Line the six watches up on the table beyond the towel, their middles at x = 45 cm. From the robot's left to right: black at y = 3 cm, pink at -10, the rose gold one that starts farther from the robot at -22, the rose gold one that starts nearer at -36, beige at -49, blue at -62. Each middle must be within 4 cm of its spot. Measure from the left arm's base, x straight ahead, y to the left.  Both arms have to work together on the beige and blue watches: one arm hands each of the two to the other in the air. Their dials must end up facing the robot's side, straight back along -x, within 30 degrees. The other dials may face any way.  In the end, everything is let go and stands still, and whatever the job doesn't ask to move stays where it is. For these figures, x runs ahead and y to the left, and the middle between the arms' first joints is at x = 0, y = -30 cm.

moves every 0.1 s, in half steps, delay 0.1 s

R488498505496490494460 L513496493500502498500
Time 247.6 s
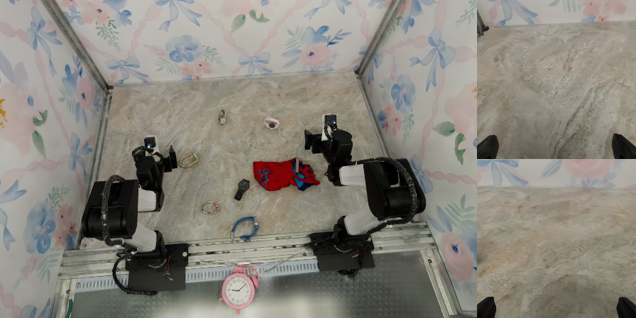C563 R575716393490538592599498511092 L425717375487533594599505512092

R475498510493480487460 L525492488500504496500
R450492522486458475471 L565484465497514488500
R427480537484438467491 L596472447496520480500
R411478541481422464495 L626476431488528475500
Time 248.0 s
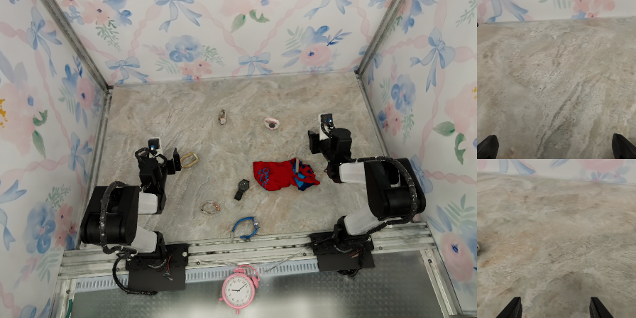C563 R571715396482545588596491525046 L434715371496533594600501503092

R401494533475412464500 L634496422478532474500
R396514520470406468500 L635524414461534479460
R393522510468402472500 L631544408449534484460
R392520502471400480500 L629542408440532495473
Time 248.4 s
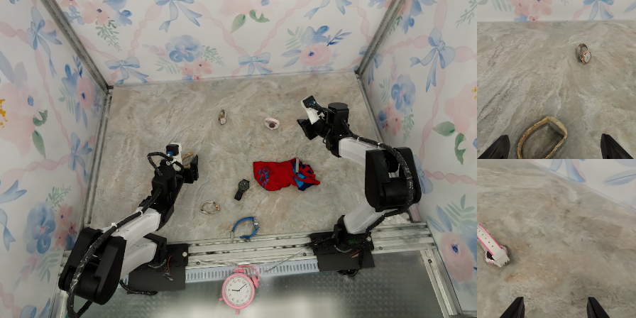C563 R558712406458557571576480562046 L459712359524540588597488479053

R392514500473400488500 L629526413440530501494
R398516492476406498500 L627516415439526513500
R405518487477412506500 L621520415438524523500
R428524474477430508500 L603540418439518538500
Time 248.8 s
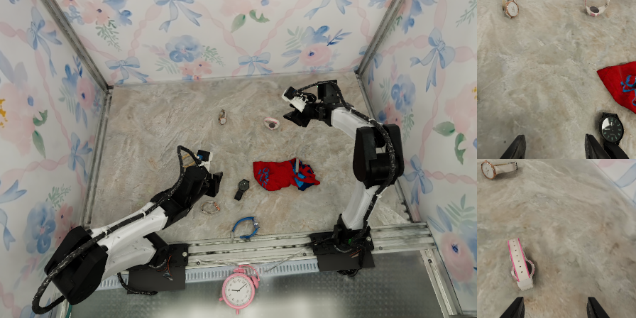C563 R545712413439565546546482587046 L482712347540560569591482463047

R444524470479448510500 L586550424444512546500
R467516463483466509500 L548556443459504543500
R476506470487478509500 L519554463471500536500
R484498479491486507500 L491536481484494525500
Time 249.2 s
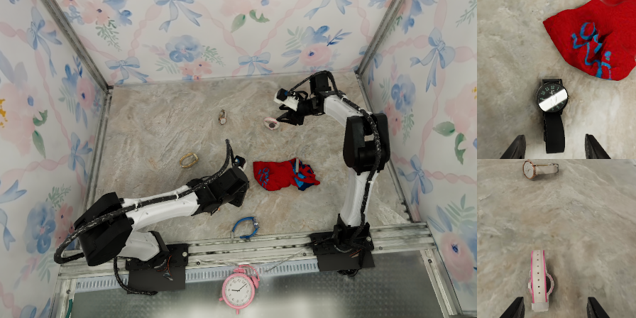C563 R539717412429566525525490596046 L500720336534583545589488455047

R485494487495490508500 L486518495493494516500
R487494491495492508500 L492498503499494508500
R489496491496494506500 L497490508
R488496493496494506500 L499490508
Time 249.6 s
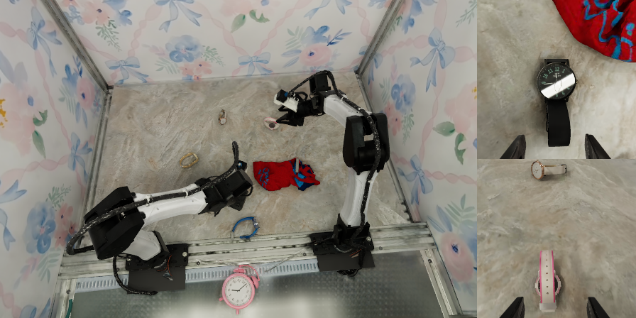C563 R538717410428566523522491597046 L498724334526588541590493457047

R490496493496496506500 L499490508
R492496495 L499490508
R494498496 L500492506
L500496504
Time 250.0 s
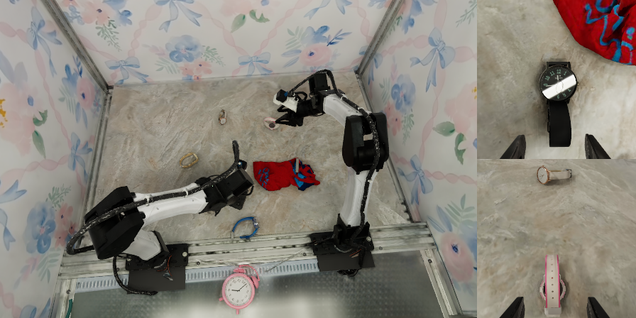C563 R537716409426564520521494598046 L498723335525587542591494458047

hold
hold
hold
hold
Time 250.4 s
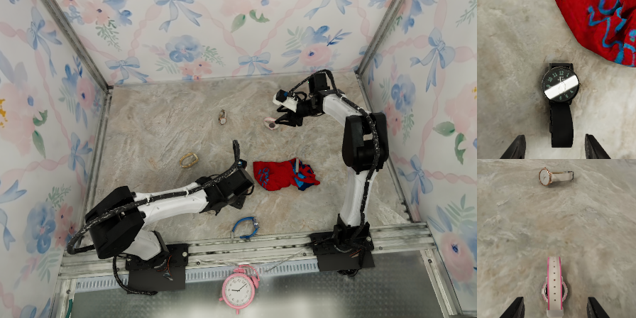C563 R537716409426564519520494598046 L498723335524588542591495459047

hold
R498508504 L504508500500502502500
R492516503 L506516500497502508500
R486530505500498500500 L510530503497502514500
R479540506 L510538503497504518500
R479544506498498500500 L504540504495502518500
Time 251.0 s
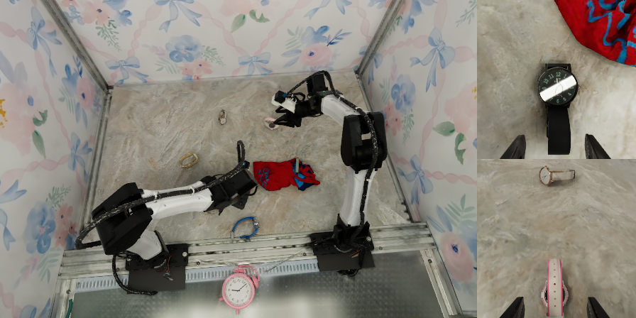C563 R535719410426564519519494598046 L499726335521589541591498458047

R483542507496498500500 L498538504495500516500
R488532505 L496530506495500512500
R489522507498500498500 L496524504497500508500
R493508508 L496516504498500506500
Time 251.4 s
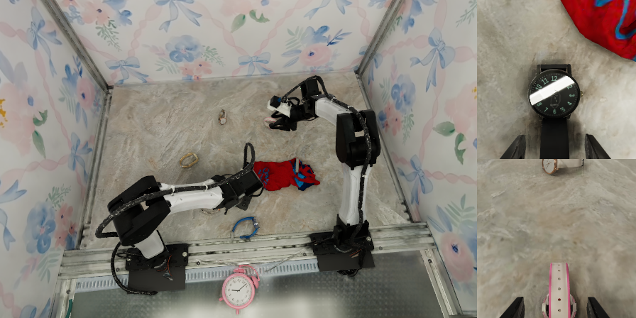C563 R532726409426565515517497598046 L500732335514592538591504458047

R495504508 L496510502
R500502506 L498506504
R502504504 L496504502
R502504504 L496504502
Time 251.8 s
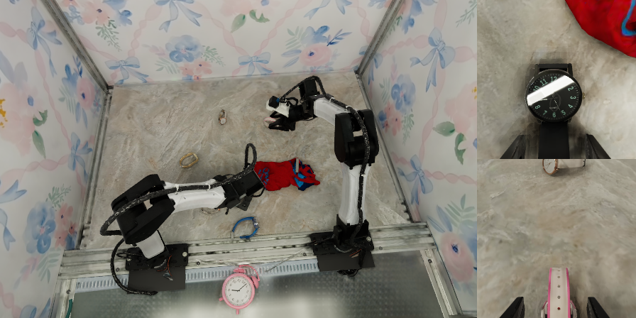C563 R531726410425565515517497599046 L500733335513592537590505458047

R502504504 L496504502
R502504504500502500460 L496504502
R502504502500502498460 L496504502
R502504502500500498476
R504504500500500498488
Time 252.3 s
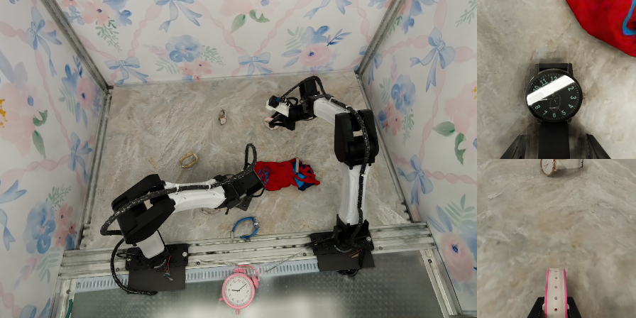C563 R531726410425565515517497598014 L500734335513592537590505458047

R502504500500500498488
R502504500500500498488
R502504500 L498502500500500500460
R502504500 L498502500500500502460
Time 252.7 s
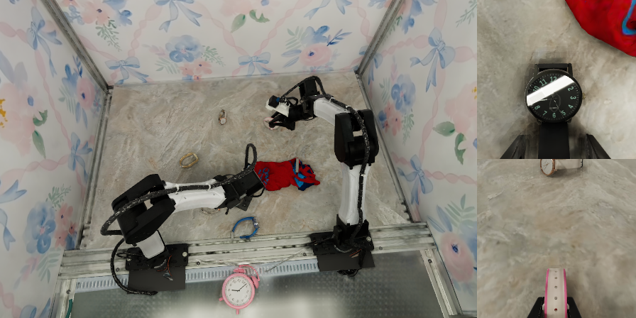C563 R531726410425565515517497598014 L500734335513592537590505457037

R502504500 L498502500500500502474
R502504500 L498502500500500500482
R502504500 L498502500500500500482
R502504500 L498502500500500500482
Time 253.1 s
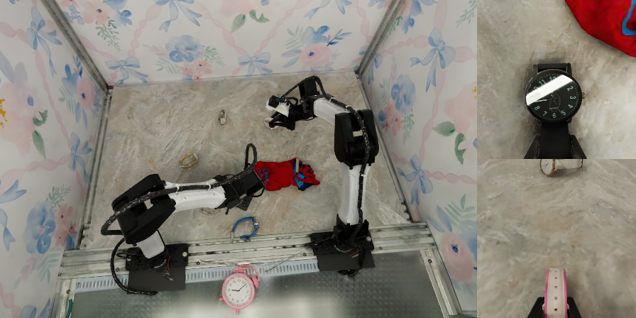C563 R531726410425565515517497598014 L500734336513592537590505457020

R502498498
R502492498502500500490
R502456498510500501490 L498496500
R502422500516500503490 L498490500502500498490
R502396500522500504490 L498454500509500487490
R500370498528498506490 L498420502516500477490
R496384496523498508490 L472394522520498471490
R494412494517498507490 L450380546524494470490
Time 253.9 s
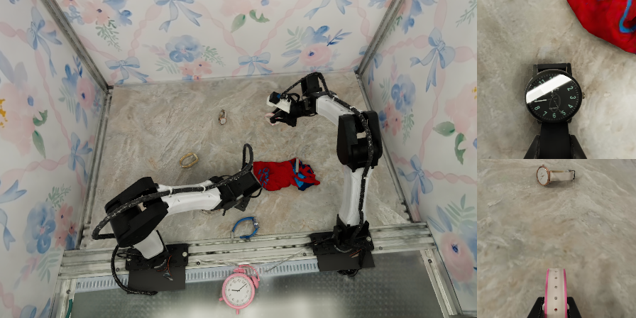C563 R532718412426564521518490598014 L499729335517590540590502457020

R495446492510498505490 L409416569519488485490
R495462492506498504490 L386456576510486497490
R463462485500508500490 L374486579502488506490
R429462481496518494490 L370496576497490508490
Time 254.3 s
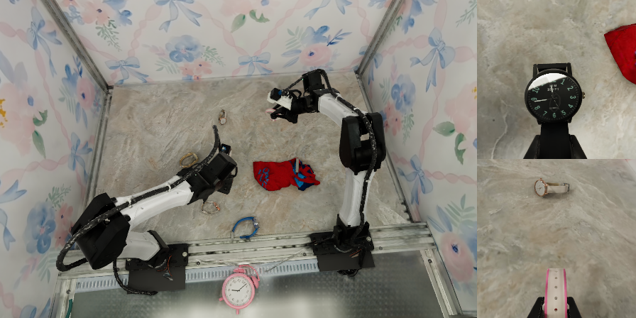C563 R531714412427564523519487597014 L480717351516584552596500471020

R382458475493536491490 L374490579498492506490
R356452473491552491490 L380484581500492502490
R347448482494572500490 L383482585500488500490
R354446493497584508490 L389478594502484498490
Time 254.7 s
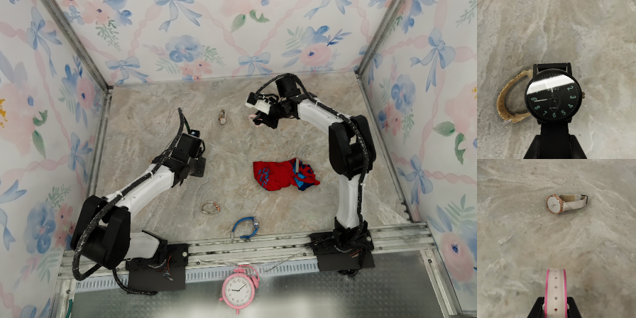C563 R511716405436573526528491596014 L457719362505586551599504484020

R359442507502588520490 L390474600504478496490
R360440516506584531490 L390474602506474494490
R354442523511562535490 L390480602506472494490
R350456519511538535490 L392486600506472494490
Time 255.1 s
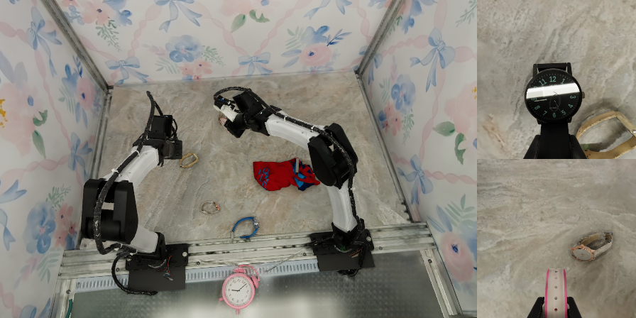C563 R485713399447572544557493582014 L435719376494587549600506503020

R353470513512516531490 L413502586504478494490
R351472507514502529490 L434514571500484494490
R375482503512496525490 L470514546501494492490
R398492500510494521490 L494508532503500492490
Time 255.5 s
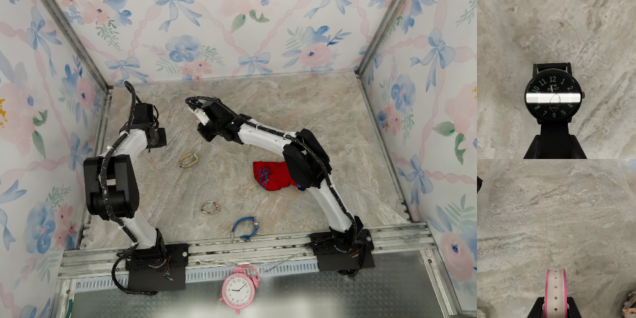C563 R458716398442565549562496578014 L418724388486589544598506518020

R439492505507498515490 L506492523504502494490
R465486511507500513490 L510482523508504495490
R483472513505502512490 L508480523508502495490
R487460515507502515490 L508480521508502495490
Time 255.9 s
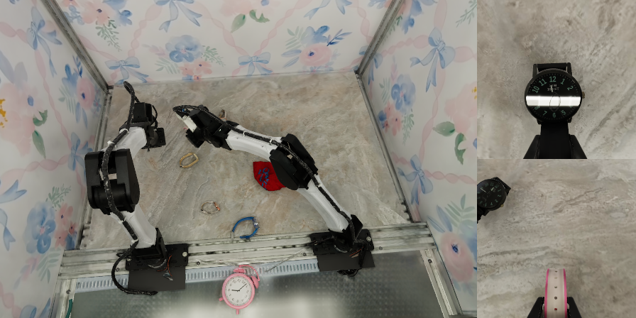C563 R452722396441565548560496580014 L417726388487590542598506518020

R487456515507502515490 L508480521508502495490
R487456515507502515490 L508480521508502495490
R487456513507502515490 L509482519506502496490
R487456515507502515490 L505488512504502496490
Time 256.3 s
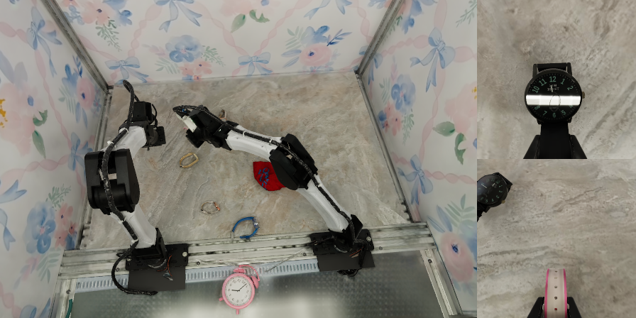C563 R451721396441565548560496580014 L418724390488589544598504518020

R489460513507502513490 L504494506
R491466509505502510490
R498476506504500506490
R500484504
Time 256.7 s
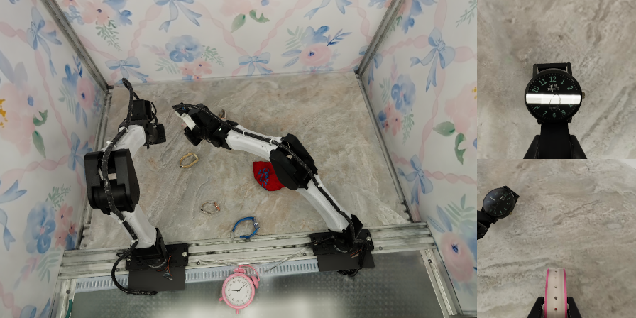C563 R450718397438561550561497579014 L418723391490588546599503517020

R502486502
R502488502
R502490502
R502488500
R502490500
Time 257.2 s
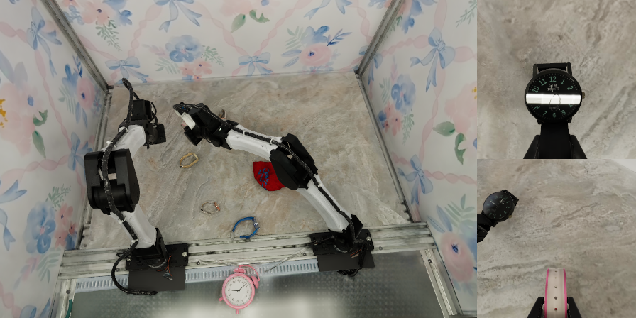C563 R450718398438560550561497579014 L418723391490588546599503517020

R502490500
R500490500
R500490498
R500490498
R500490498
R500492498
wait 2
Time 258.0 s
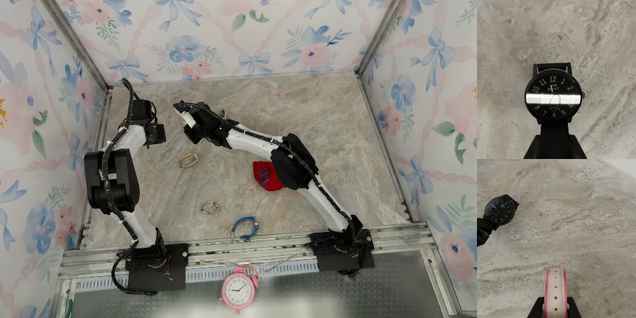C563 R450716398437559551561497579014 L418723391490588546599503517020

R500506498
R500506498
R500506498
R500506498
R500506498
R500506498
R500506500
R500504500
R500512498498500498490 L500510500
R500520500496500496490 L500518498498500502490
R500534500494500494490 L500532498494500504490
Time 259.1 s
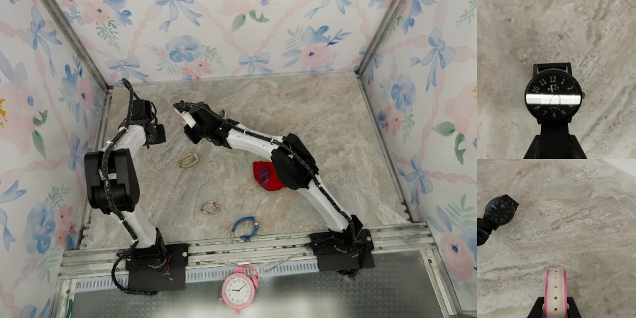C563 R450716398438560550561497579014 L418724391490589545599503517020

R498546500494500494490 L498540498492502503490
R498562498493500491490 L500544498490502503490
R500580498491502489490 L498538500492502503490
R500586498491502489490 L498528502496500504490
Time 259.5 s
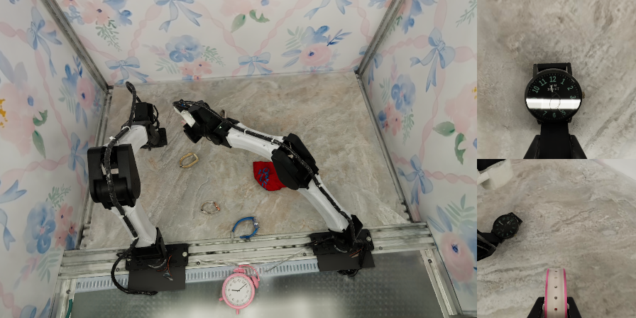C563 R450715398438560550561497579014 L419731389490592538599503517020

R500586496491500489490 L498518506
R500576494491500489490 L498508506500500504490
R500566494493500491490 L498504506
R500558496494500494532 L498502506502500504528
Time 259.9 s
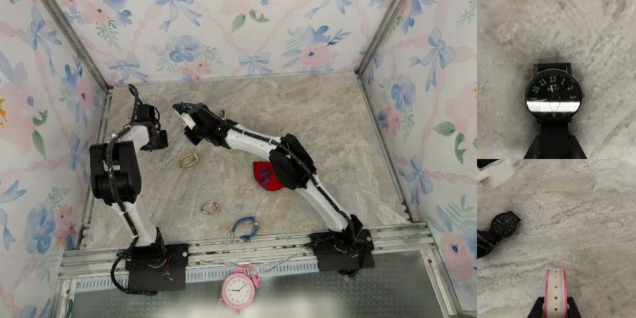C563 R450720398439562549561497579014 L418734389490592537599504517020

R498556496494500494532 L498502504502500504528
R498556496494500494525 L500502502502500504523
R498556496494500494500
R500552496494500494500
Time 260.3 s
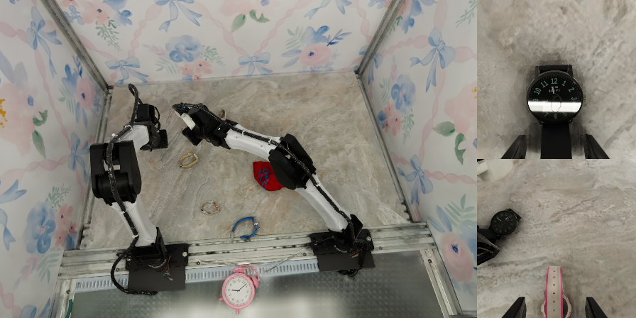C563 R450722398440564549561497579043 L418733390489592538598505517046

R500534498
R500506500 L500498498
R498486502502500504500 L500494496500500500500
R498454502504500506500 L500458496510502501500
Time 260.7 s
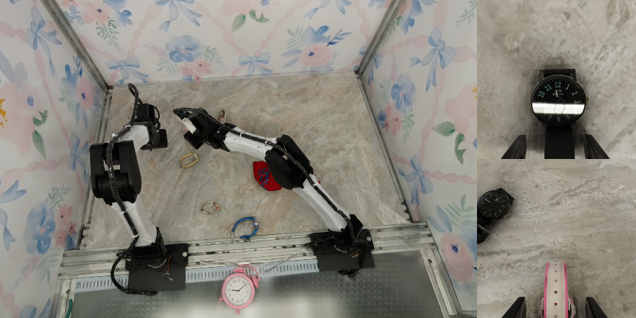C563 R450728398442566547561497579043 L417733391488592538598505517046

R498428500507500511500 L502422496518502501500
R506410478508494501500 L502396496526502504500
R511390455511486493500 L504378500530502504500
R529398408510470471500 L502412498522502502500
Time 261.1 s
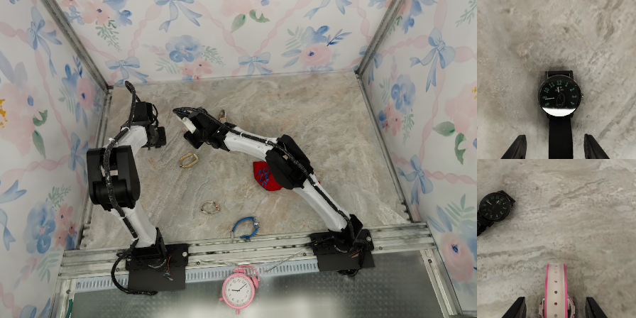C563 R451724397442566547560496580043 L417722391487587547598505518046

R540422365510454451500 L503452492512502501500
R553460332507440434477 L503484490
R564494318504432424477 L505492488
R578514317502434426486 L505488492
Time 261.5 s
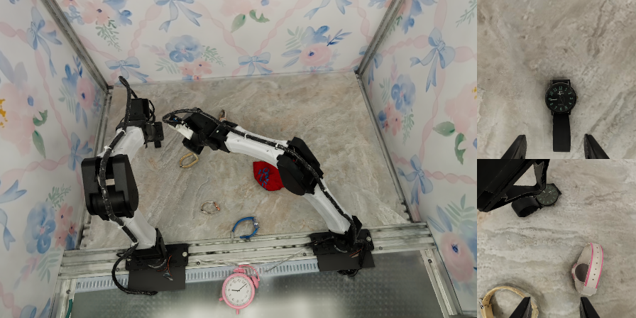C563 R453714379445574538540483590029 L417717392486585551598505518046

R588518322499438430500 L505488492
R594510325498448446500 L505488492
R587496328497456460500 L505488492
R580500342496464470500 L505486492
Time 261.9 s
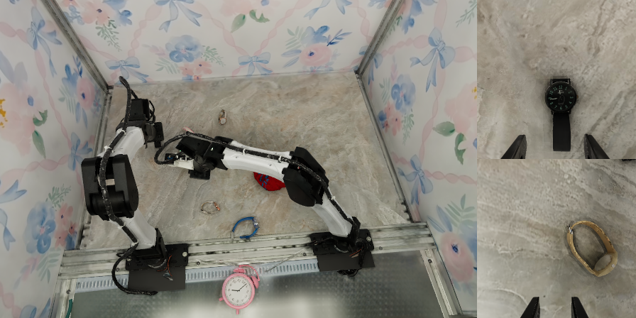C563 R463719347464591521500478598022 L417718391486585551598505518046

R567506359496468476500 L502486496
R554520402496478480500 L502490498
R547530437496486480500
R534518471497494486500 L502504498
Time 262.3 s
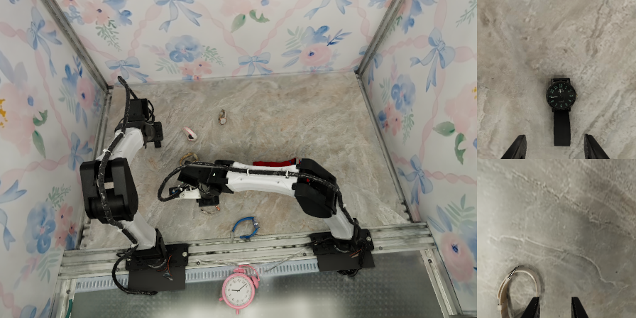C563 R468722329469594514485481597022 L417715391486584552598505517046

R529510488499498490500 L502504498
R529506492499498490500 L500504500
R529506494499498490500
R529506494499498490500
R529506494499498490500
R527506494499498490500
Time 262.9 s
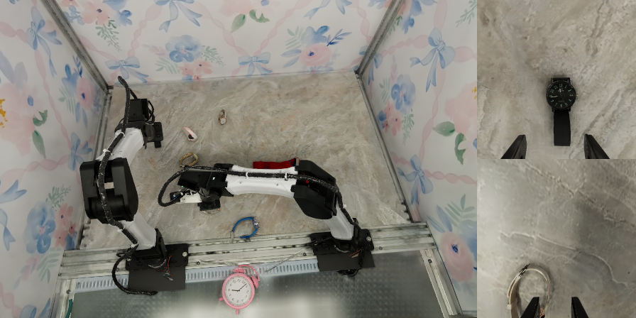C563 R469723328471595513483481597022 L417715391486584552598505517046

R525504494499498492500
R516498495
R510494499
R502488500
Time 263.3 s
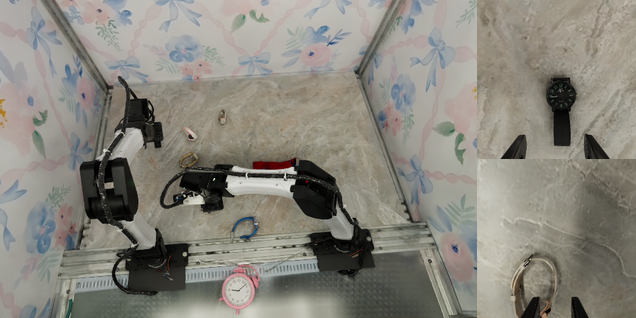C563 R472725327476596512482483597022 L417715391486584552598505517046

R498486500
R496488500
R496490502
R498496502
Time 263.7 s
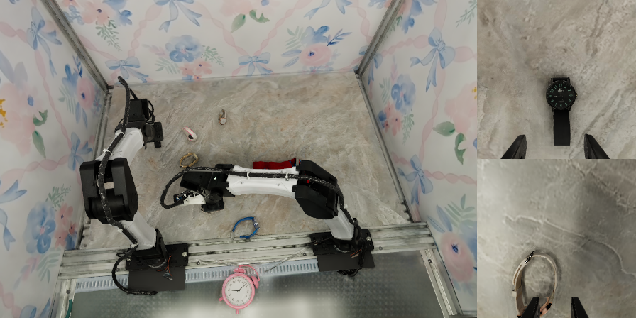C563 R473724327475596512482483597022 L417715391486584552598505517046

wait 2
R496508500
R492516501500496498500
R490530503500494496500
R486544505500492494500
R486554505499494492500
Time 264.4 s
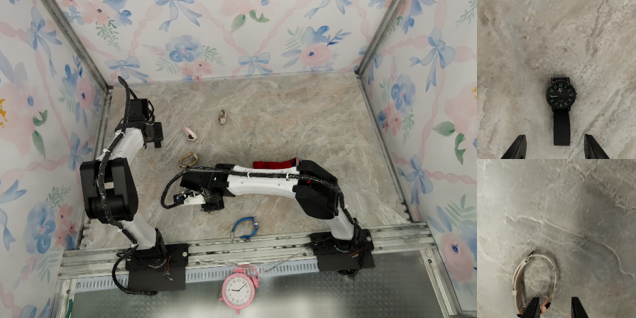C563 R472724327475596512480482596022 L417716390486584552598505517046

R486562505497496490500
R487556507497498492500
R487544507498500494500
R487534507
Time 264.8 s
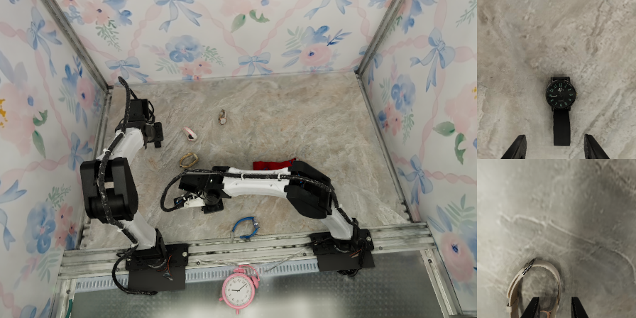C563 R472730327479597511477484596022 L417716390486584552598505517046

R487528509
R487524507
R487524507
R487524507
R489524507
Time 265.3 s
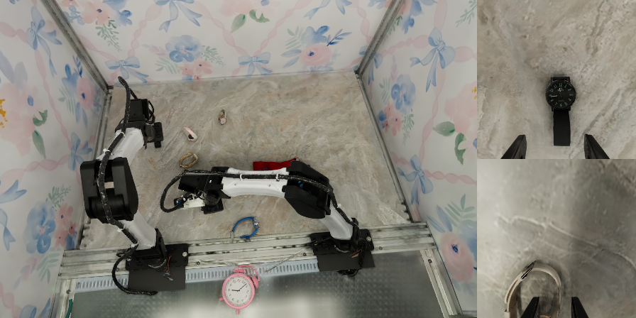C563 R472731327479597511477484596022 L417716390486584552598505517046

R494522506
R498512504
R498502504
R496496504
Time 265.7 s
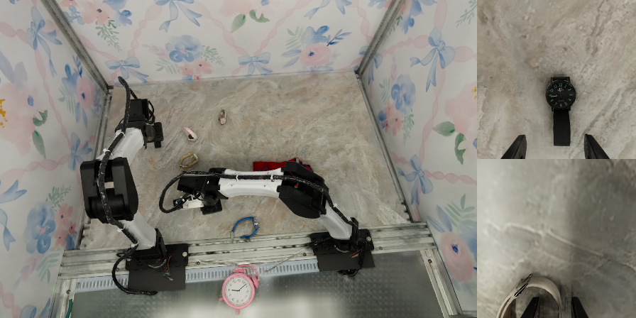C563 R471734327481598511477485596022 L417716390486584552598505517046

hold
hold
R502502500500500498479
R502502498500500498479
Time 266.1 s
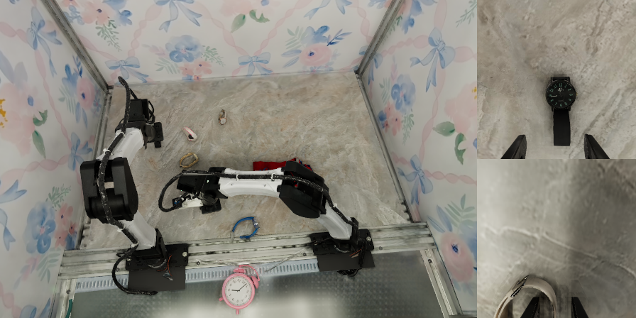C563 R470733328480597511477484596015 L417716390486584552598505517046

R502502498500500498493
R504504498
R504502498
R504502498
R504502498
R504502498
R504496498
R504492498500500502498
R504456500501502508498
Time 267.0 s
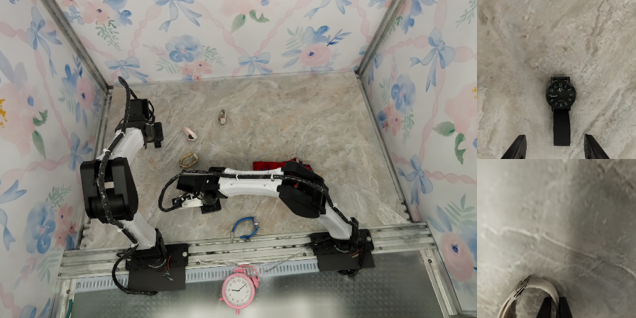C563 R470733328480597511477485596003 L417716390486584552598505517046

R502422502503502516498
R522396530502530520498
R538374559500558522498
R569398599495600516498 L519500485496504498478
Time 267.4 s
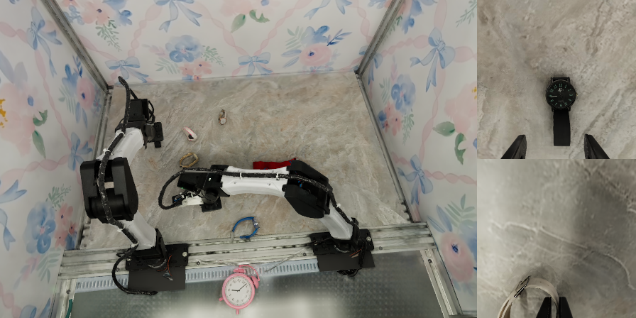C563 R471727329477597512483484597003 L417716390486584552598505517046

R591436625488630505498 L534502469492510495478
R602466638486650501498 L571504437485522489488
R606476638486660501498 L601502407479532484500
R606490634490664501498 L613512390475536486500
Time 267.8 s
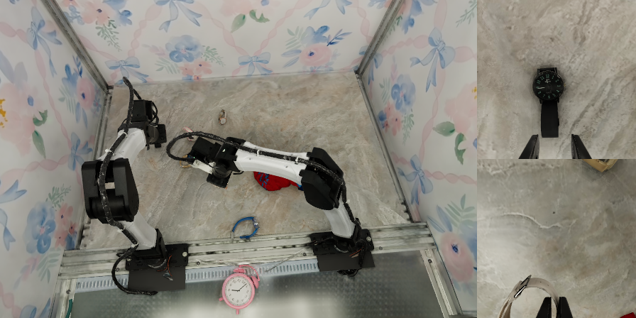C563 R484716350484597521543488589003 L423717387492587549599503511025

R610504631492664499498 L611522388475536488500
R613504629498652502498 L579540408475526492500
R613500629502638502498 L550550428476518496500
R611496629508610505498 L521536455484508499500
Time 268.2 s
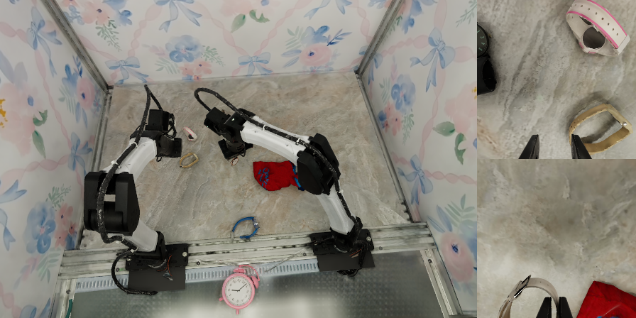C563 R501717375504597522597491524003 L441721373505593537600498491025

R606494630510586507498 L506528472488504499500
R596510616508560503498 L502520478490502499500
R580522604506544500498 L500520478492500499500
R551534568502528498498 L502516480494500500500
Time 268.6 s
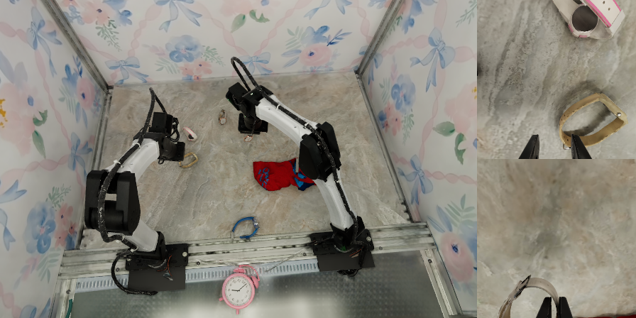C563 R516718394509597523599493488003 L441722372506593535600498490025

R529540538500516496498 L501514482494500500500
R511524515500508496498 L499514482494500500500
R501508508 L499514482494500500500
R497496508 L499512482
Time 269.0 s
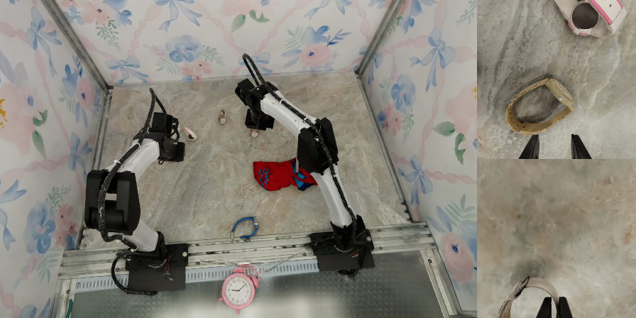C563 R522724400513597520597491479003 L441723371506594535600498490025

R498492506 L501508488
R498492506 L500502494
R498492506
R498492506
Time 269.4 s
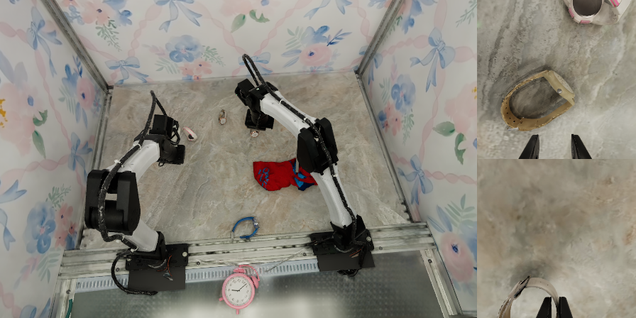C563 R522724400513597520597491479003 L441725369506594533599497490025

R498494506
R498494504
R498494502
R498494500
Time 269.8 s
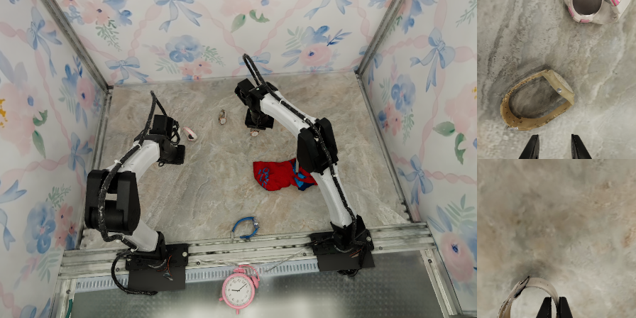C563 R522724401514597521597491477003 L441725369506594532599497490025

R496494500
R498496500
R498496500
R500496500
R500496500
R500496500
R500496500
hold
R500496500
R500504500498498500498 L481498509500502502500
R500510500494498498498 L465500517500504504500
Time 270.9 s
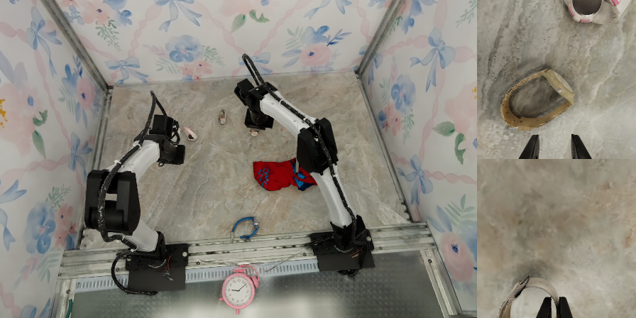C563 R521724401514597522597491478003 L441725369506594532599497490025

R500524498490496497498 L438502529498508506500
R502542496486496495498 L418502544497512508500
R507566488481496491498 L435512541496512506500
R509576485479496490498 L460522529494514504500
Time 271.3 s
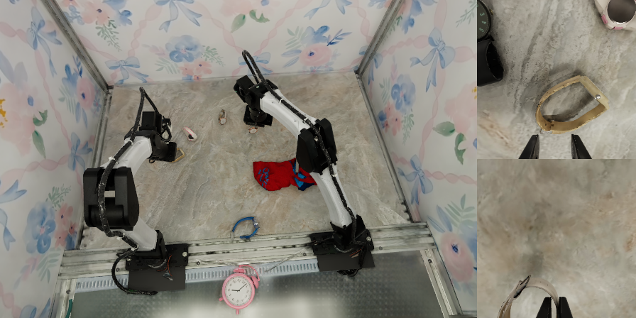C563 R520722403512596524597493478003 L432724373504595532599500489025

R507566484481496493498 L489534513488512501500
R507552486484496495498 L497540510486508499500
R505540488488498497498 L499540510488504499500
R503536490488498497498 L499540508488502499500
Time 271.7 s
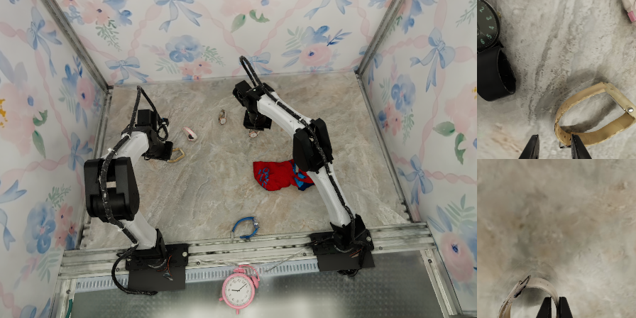C563 R521728402515597519597489479003 L429728374504596527599500485025

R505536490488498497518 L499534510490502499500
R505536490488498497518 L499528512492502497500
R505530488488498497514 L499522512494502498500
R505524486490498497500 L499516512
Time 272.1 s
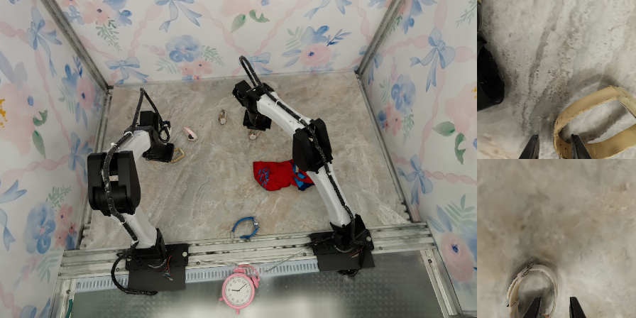C563 R520728402515597519597489479019 L429733373505597522599499484025

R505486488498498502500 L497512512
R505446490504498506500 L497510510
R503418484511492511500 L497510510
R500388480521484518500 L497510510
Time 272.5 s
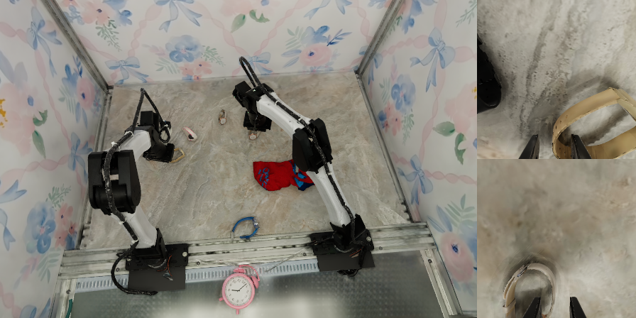C563 R521727401514597519597489480019 L429733373505597522599498484025

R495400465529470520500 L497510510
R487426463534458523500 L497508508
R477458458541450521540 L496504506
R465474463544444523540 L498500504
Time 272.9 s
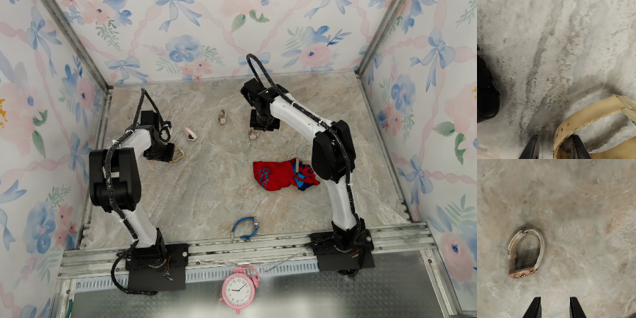C563 R524714392504595531600498494038 L429734375506598521599498483025

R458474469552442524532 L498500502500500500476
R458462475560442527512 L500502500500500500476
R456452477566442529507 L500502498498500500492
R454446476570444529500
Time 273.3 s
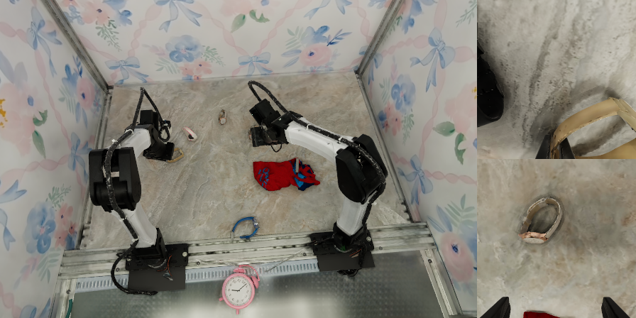C563 R523715381486587548597503522069 L429734375506597522599498483005

R454444476572446528500 L500496498500500502500
R454444474574446526500 L500490498502500502500
R456442471576448524500 L502456498514500503496
R458438469577450522500 L502420500524502504496
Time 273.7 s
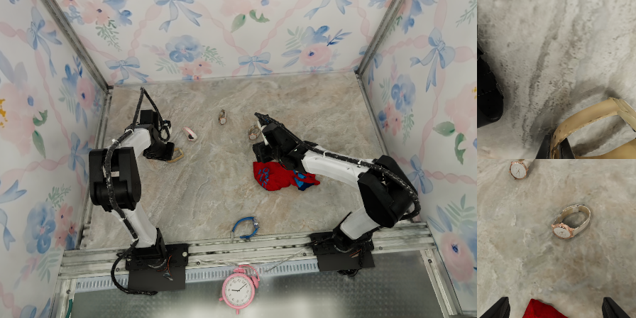C563 R521714374465569563588501547069 L429734375506597521599498483005

R459432465579454522500 L536388507532530506496
R461426463579456520500 L567370515535558509496
R459426465577458520500 L615396521525596512496
R456424467575460518500 L648420527515622515496
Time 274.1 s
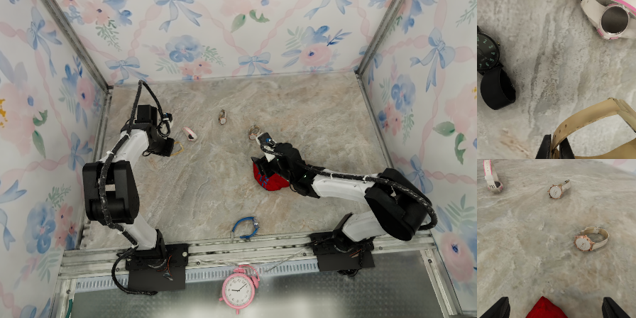C563 R519712367450550571577489562069 L434720377508594533595503469005

R451430484567468515500 L662440528513632515496
R446442498555474512500 L665460523511630517496
R456458505539482511500 L663474514509610513496
R470462504527488510500 L666470513511592509496
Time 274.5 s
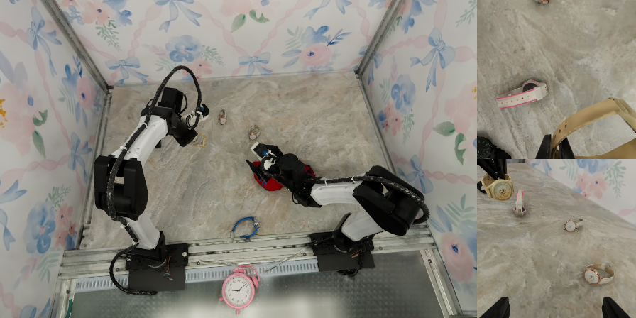C563 R513708365438531573568474569069 L459709384522592532557514419005

R480460502521492512500 L664476506512570503496
R484464499515494511500 L660484500510554499496
R488472499511494511500 L625502489504538500496
R488476497509494509500 L593512487500526500496
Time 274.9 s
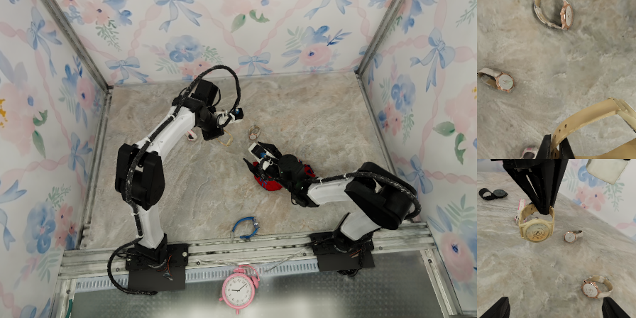C563 R511706366436525573567470568069 L486706386531591527523521405005

R490478497507494509500 L547510488498514500496
R490480497508496507500 L521502494
R492484497506496506500 L508494499
R494488498504498504500 L508490501
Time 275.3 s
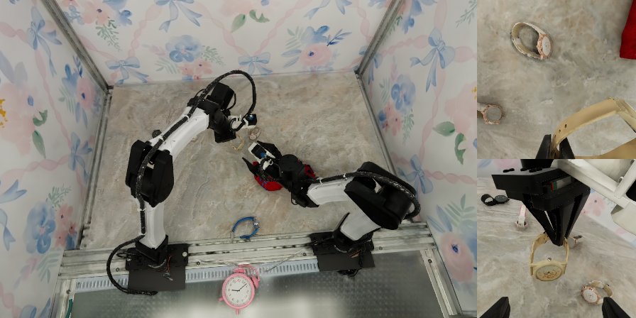C563 R510704366435521573566470568069 L494709384532592523514520403005

R498494498 L508490501
L508492501
L508494499
L506496498
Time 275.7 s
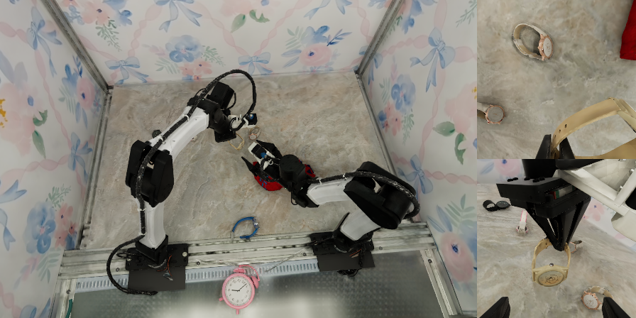C563 R509703366434520573566470568069 L494708385532592523514520403005

L506496498
L504496500
L502496502
hold
hold
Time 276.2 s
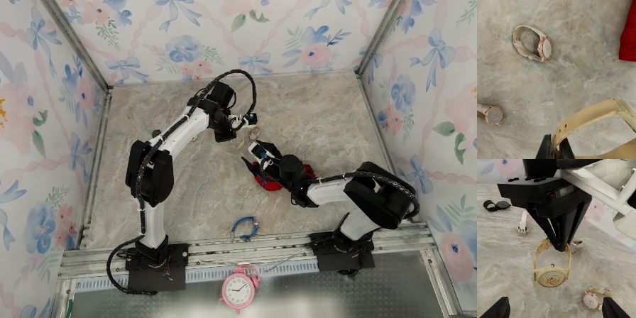C563 R509703366434520572566470569069 L494708385533591523514520403005

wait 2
R502506500500500504500
R500510498499500508500
R500516496499498512500
R500522496499498516500
R492514505499498516500
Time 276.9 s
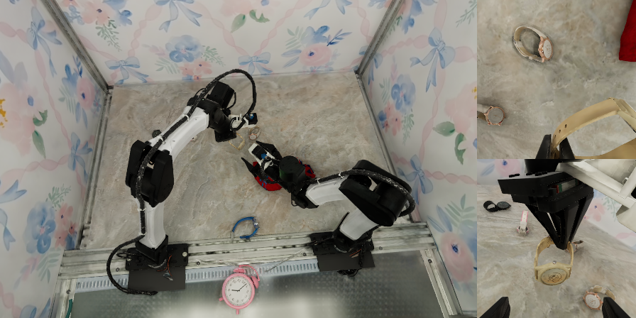C563 R509706365433518572567471569069 L494708385533591523514520403005

R485502517499500516500
R472492528501500512500
R461486539503500512500
R459486543503500510500
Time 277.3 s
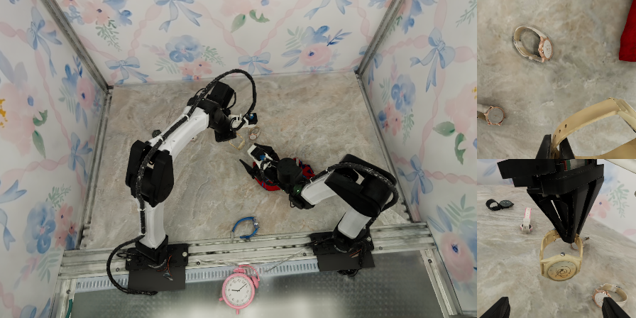C563 R505708368432517572567474570069 L494708385533591523514520403005

R463494541501500508500
R473496534
R480498531
R490498525
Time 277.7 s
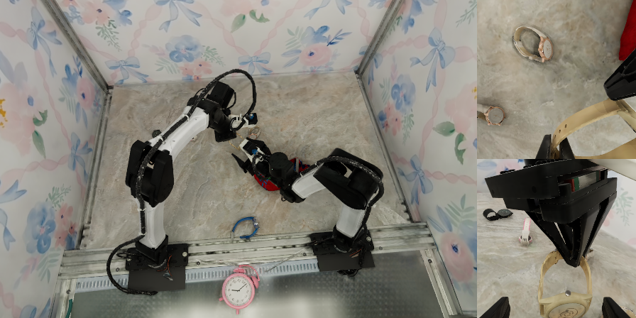C563 R500708372431514571567475570069 L494708385533591523514520403005

R496500520
R501502516
R501502514
R501502514
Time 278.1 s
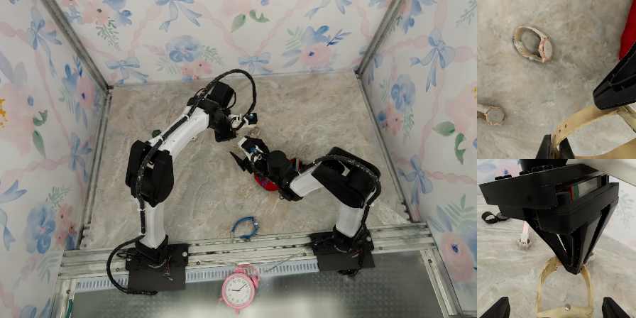C563 R499708373431514571567475570069 L494708385533591524514520403005

R501502514
R501502512
R501504510
R500500504
hold
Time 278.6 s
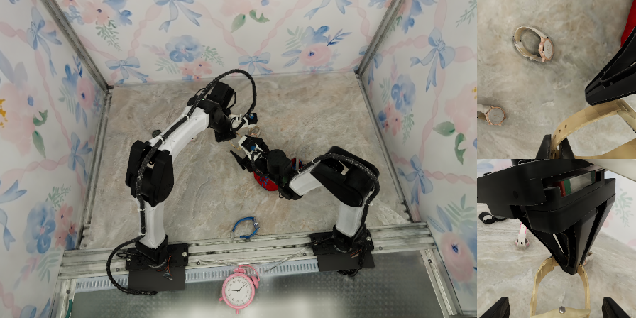C563 R499708374432514572568476570069 L494708385533591524514520403005

hold
hold
R500500500500500500460
R500500500500500500460 L500500500
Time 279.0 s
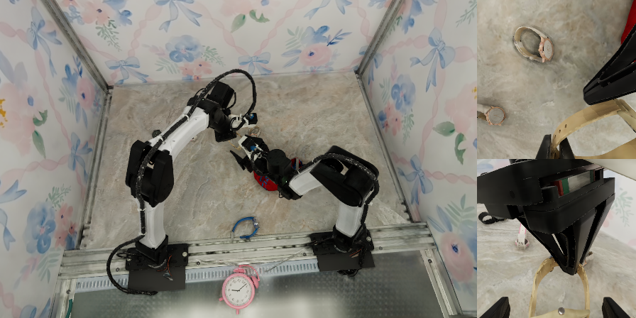C563 R499708374432514572568476570061 L494708385533591524514520403005

R500498500500500500460
R498500498500498500460
R498500498500498500460
R498500498500498500460
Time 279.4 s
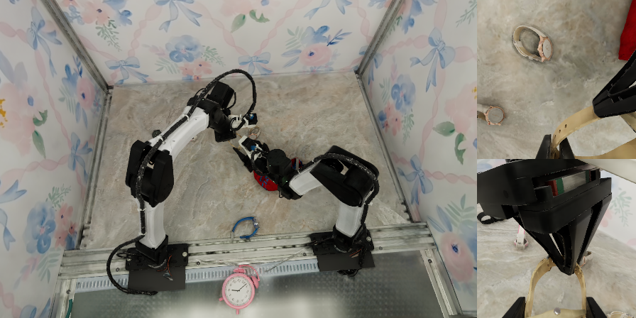C563 R499708374432514572568476569043 L494708385533591523514520403005

L500500500502500500520
L500500500502500500520
L500500500500500500515
L496502496
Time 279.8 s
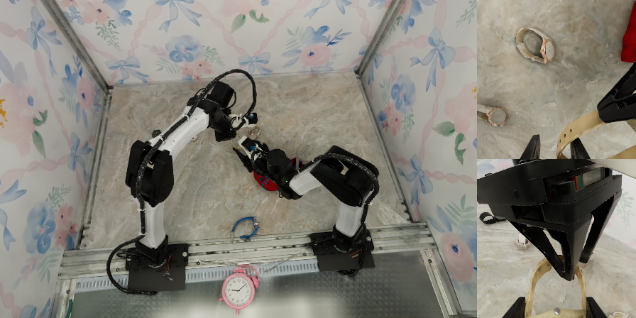C563 R499708374431514571567477570043 L495708385534591524514521403024

L496504494
L496504494
L495490492
L493476489
L484456493
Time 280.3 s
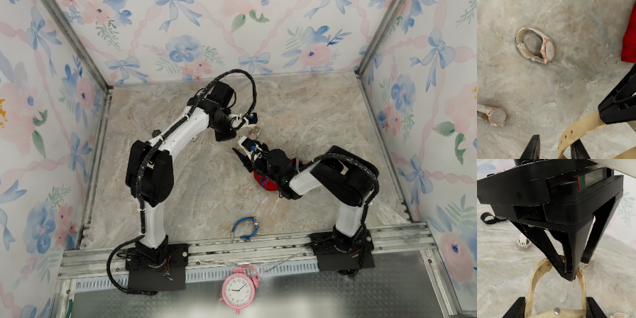C563 R499708374431514571567477570043 L494708385533591524514520403024

L478436500
R523502514496516504490 L466446497496490498500
R542504525487528509490 L448464492490478497500
R589508549478554520490 L456496445480456495500
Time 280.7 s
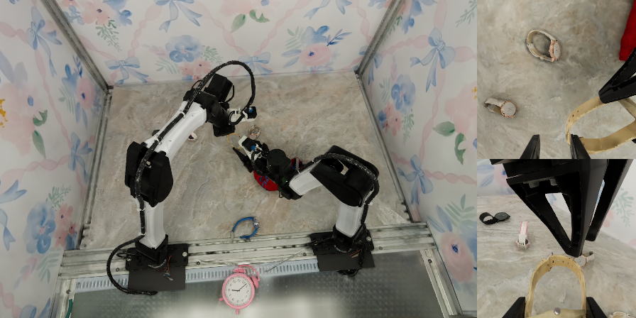C563 R500708375432514572569478569043 L492701386533591525516521403024

R627512566470576530490 L471510402475438490500
R659514576469590534490 L493522357473426484500
R673512579475594536490 L515520349481418481500
R677516578482586527490 L525522353490414477500
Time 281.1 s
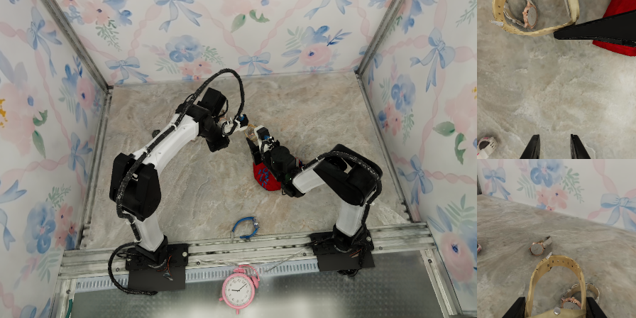C563 R516710385458517589590495543043 L488704368530593520541506409024

R675526573487574517490 L525524361494412475500
R646538559488556505490 L522526369496414468500
R615552545486542499490 L522526373497418462500
R564558525486524495490 L521528375497440462500
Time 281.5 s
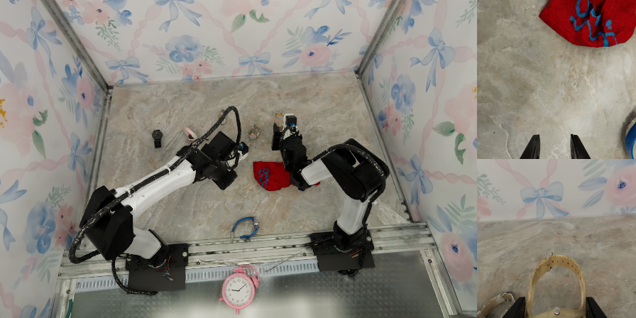C563 R544714398495521598600505504043 L492711336533591524571493430024

R531550510488512493490 L525528378497458464500
R512528501492506495490 L524536394494484479500
R506512500 L521546405492500495500
R506504500 L514544445494502506500
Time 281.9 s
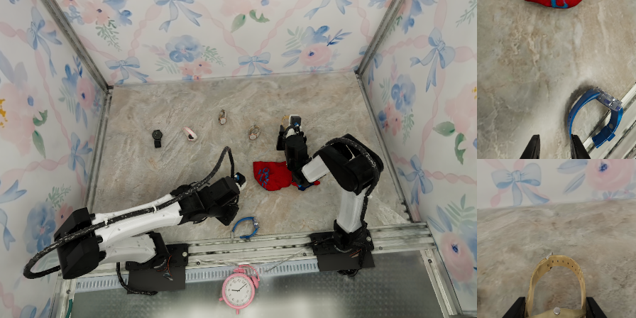C563 R547719400499526597600503500043 L496715315542588523574482435024

R506504500 L504546472497500512500
R506504498 L496536496499496510500
R506504498 L492526505503496508500
R506504498 L491516509504494506500
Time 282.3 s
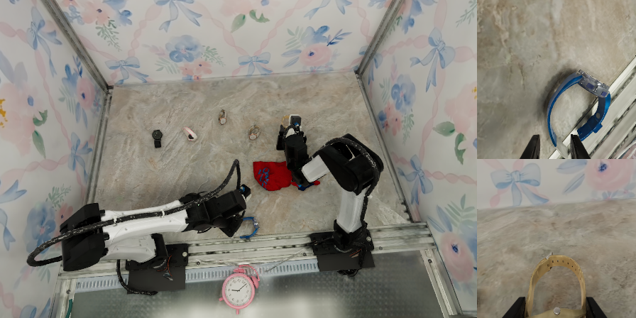C563 R547720400500526597600502499043 L498720309540590517572481434024

L491514509506496504500
L491514509506496504500
L491512509506496504500
L491510507504496504500
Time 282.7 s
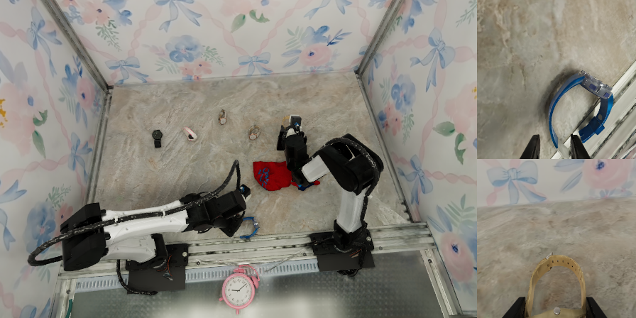C563 R548720400501527596600502498043 L497721309539590519573482434024

L496506506
L498504504
L498504500
hold
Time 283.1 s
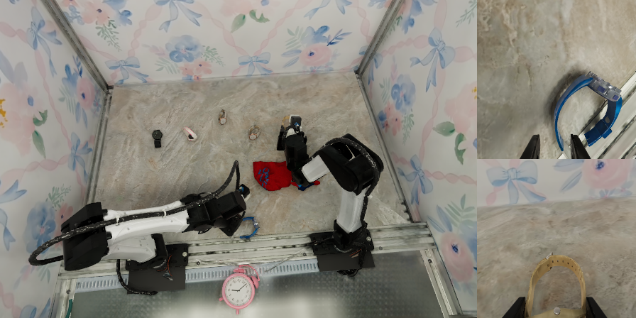C563 R548720400501527596600502498043 L497722310538590520574484435024

hold
hold
hold
R500506500 L502510498498502506500
R500514500496500500490 L502520498495502510500
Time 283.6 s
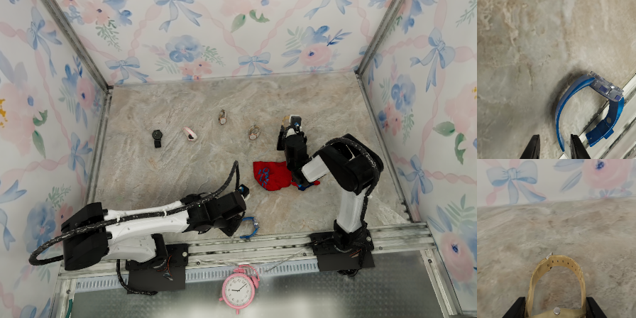C563 R548720400501527596600502498043 L497722310537591520574484435024

R500528502492500497490 L504534496493504517500
R500542502490502495490 L510538497493504519500
R500552502488502495490 L514534497493504519500
R500552498488502495490 L516528497493504516500
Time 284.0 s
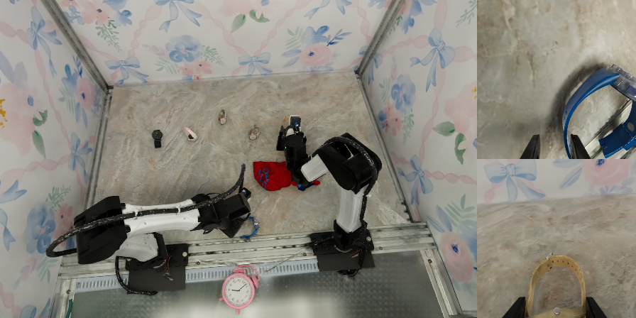C563 R548723400502529596600501498043 L496730309527595516576490435024

R500542498490500495490 L514518499495504512500
R500532500492500495490 L512514501495502508500
R498524500494500496490 L512504501496502504500
R500520500 L510502499
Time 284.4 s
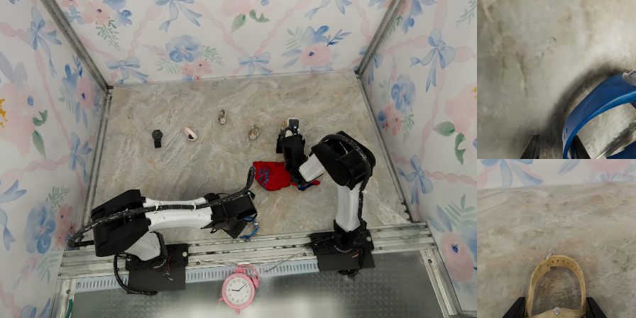C563 R548728400503533595600499497043 L496734309520597513576494435024

R500516498496500498529 L506502498
R500514498496500498529 L504502498
R500514498496500498526 L504502498
R500514498 L504502496
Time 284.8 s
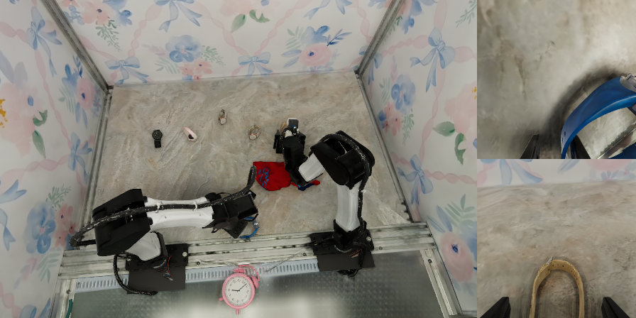C563 R548728400503533594600499497069 L497734309520597513576494435024

R500514498 L504502496
R500510498 L504502498
R500504498 L504502498
R500496500502500500500 L504502496
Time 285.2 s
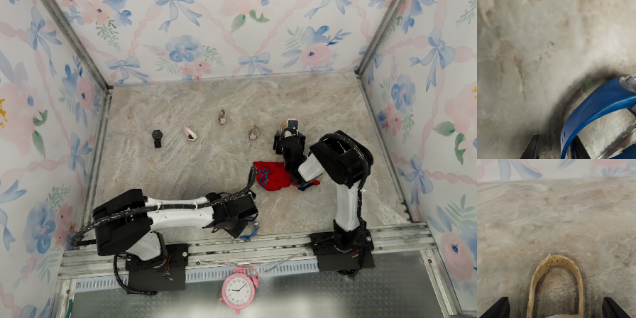C563 R548730400503534594600498497070 L497734309519597513576494435024

R500490500 L502502496
R500456500510500507500
R498424500517500509500
R498400500523500514500
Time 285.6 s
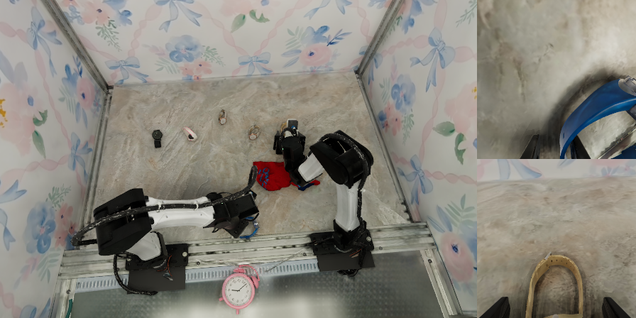C563 R548729400503534594600498497070 L497734309519597513576494435024

R500390498525500514500
R502424494517498509500 L500502498500502502477
R503458492510498505500 L500502498500502502477
R505482490 L500500498498500502492
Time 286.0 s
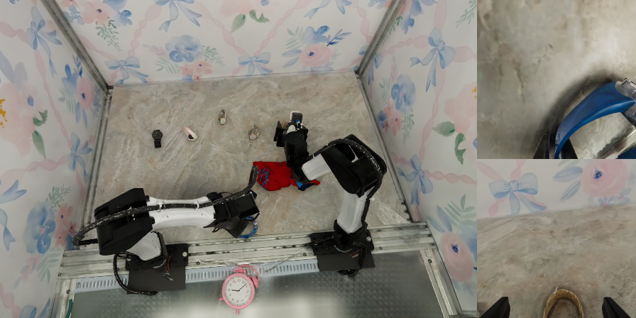C563 R547715401502523597600505497070 L498734309520597512575493434004

R505488490 L494502498
R500482470500486494521 L492496497500500502500
R494474447497472488521 L490490497502500498500
R483460402498442474511 L492454499509500485497
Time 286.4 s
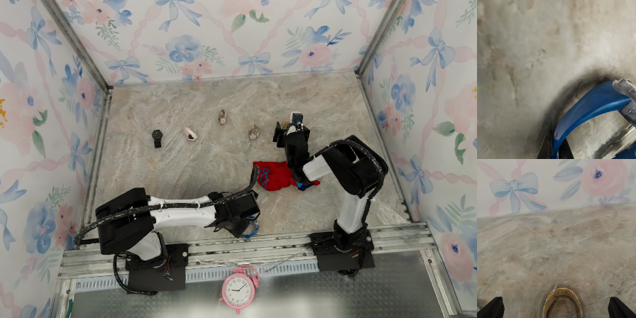C563 R548715399500525597600504499084 L499734309520597512575492434004

R472448371501420466500 L494418502514502471497
R461450347511402459500 L505386535525512466497
R448456336519394455500 L523372570530520468497
R434476341526390454500 L529398615529534490497
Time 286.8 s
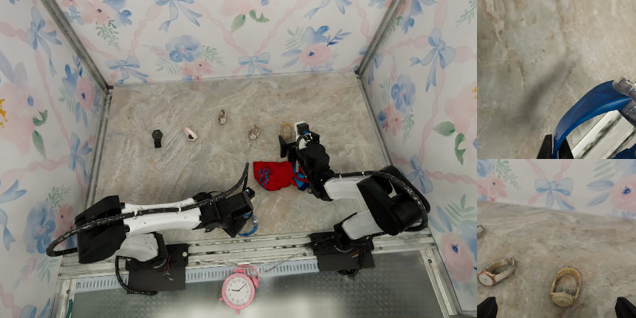C563 R547704378467522592593488536090 L498722312533593518571488431004

R423488346530390454500 L539414645530546506497
R423508382521406461500 L544430658529562514497
R425522410513422467500 L541444653529574516497
R446530442504446478500 L537444649529576512497
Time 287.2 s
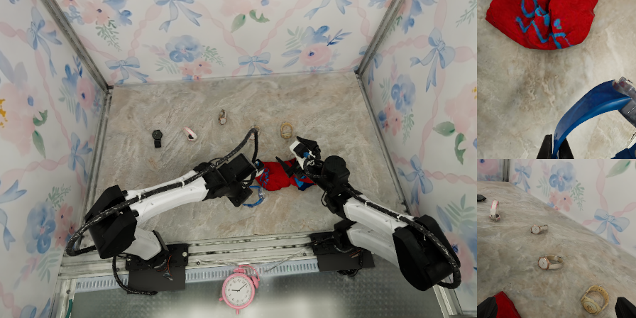C563 R538698361434518573565467568090 L505712338532592523556501417004

R465520463501466486500 L539440647530574506497
R478502478502478494500 L547442644528556498497
R483486485506484498500 L554448638527540492497
R487484489508488501500 L558466607519526489497
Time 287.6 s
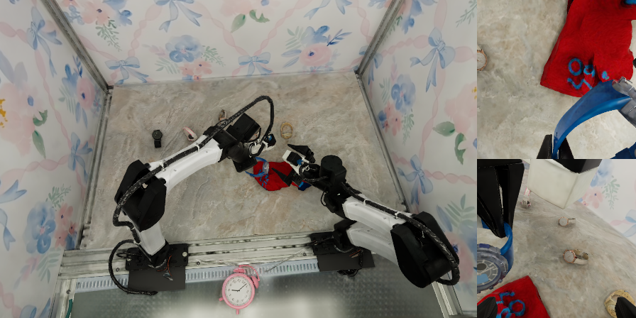C563 R535704358428526564555466576090 L511707363536590524532513406004

R487484489508490501500 L562480579515518489497
R491486491506492502500 L549486542509512491497
R494486496506496502500 L535484521507508492497
R496490498 L523476510507504492497
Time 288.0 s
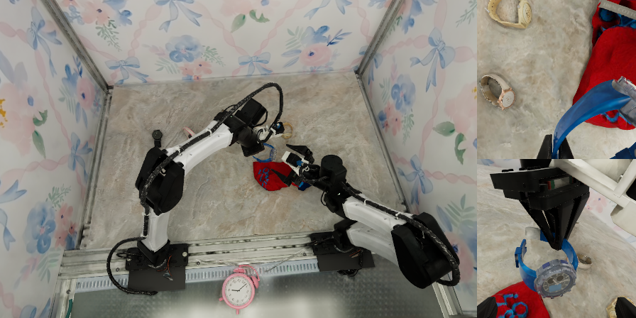C563 R534703357426525562553464577090 L517708372538589525527515405004

R498494500 L519468509507502490497
R498494500 L515470511507502490497
R500496500 L513472509505502490497
R500496502 L513472509505502492497
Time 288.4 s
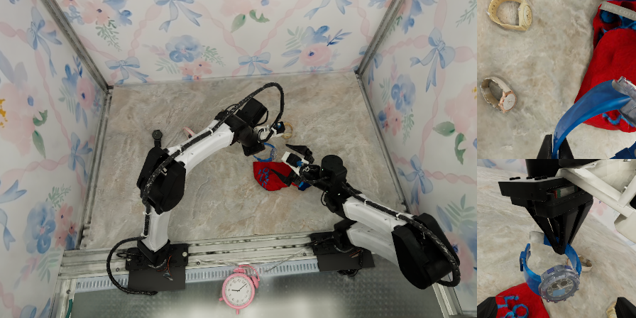C563 R534702357425524562552463577090 L518708373538589525526515405004

L516472507505502492497
L514476507505502492497
L506488504
L504494502
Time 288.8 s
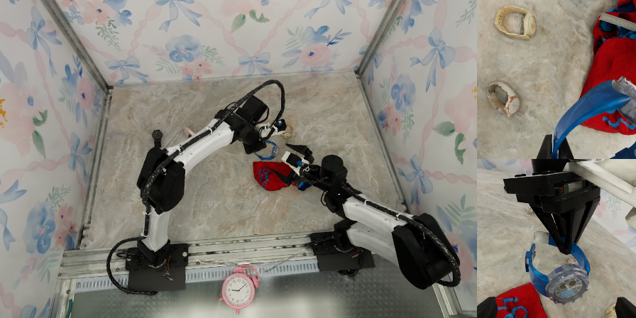C563 R534701357425523562552463577090 L519706373541588525526516405004

L504494502
L502494502
L502496502
L500496502
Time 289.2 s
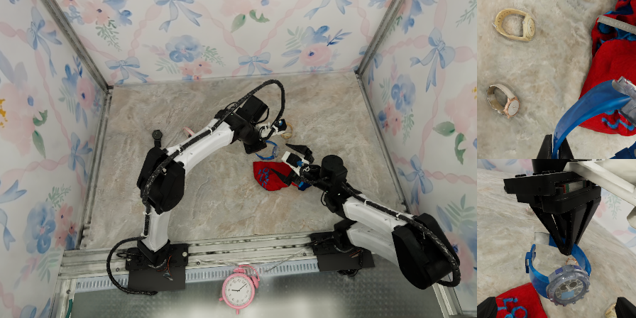C563 R534701357425523562552463577090 L519705374541587526525516405004

hold
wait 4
R502502500500500502500
R502504500502500504500
R502506500503500508500
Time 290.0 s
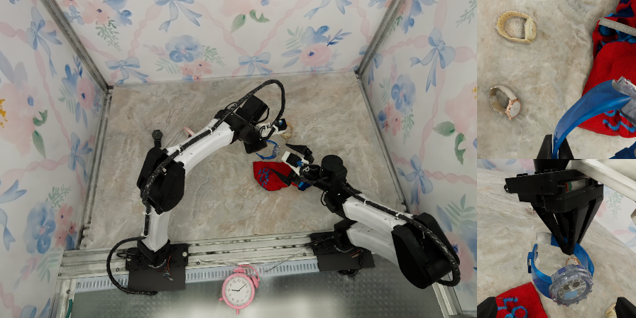C563 R533701358425522562552463577090 L520705374542587526525516405004

R504510498505500512500
R500514502503502512500
R494510506503502510500
R479500516503502508500
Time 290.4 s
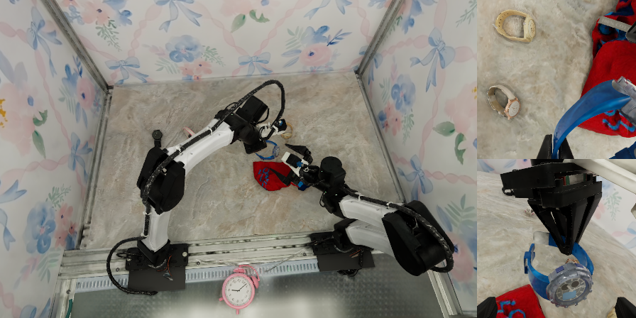C563 R533704359425519563554464576090 L520706374541587526525516405004

R468498524503504508500 L500496500
R462496527504502506500 L500496500
R463488533506504506500 L500496500
R474484530506504506500
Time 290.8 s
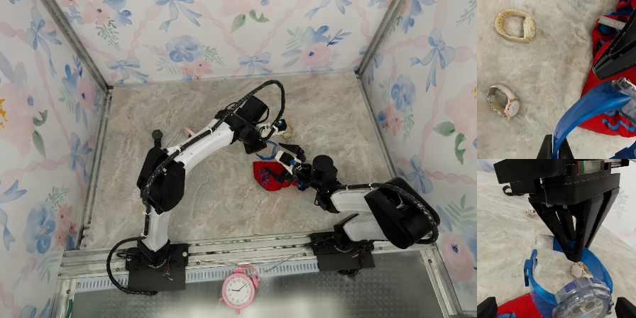C563 R527706362424519562553464577090 L520706374541587526525516405004

R478488524504502506500 L500496500
R487494515 L500496500
R491498507
R496500502
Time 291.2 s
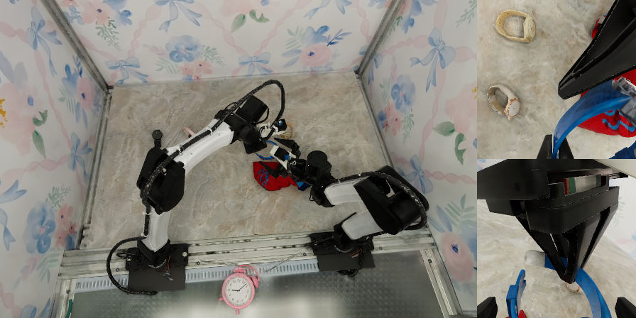C563 R524705366424517563554463576090 L520705374542587526525516405004

hold
hold
hold
hold
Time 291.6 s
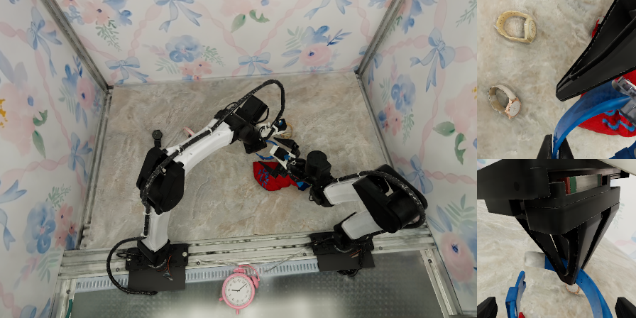C563 R524705366424516563554463575090 L520705374542587526525516405004

hold
hold
hold
hold
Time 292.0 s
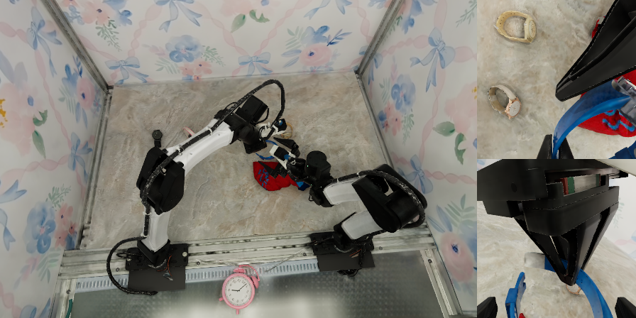C563 R524705366424516563555464575090 L520705374542587526525516405004

R500500500498500500460
R500500498498500500460
R500500498498500498460
R500502498498500498460
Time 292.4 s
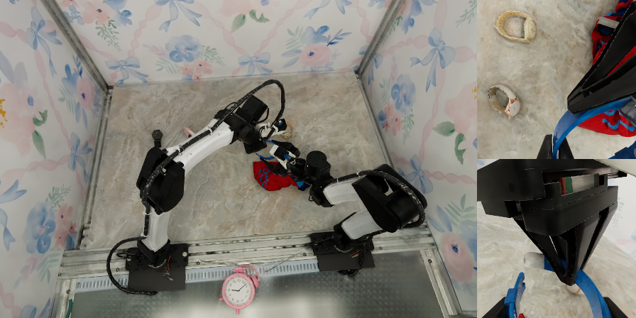C563 R524705366424516563555464575067 L520705374542587526525516405004

R500502498498500498460
R500502500500500500460
R500502500 L500500502500498500521
L498500502502498500521
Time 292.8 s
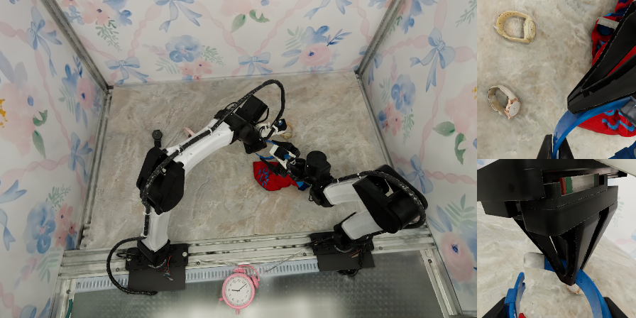C563 R524705366424516563555465575067 L520705374542587526525516405009

L500500502500498500516
L500500502
L498502502
hold
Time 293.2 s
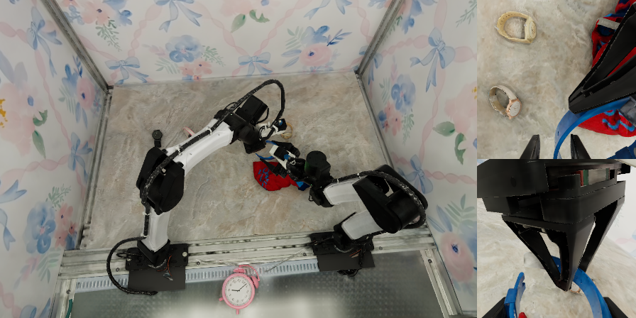C563 R524705366424517563555465576067 L520705374542587526526516405024

L496490498
L494476494
R500494500 L482456497
R500494500 L470440502
R519500513496514506490 L443450540494484496500
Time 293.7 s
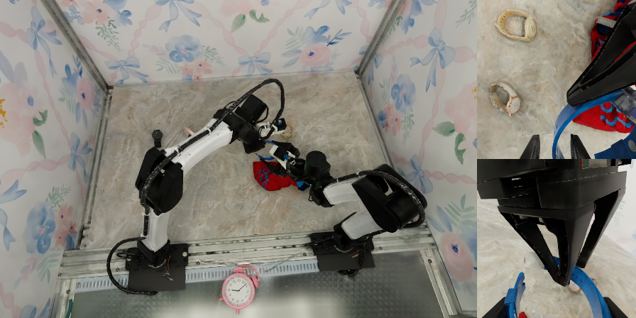C563 R524705366424517563555465576067 L519703373541587526526516405024

R540502527489528509490 L414470574486468493500
R582510556478558520490 L398510609473436484500
R618520579468582530490 L398544623460412475500
R651524598467600540490 L419582622448396466500
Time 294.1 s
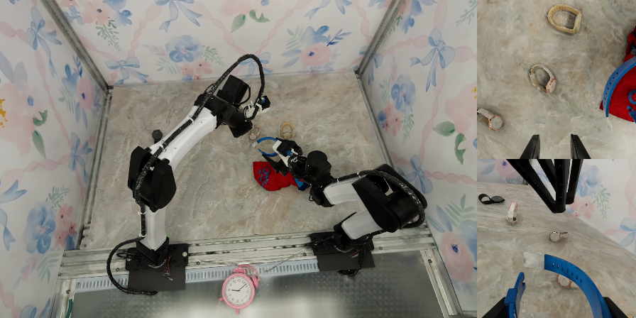C563 R529705370433516573568472568067 L505694387541585534547513413024

R665528605468606546490 L431602619443386458500
R669528605477600540490 L439598620449386454500
R666514607487592533490 L440584624457386453500
R661508604496576522490 L447580618471406460500
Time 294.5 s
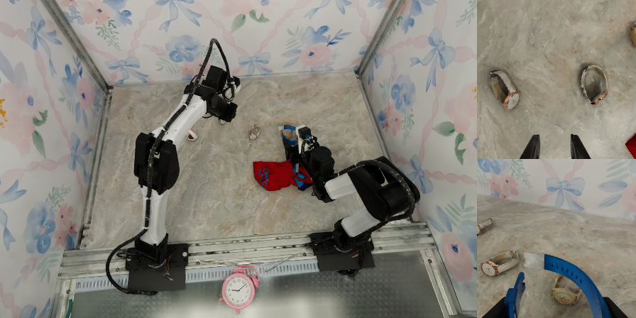C563 R552711386473522594596494529067 L491706406535586536587485453024

R653516596499564512490 L450588609478426468500
R627536576496546506490 L466590574481454481500
R600546560492534501490 L482584547485474489500
R560538535492520499490 L496564522488490493500
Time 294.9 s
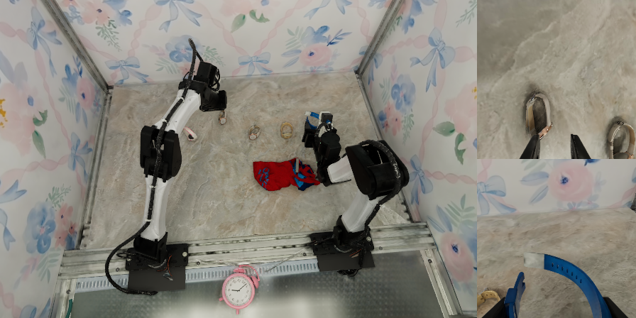C563 R575716401504524597600501496067 L482715422532585542595470489024

R533528519494510500490 L503544510492496495500
R514516507 L503532510
R510510505 L503530508
R510502505 L501534508
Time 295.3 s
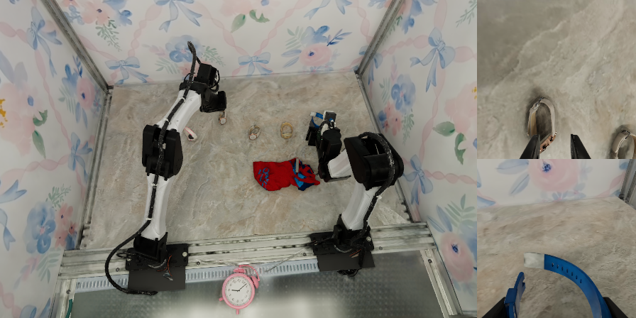C563 R579721404509528596600500490067 L482718423532585541594468493024

R510498505 L502536506
R510498505 L502536504
R508498505 L500534502
R506498502 L498524502
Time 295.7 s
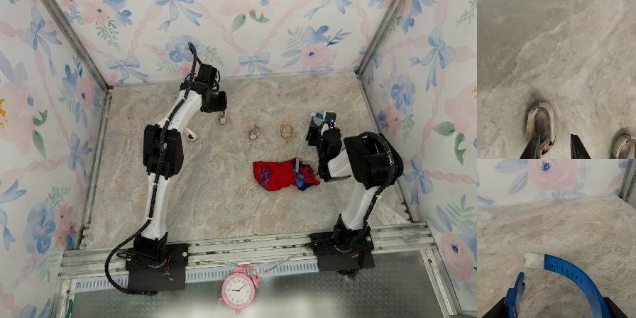C563 R580720404510527596599500490067 L483721424533586540594467494024

L498510502
hold
L500494502
L500494500
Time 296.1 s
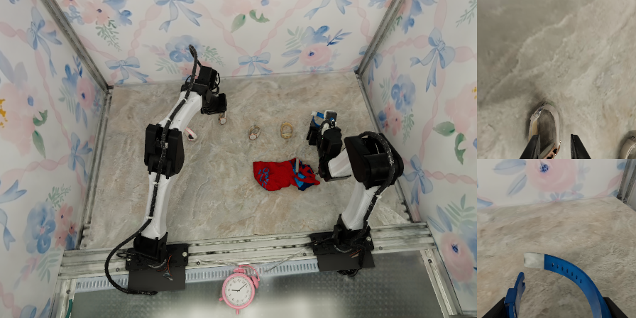C563 R580720404510527596599500489067 L483723424533586539594467494024

L500496500
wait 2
R502510500 L502506500500500502500
R502518500496502498490 L504514500498502504500
R502530500492502497490 L508528501496502506500
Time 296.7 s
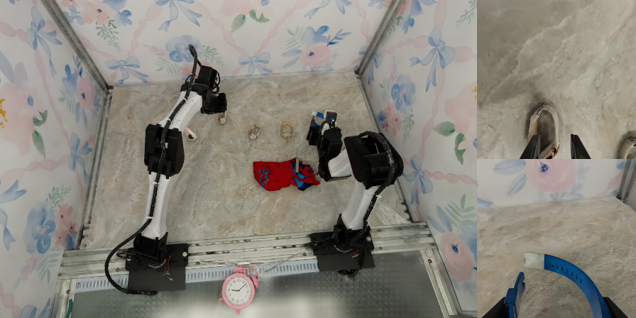C563 R580721404510528596599500489067 L483722424533586539594467494024

R502534500492502497490 L512544501493504510500
R502536502492502497490 L513558493489504509500
R500538500492502497490 L509562487487504509500
R500526502494502498490 L509552485489504509500
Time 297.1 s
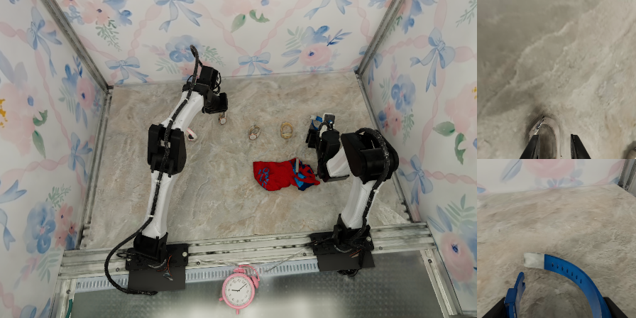C563 R581728404512533594599498488067 L483727426532587538594467494024

R500516502496500498490 L511538487493504508500
R498508502 L511524489495504508500
R498506502 L509520491496504506500
R498504500498500500525 L505520490496504506500
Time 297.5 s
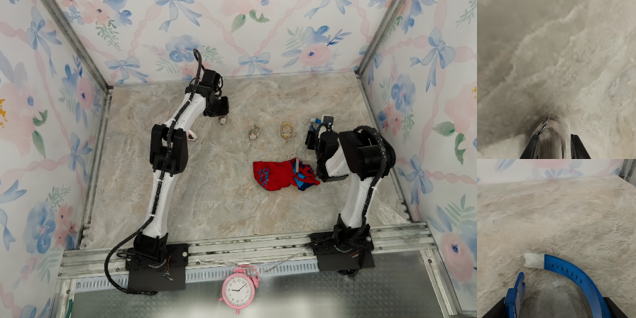C563 R581730404512534593599498488067 L484730426532588536595468494024

R498502500500500500525 L503520490496504506500
R498502500498500500522 L501518488496502506500
L501518488496502506500
R498504498 L503518488496502506500
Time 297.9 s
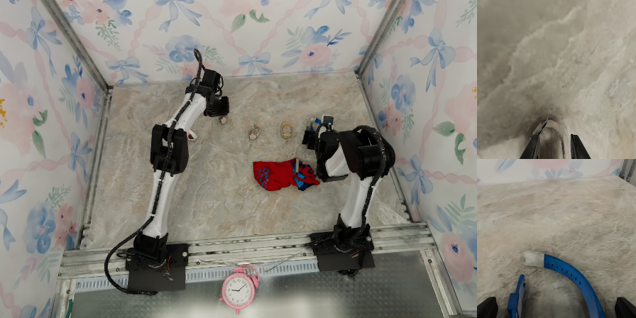C563 R581730404512534593599498488089 L484730426532588536595468494024

R498506498 L503516490496502506500
R498500498498500500500 L501514492
R498494498500500500500 L496512494
R498460498510500501500 L496506498
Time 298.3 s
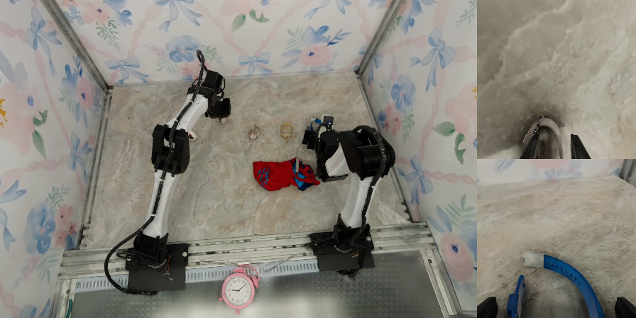C563 R581730404512534593599498488089 L485732424531589534595470493024

R500424500518500501500 L496496502
R499400492520498502500 L498494502
R500392480514496501500 L498494502
R497432458494492498500 L500494502
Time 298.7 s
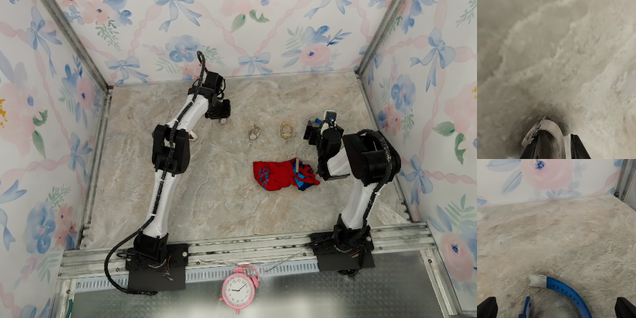C563 R581719405512526596599500487089 L485733424530589533595470493024

R496472442474490496500 L500494502
R497510430458488493500 L500496502502500500476
R498530424450488492500 L500494502502500500476
R498540420446488492500 L500494502502500498492
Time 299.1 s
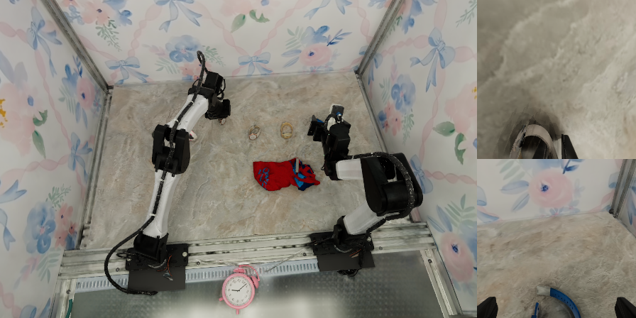C563 R581706399510529595600499490089 L485733424530589533595471493007

R498546418442486494500 L500496502502500498494
R498544416440486495500 L500490502502500498494
R498534420442486496500 L502484500502500498494
R496522421444486498500 L502450500508502497494
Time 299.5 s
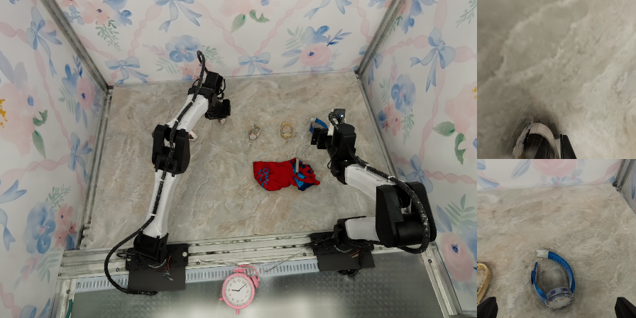C563 R581708388507550586600496495089 L485733424530589533595471493007

R494518419442486498500 L502416498512502497494
R494520415438488499500 L502390468518514495494
R495520411436488501500 L503366440522526496494
R497520411436490503500 L503388408525540494494
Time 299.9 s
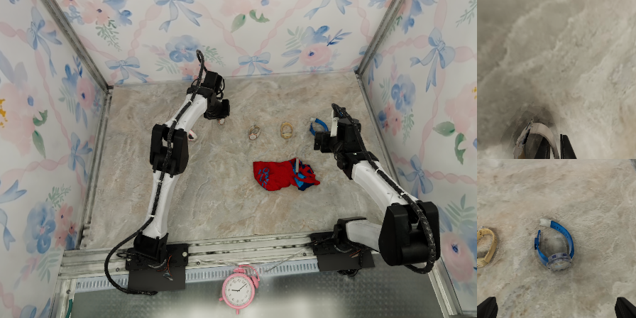C563 R581706381504567575600494500089 L484729420529590533596472491007

R497518413440490503500 L511416403527550490494
R495518429452492502500 L518464419521546490494
R494522443462492503500 L522500442513538491494
R495522458474494502500 L526504478511524491494
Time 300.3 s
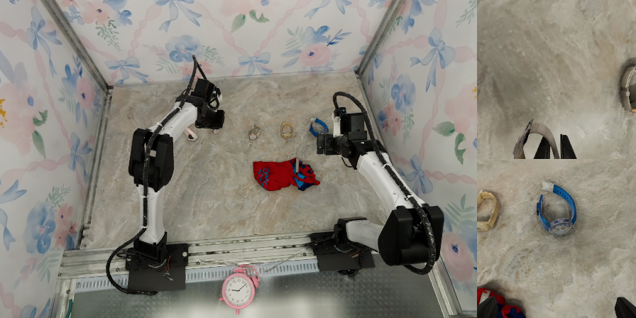C563 R581706372502583556600496503089 L482723402536589530592473471007

R496514472484496503500 L523494494509516491494
R495504482490496501500 L521472508511510491494
R497502488494496502500 L519468509511506491494
R497500492496496502500 L516470507509504491494
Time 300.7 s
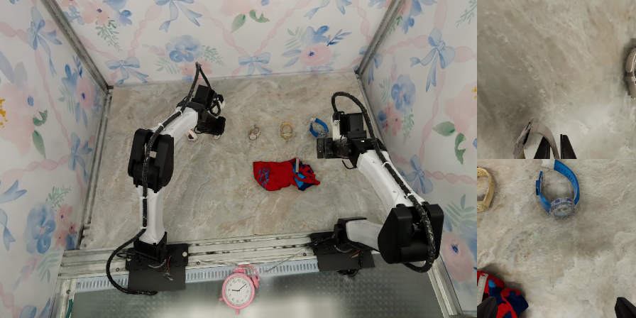C563 R581708369502586551600496504089 L482726400537588528590473466007

R496500494 L516470505507504490494
R498498496 L516472503507504492494
L514472503507504492494
L514472503507504492494
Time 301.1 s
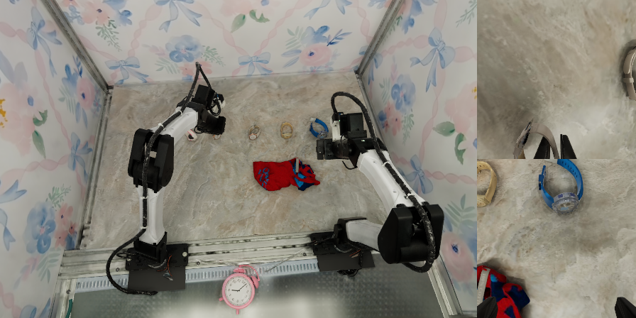C563 R581709368500587549600497505089 L483725400538588528590472466007

L510474503504502494494
L506478502504502496494
L502486502
L500496502
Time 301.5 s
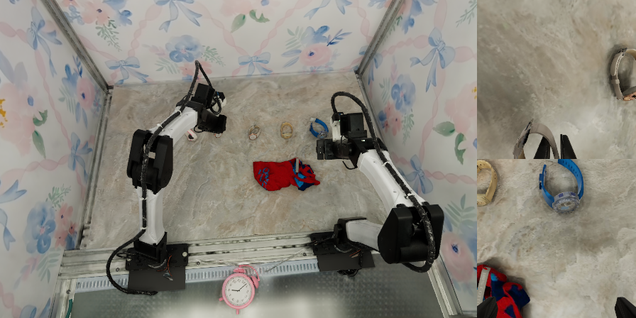C563 R581709368500587549600497506089 L484722400541586530588470464007

hold
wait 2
L500508502
L500516502498498502494
L502532502496498504494
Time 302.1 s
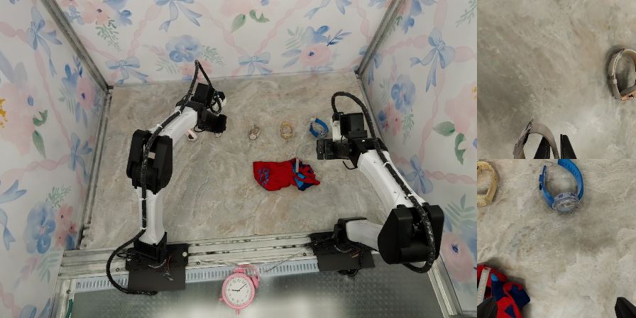C563 R581708368500587550600497506089 L485722401542586530588470463007

L500546500492498505494
L500558500490496505494
L498568502487496507494
L498572502487496507494
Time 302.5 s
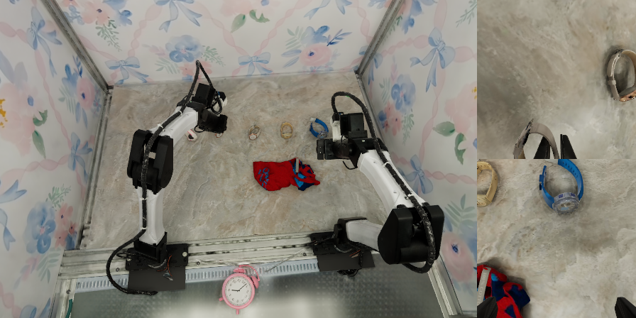C563 R581708368500587550600497506089 L485723401542586530588470463007

L496568502487496507494
L496554502490496505494
L496546504492496505494
L496540502494496506514
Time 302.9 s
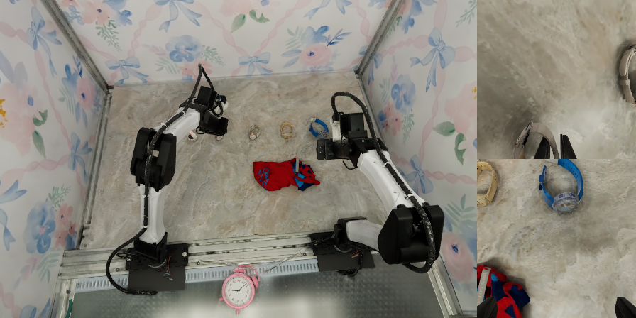C563 R581708368500587550600497506089 L485728400541587527588470464007

L496540502494496506514
L494540500492496505512
L494542500492496505500
L494542500492496505500
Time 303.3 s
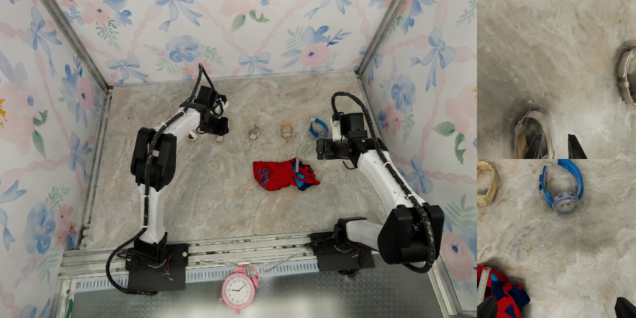C563 R581708368500587550600497506089 L486728401541587527588470463020

L492538497492496505500
L492522497496496504500
L494500500
L492454503508498499500
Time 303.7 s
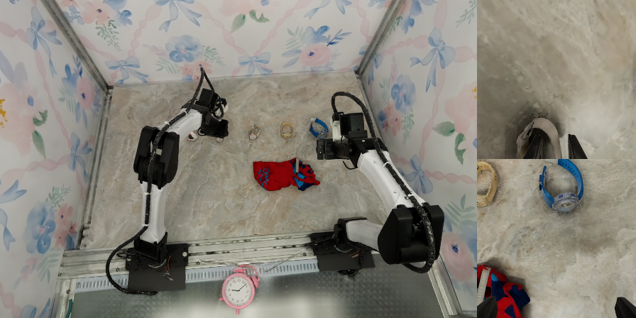C563 R581708368500587550600497506089 L485733401539589525589471466020

L488418505516496495500
L478386496522496498500
L469358488528494498500
L435376459525488510500
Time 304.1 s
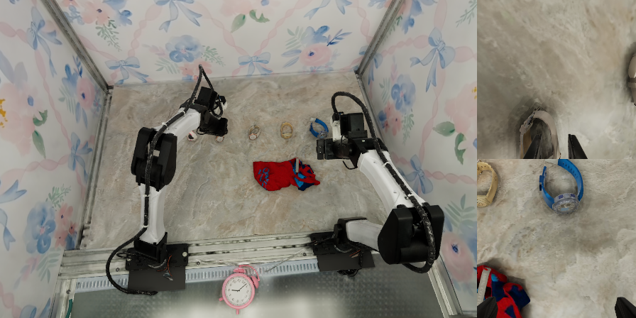C563 R581708368500587550600497506089 L484723401539587531590473465020

L401412432519482519500
L367456408512476531500
L351476402511472537500
L345478402513470535540
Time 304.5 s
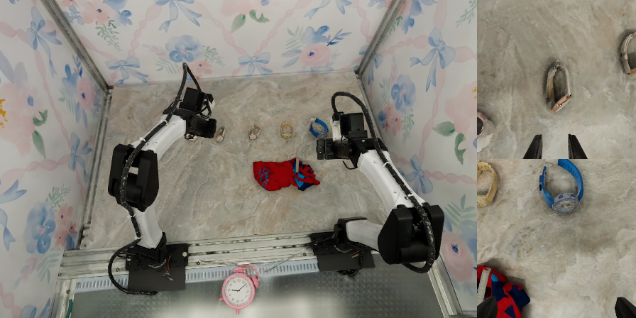C563 R581708368500587550600497506089 L471714390528588539594483471020

L347474404516468533540
L349470406516464523540
L351472406517462515532
L364476413515462509523
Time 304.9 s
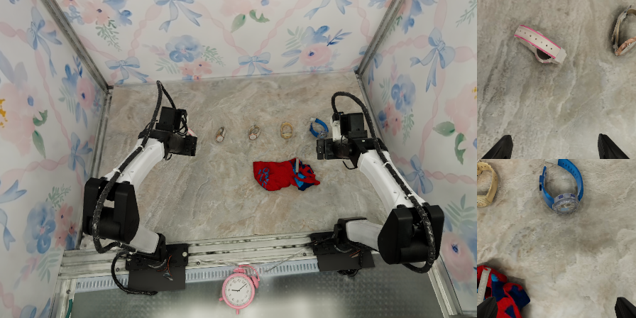C563 R581708368500587550600497506089 L445711371506588547600498491084

L380480419516464505507
L420486442512474505500
L449494458508484503500
L476498476504492502500
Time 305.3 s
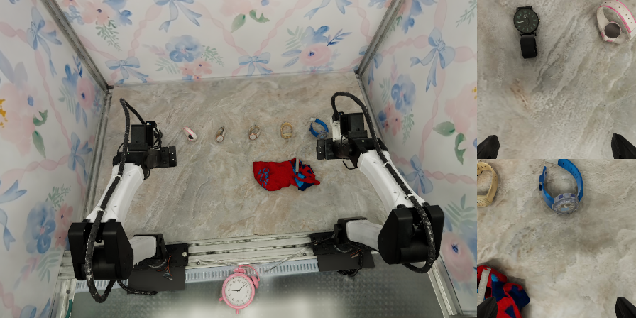C563 R581708368500587550600497506089 L430708362497585553600500507091

L487504483
L493502487
L493500487
L493500487
L493500487
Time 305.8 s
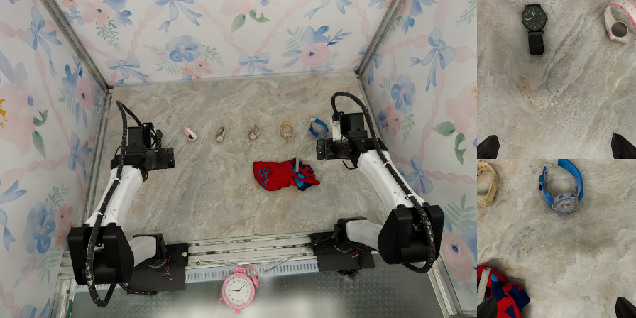C563 R581708368500587550600497506089 L429709361495585553600500509091

L495498492
L496498496
hold
hold
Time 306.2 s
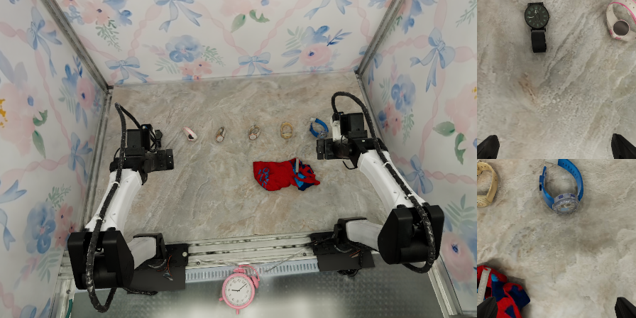C563 R581708368500587550600497506089 L428708359495584553600500510091

hold
hold
hold
hold
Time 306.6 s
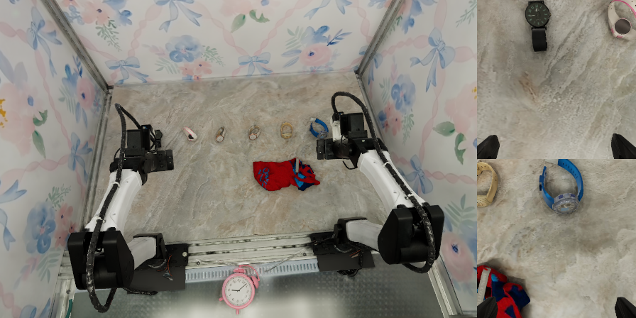C563 R581708368500587550600497506089 L428709359495584553600500510091

hold
hold
hold
hold
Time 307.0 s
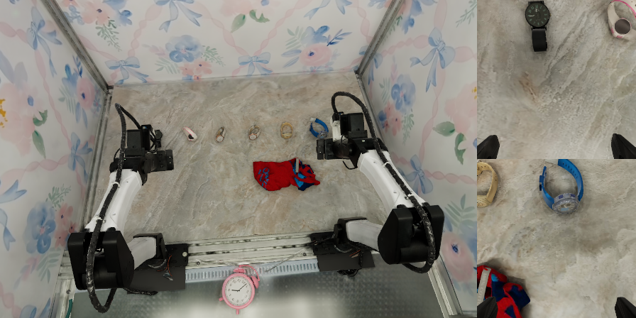C563 R581708368500587550600497506089 L428709359495584553600500510091

hold
hold
hold
hold
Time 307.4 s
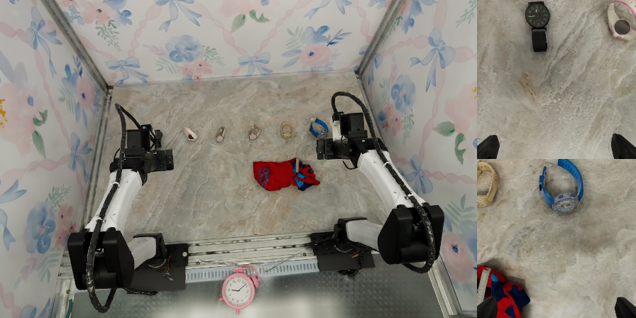C563 R581708368500587550600497506089 L428708359495584553600500510091

done
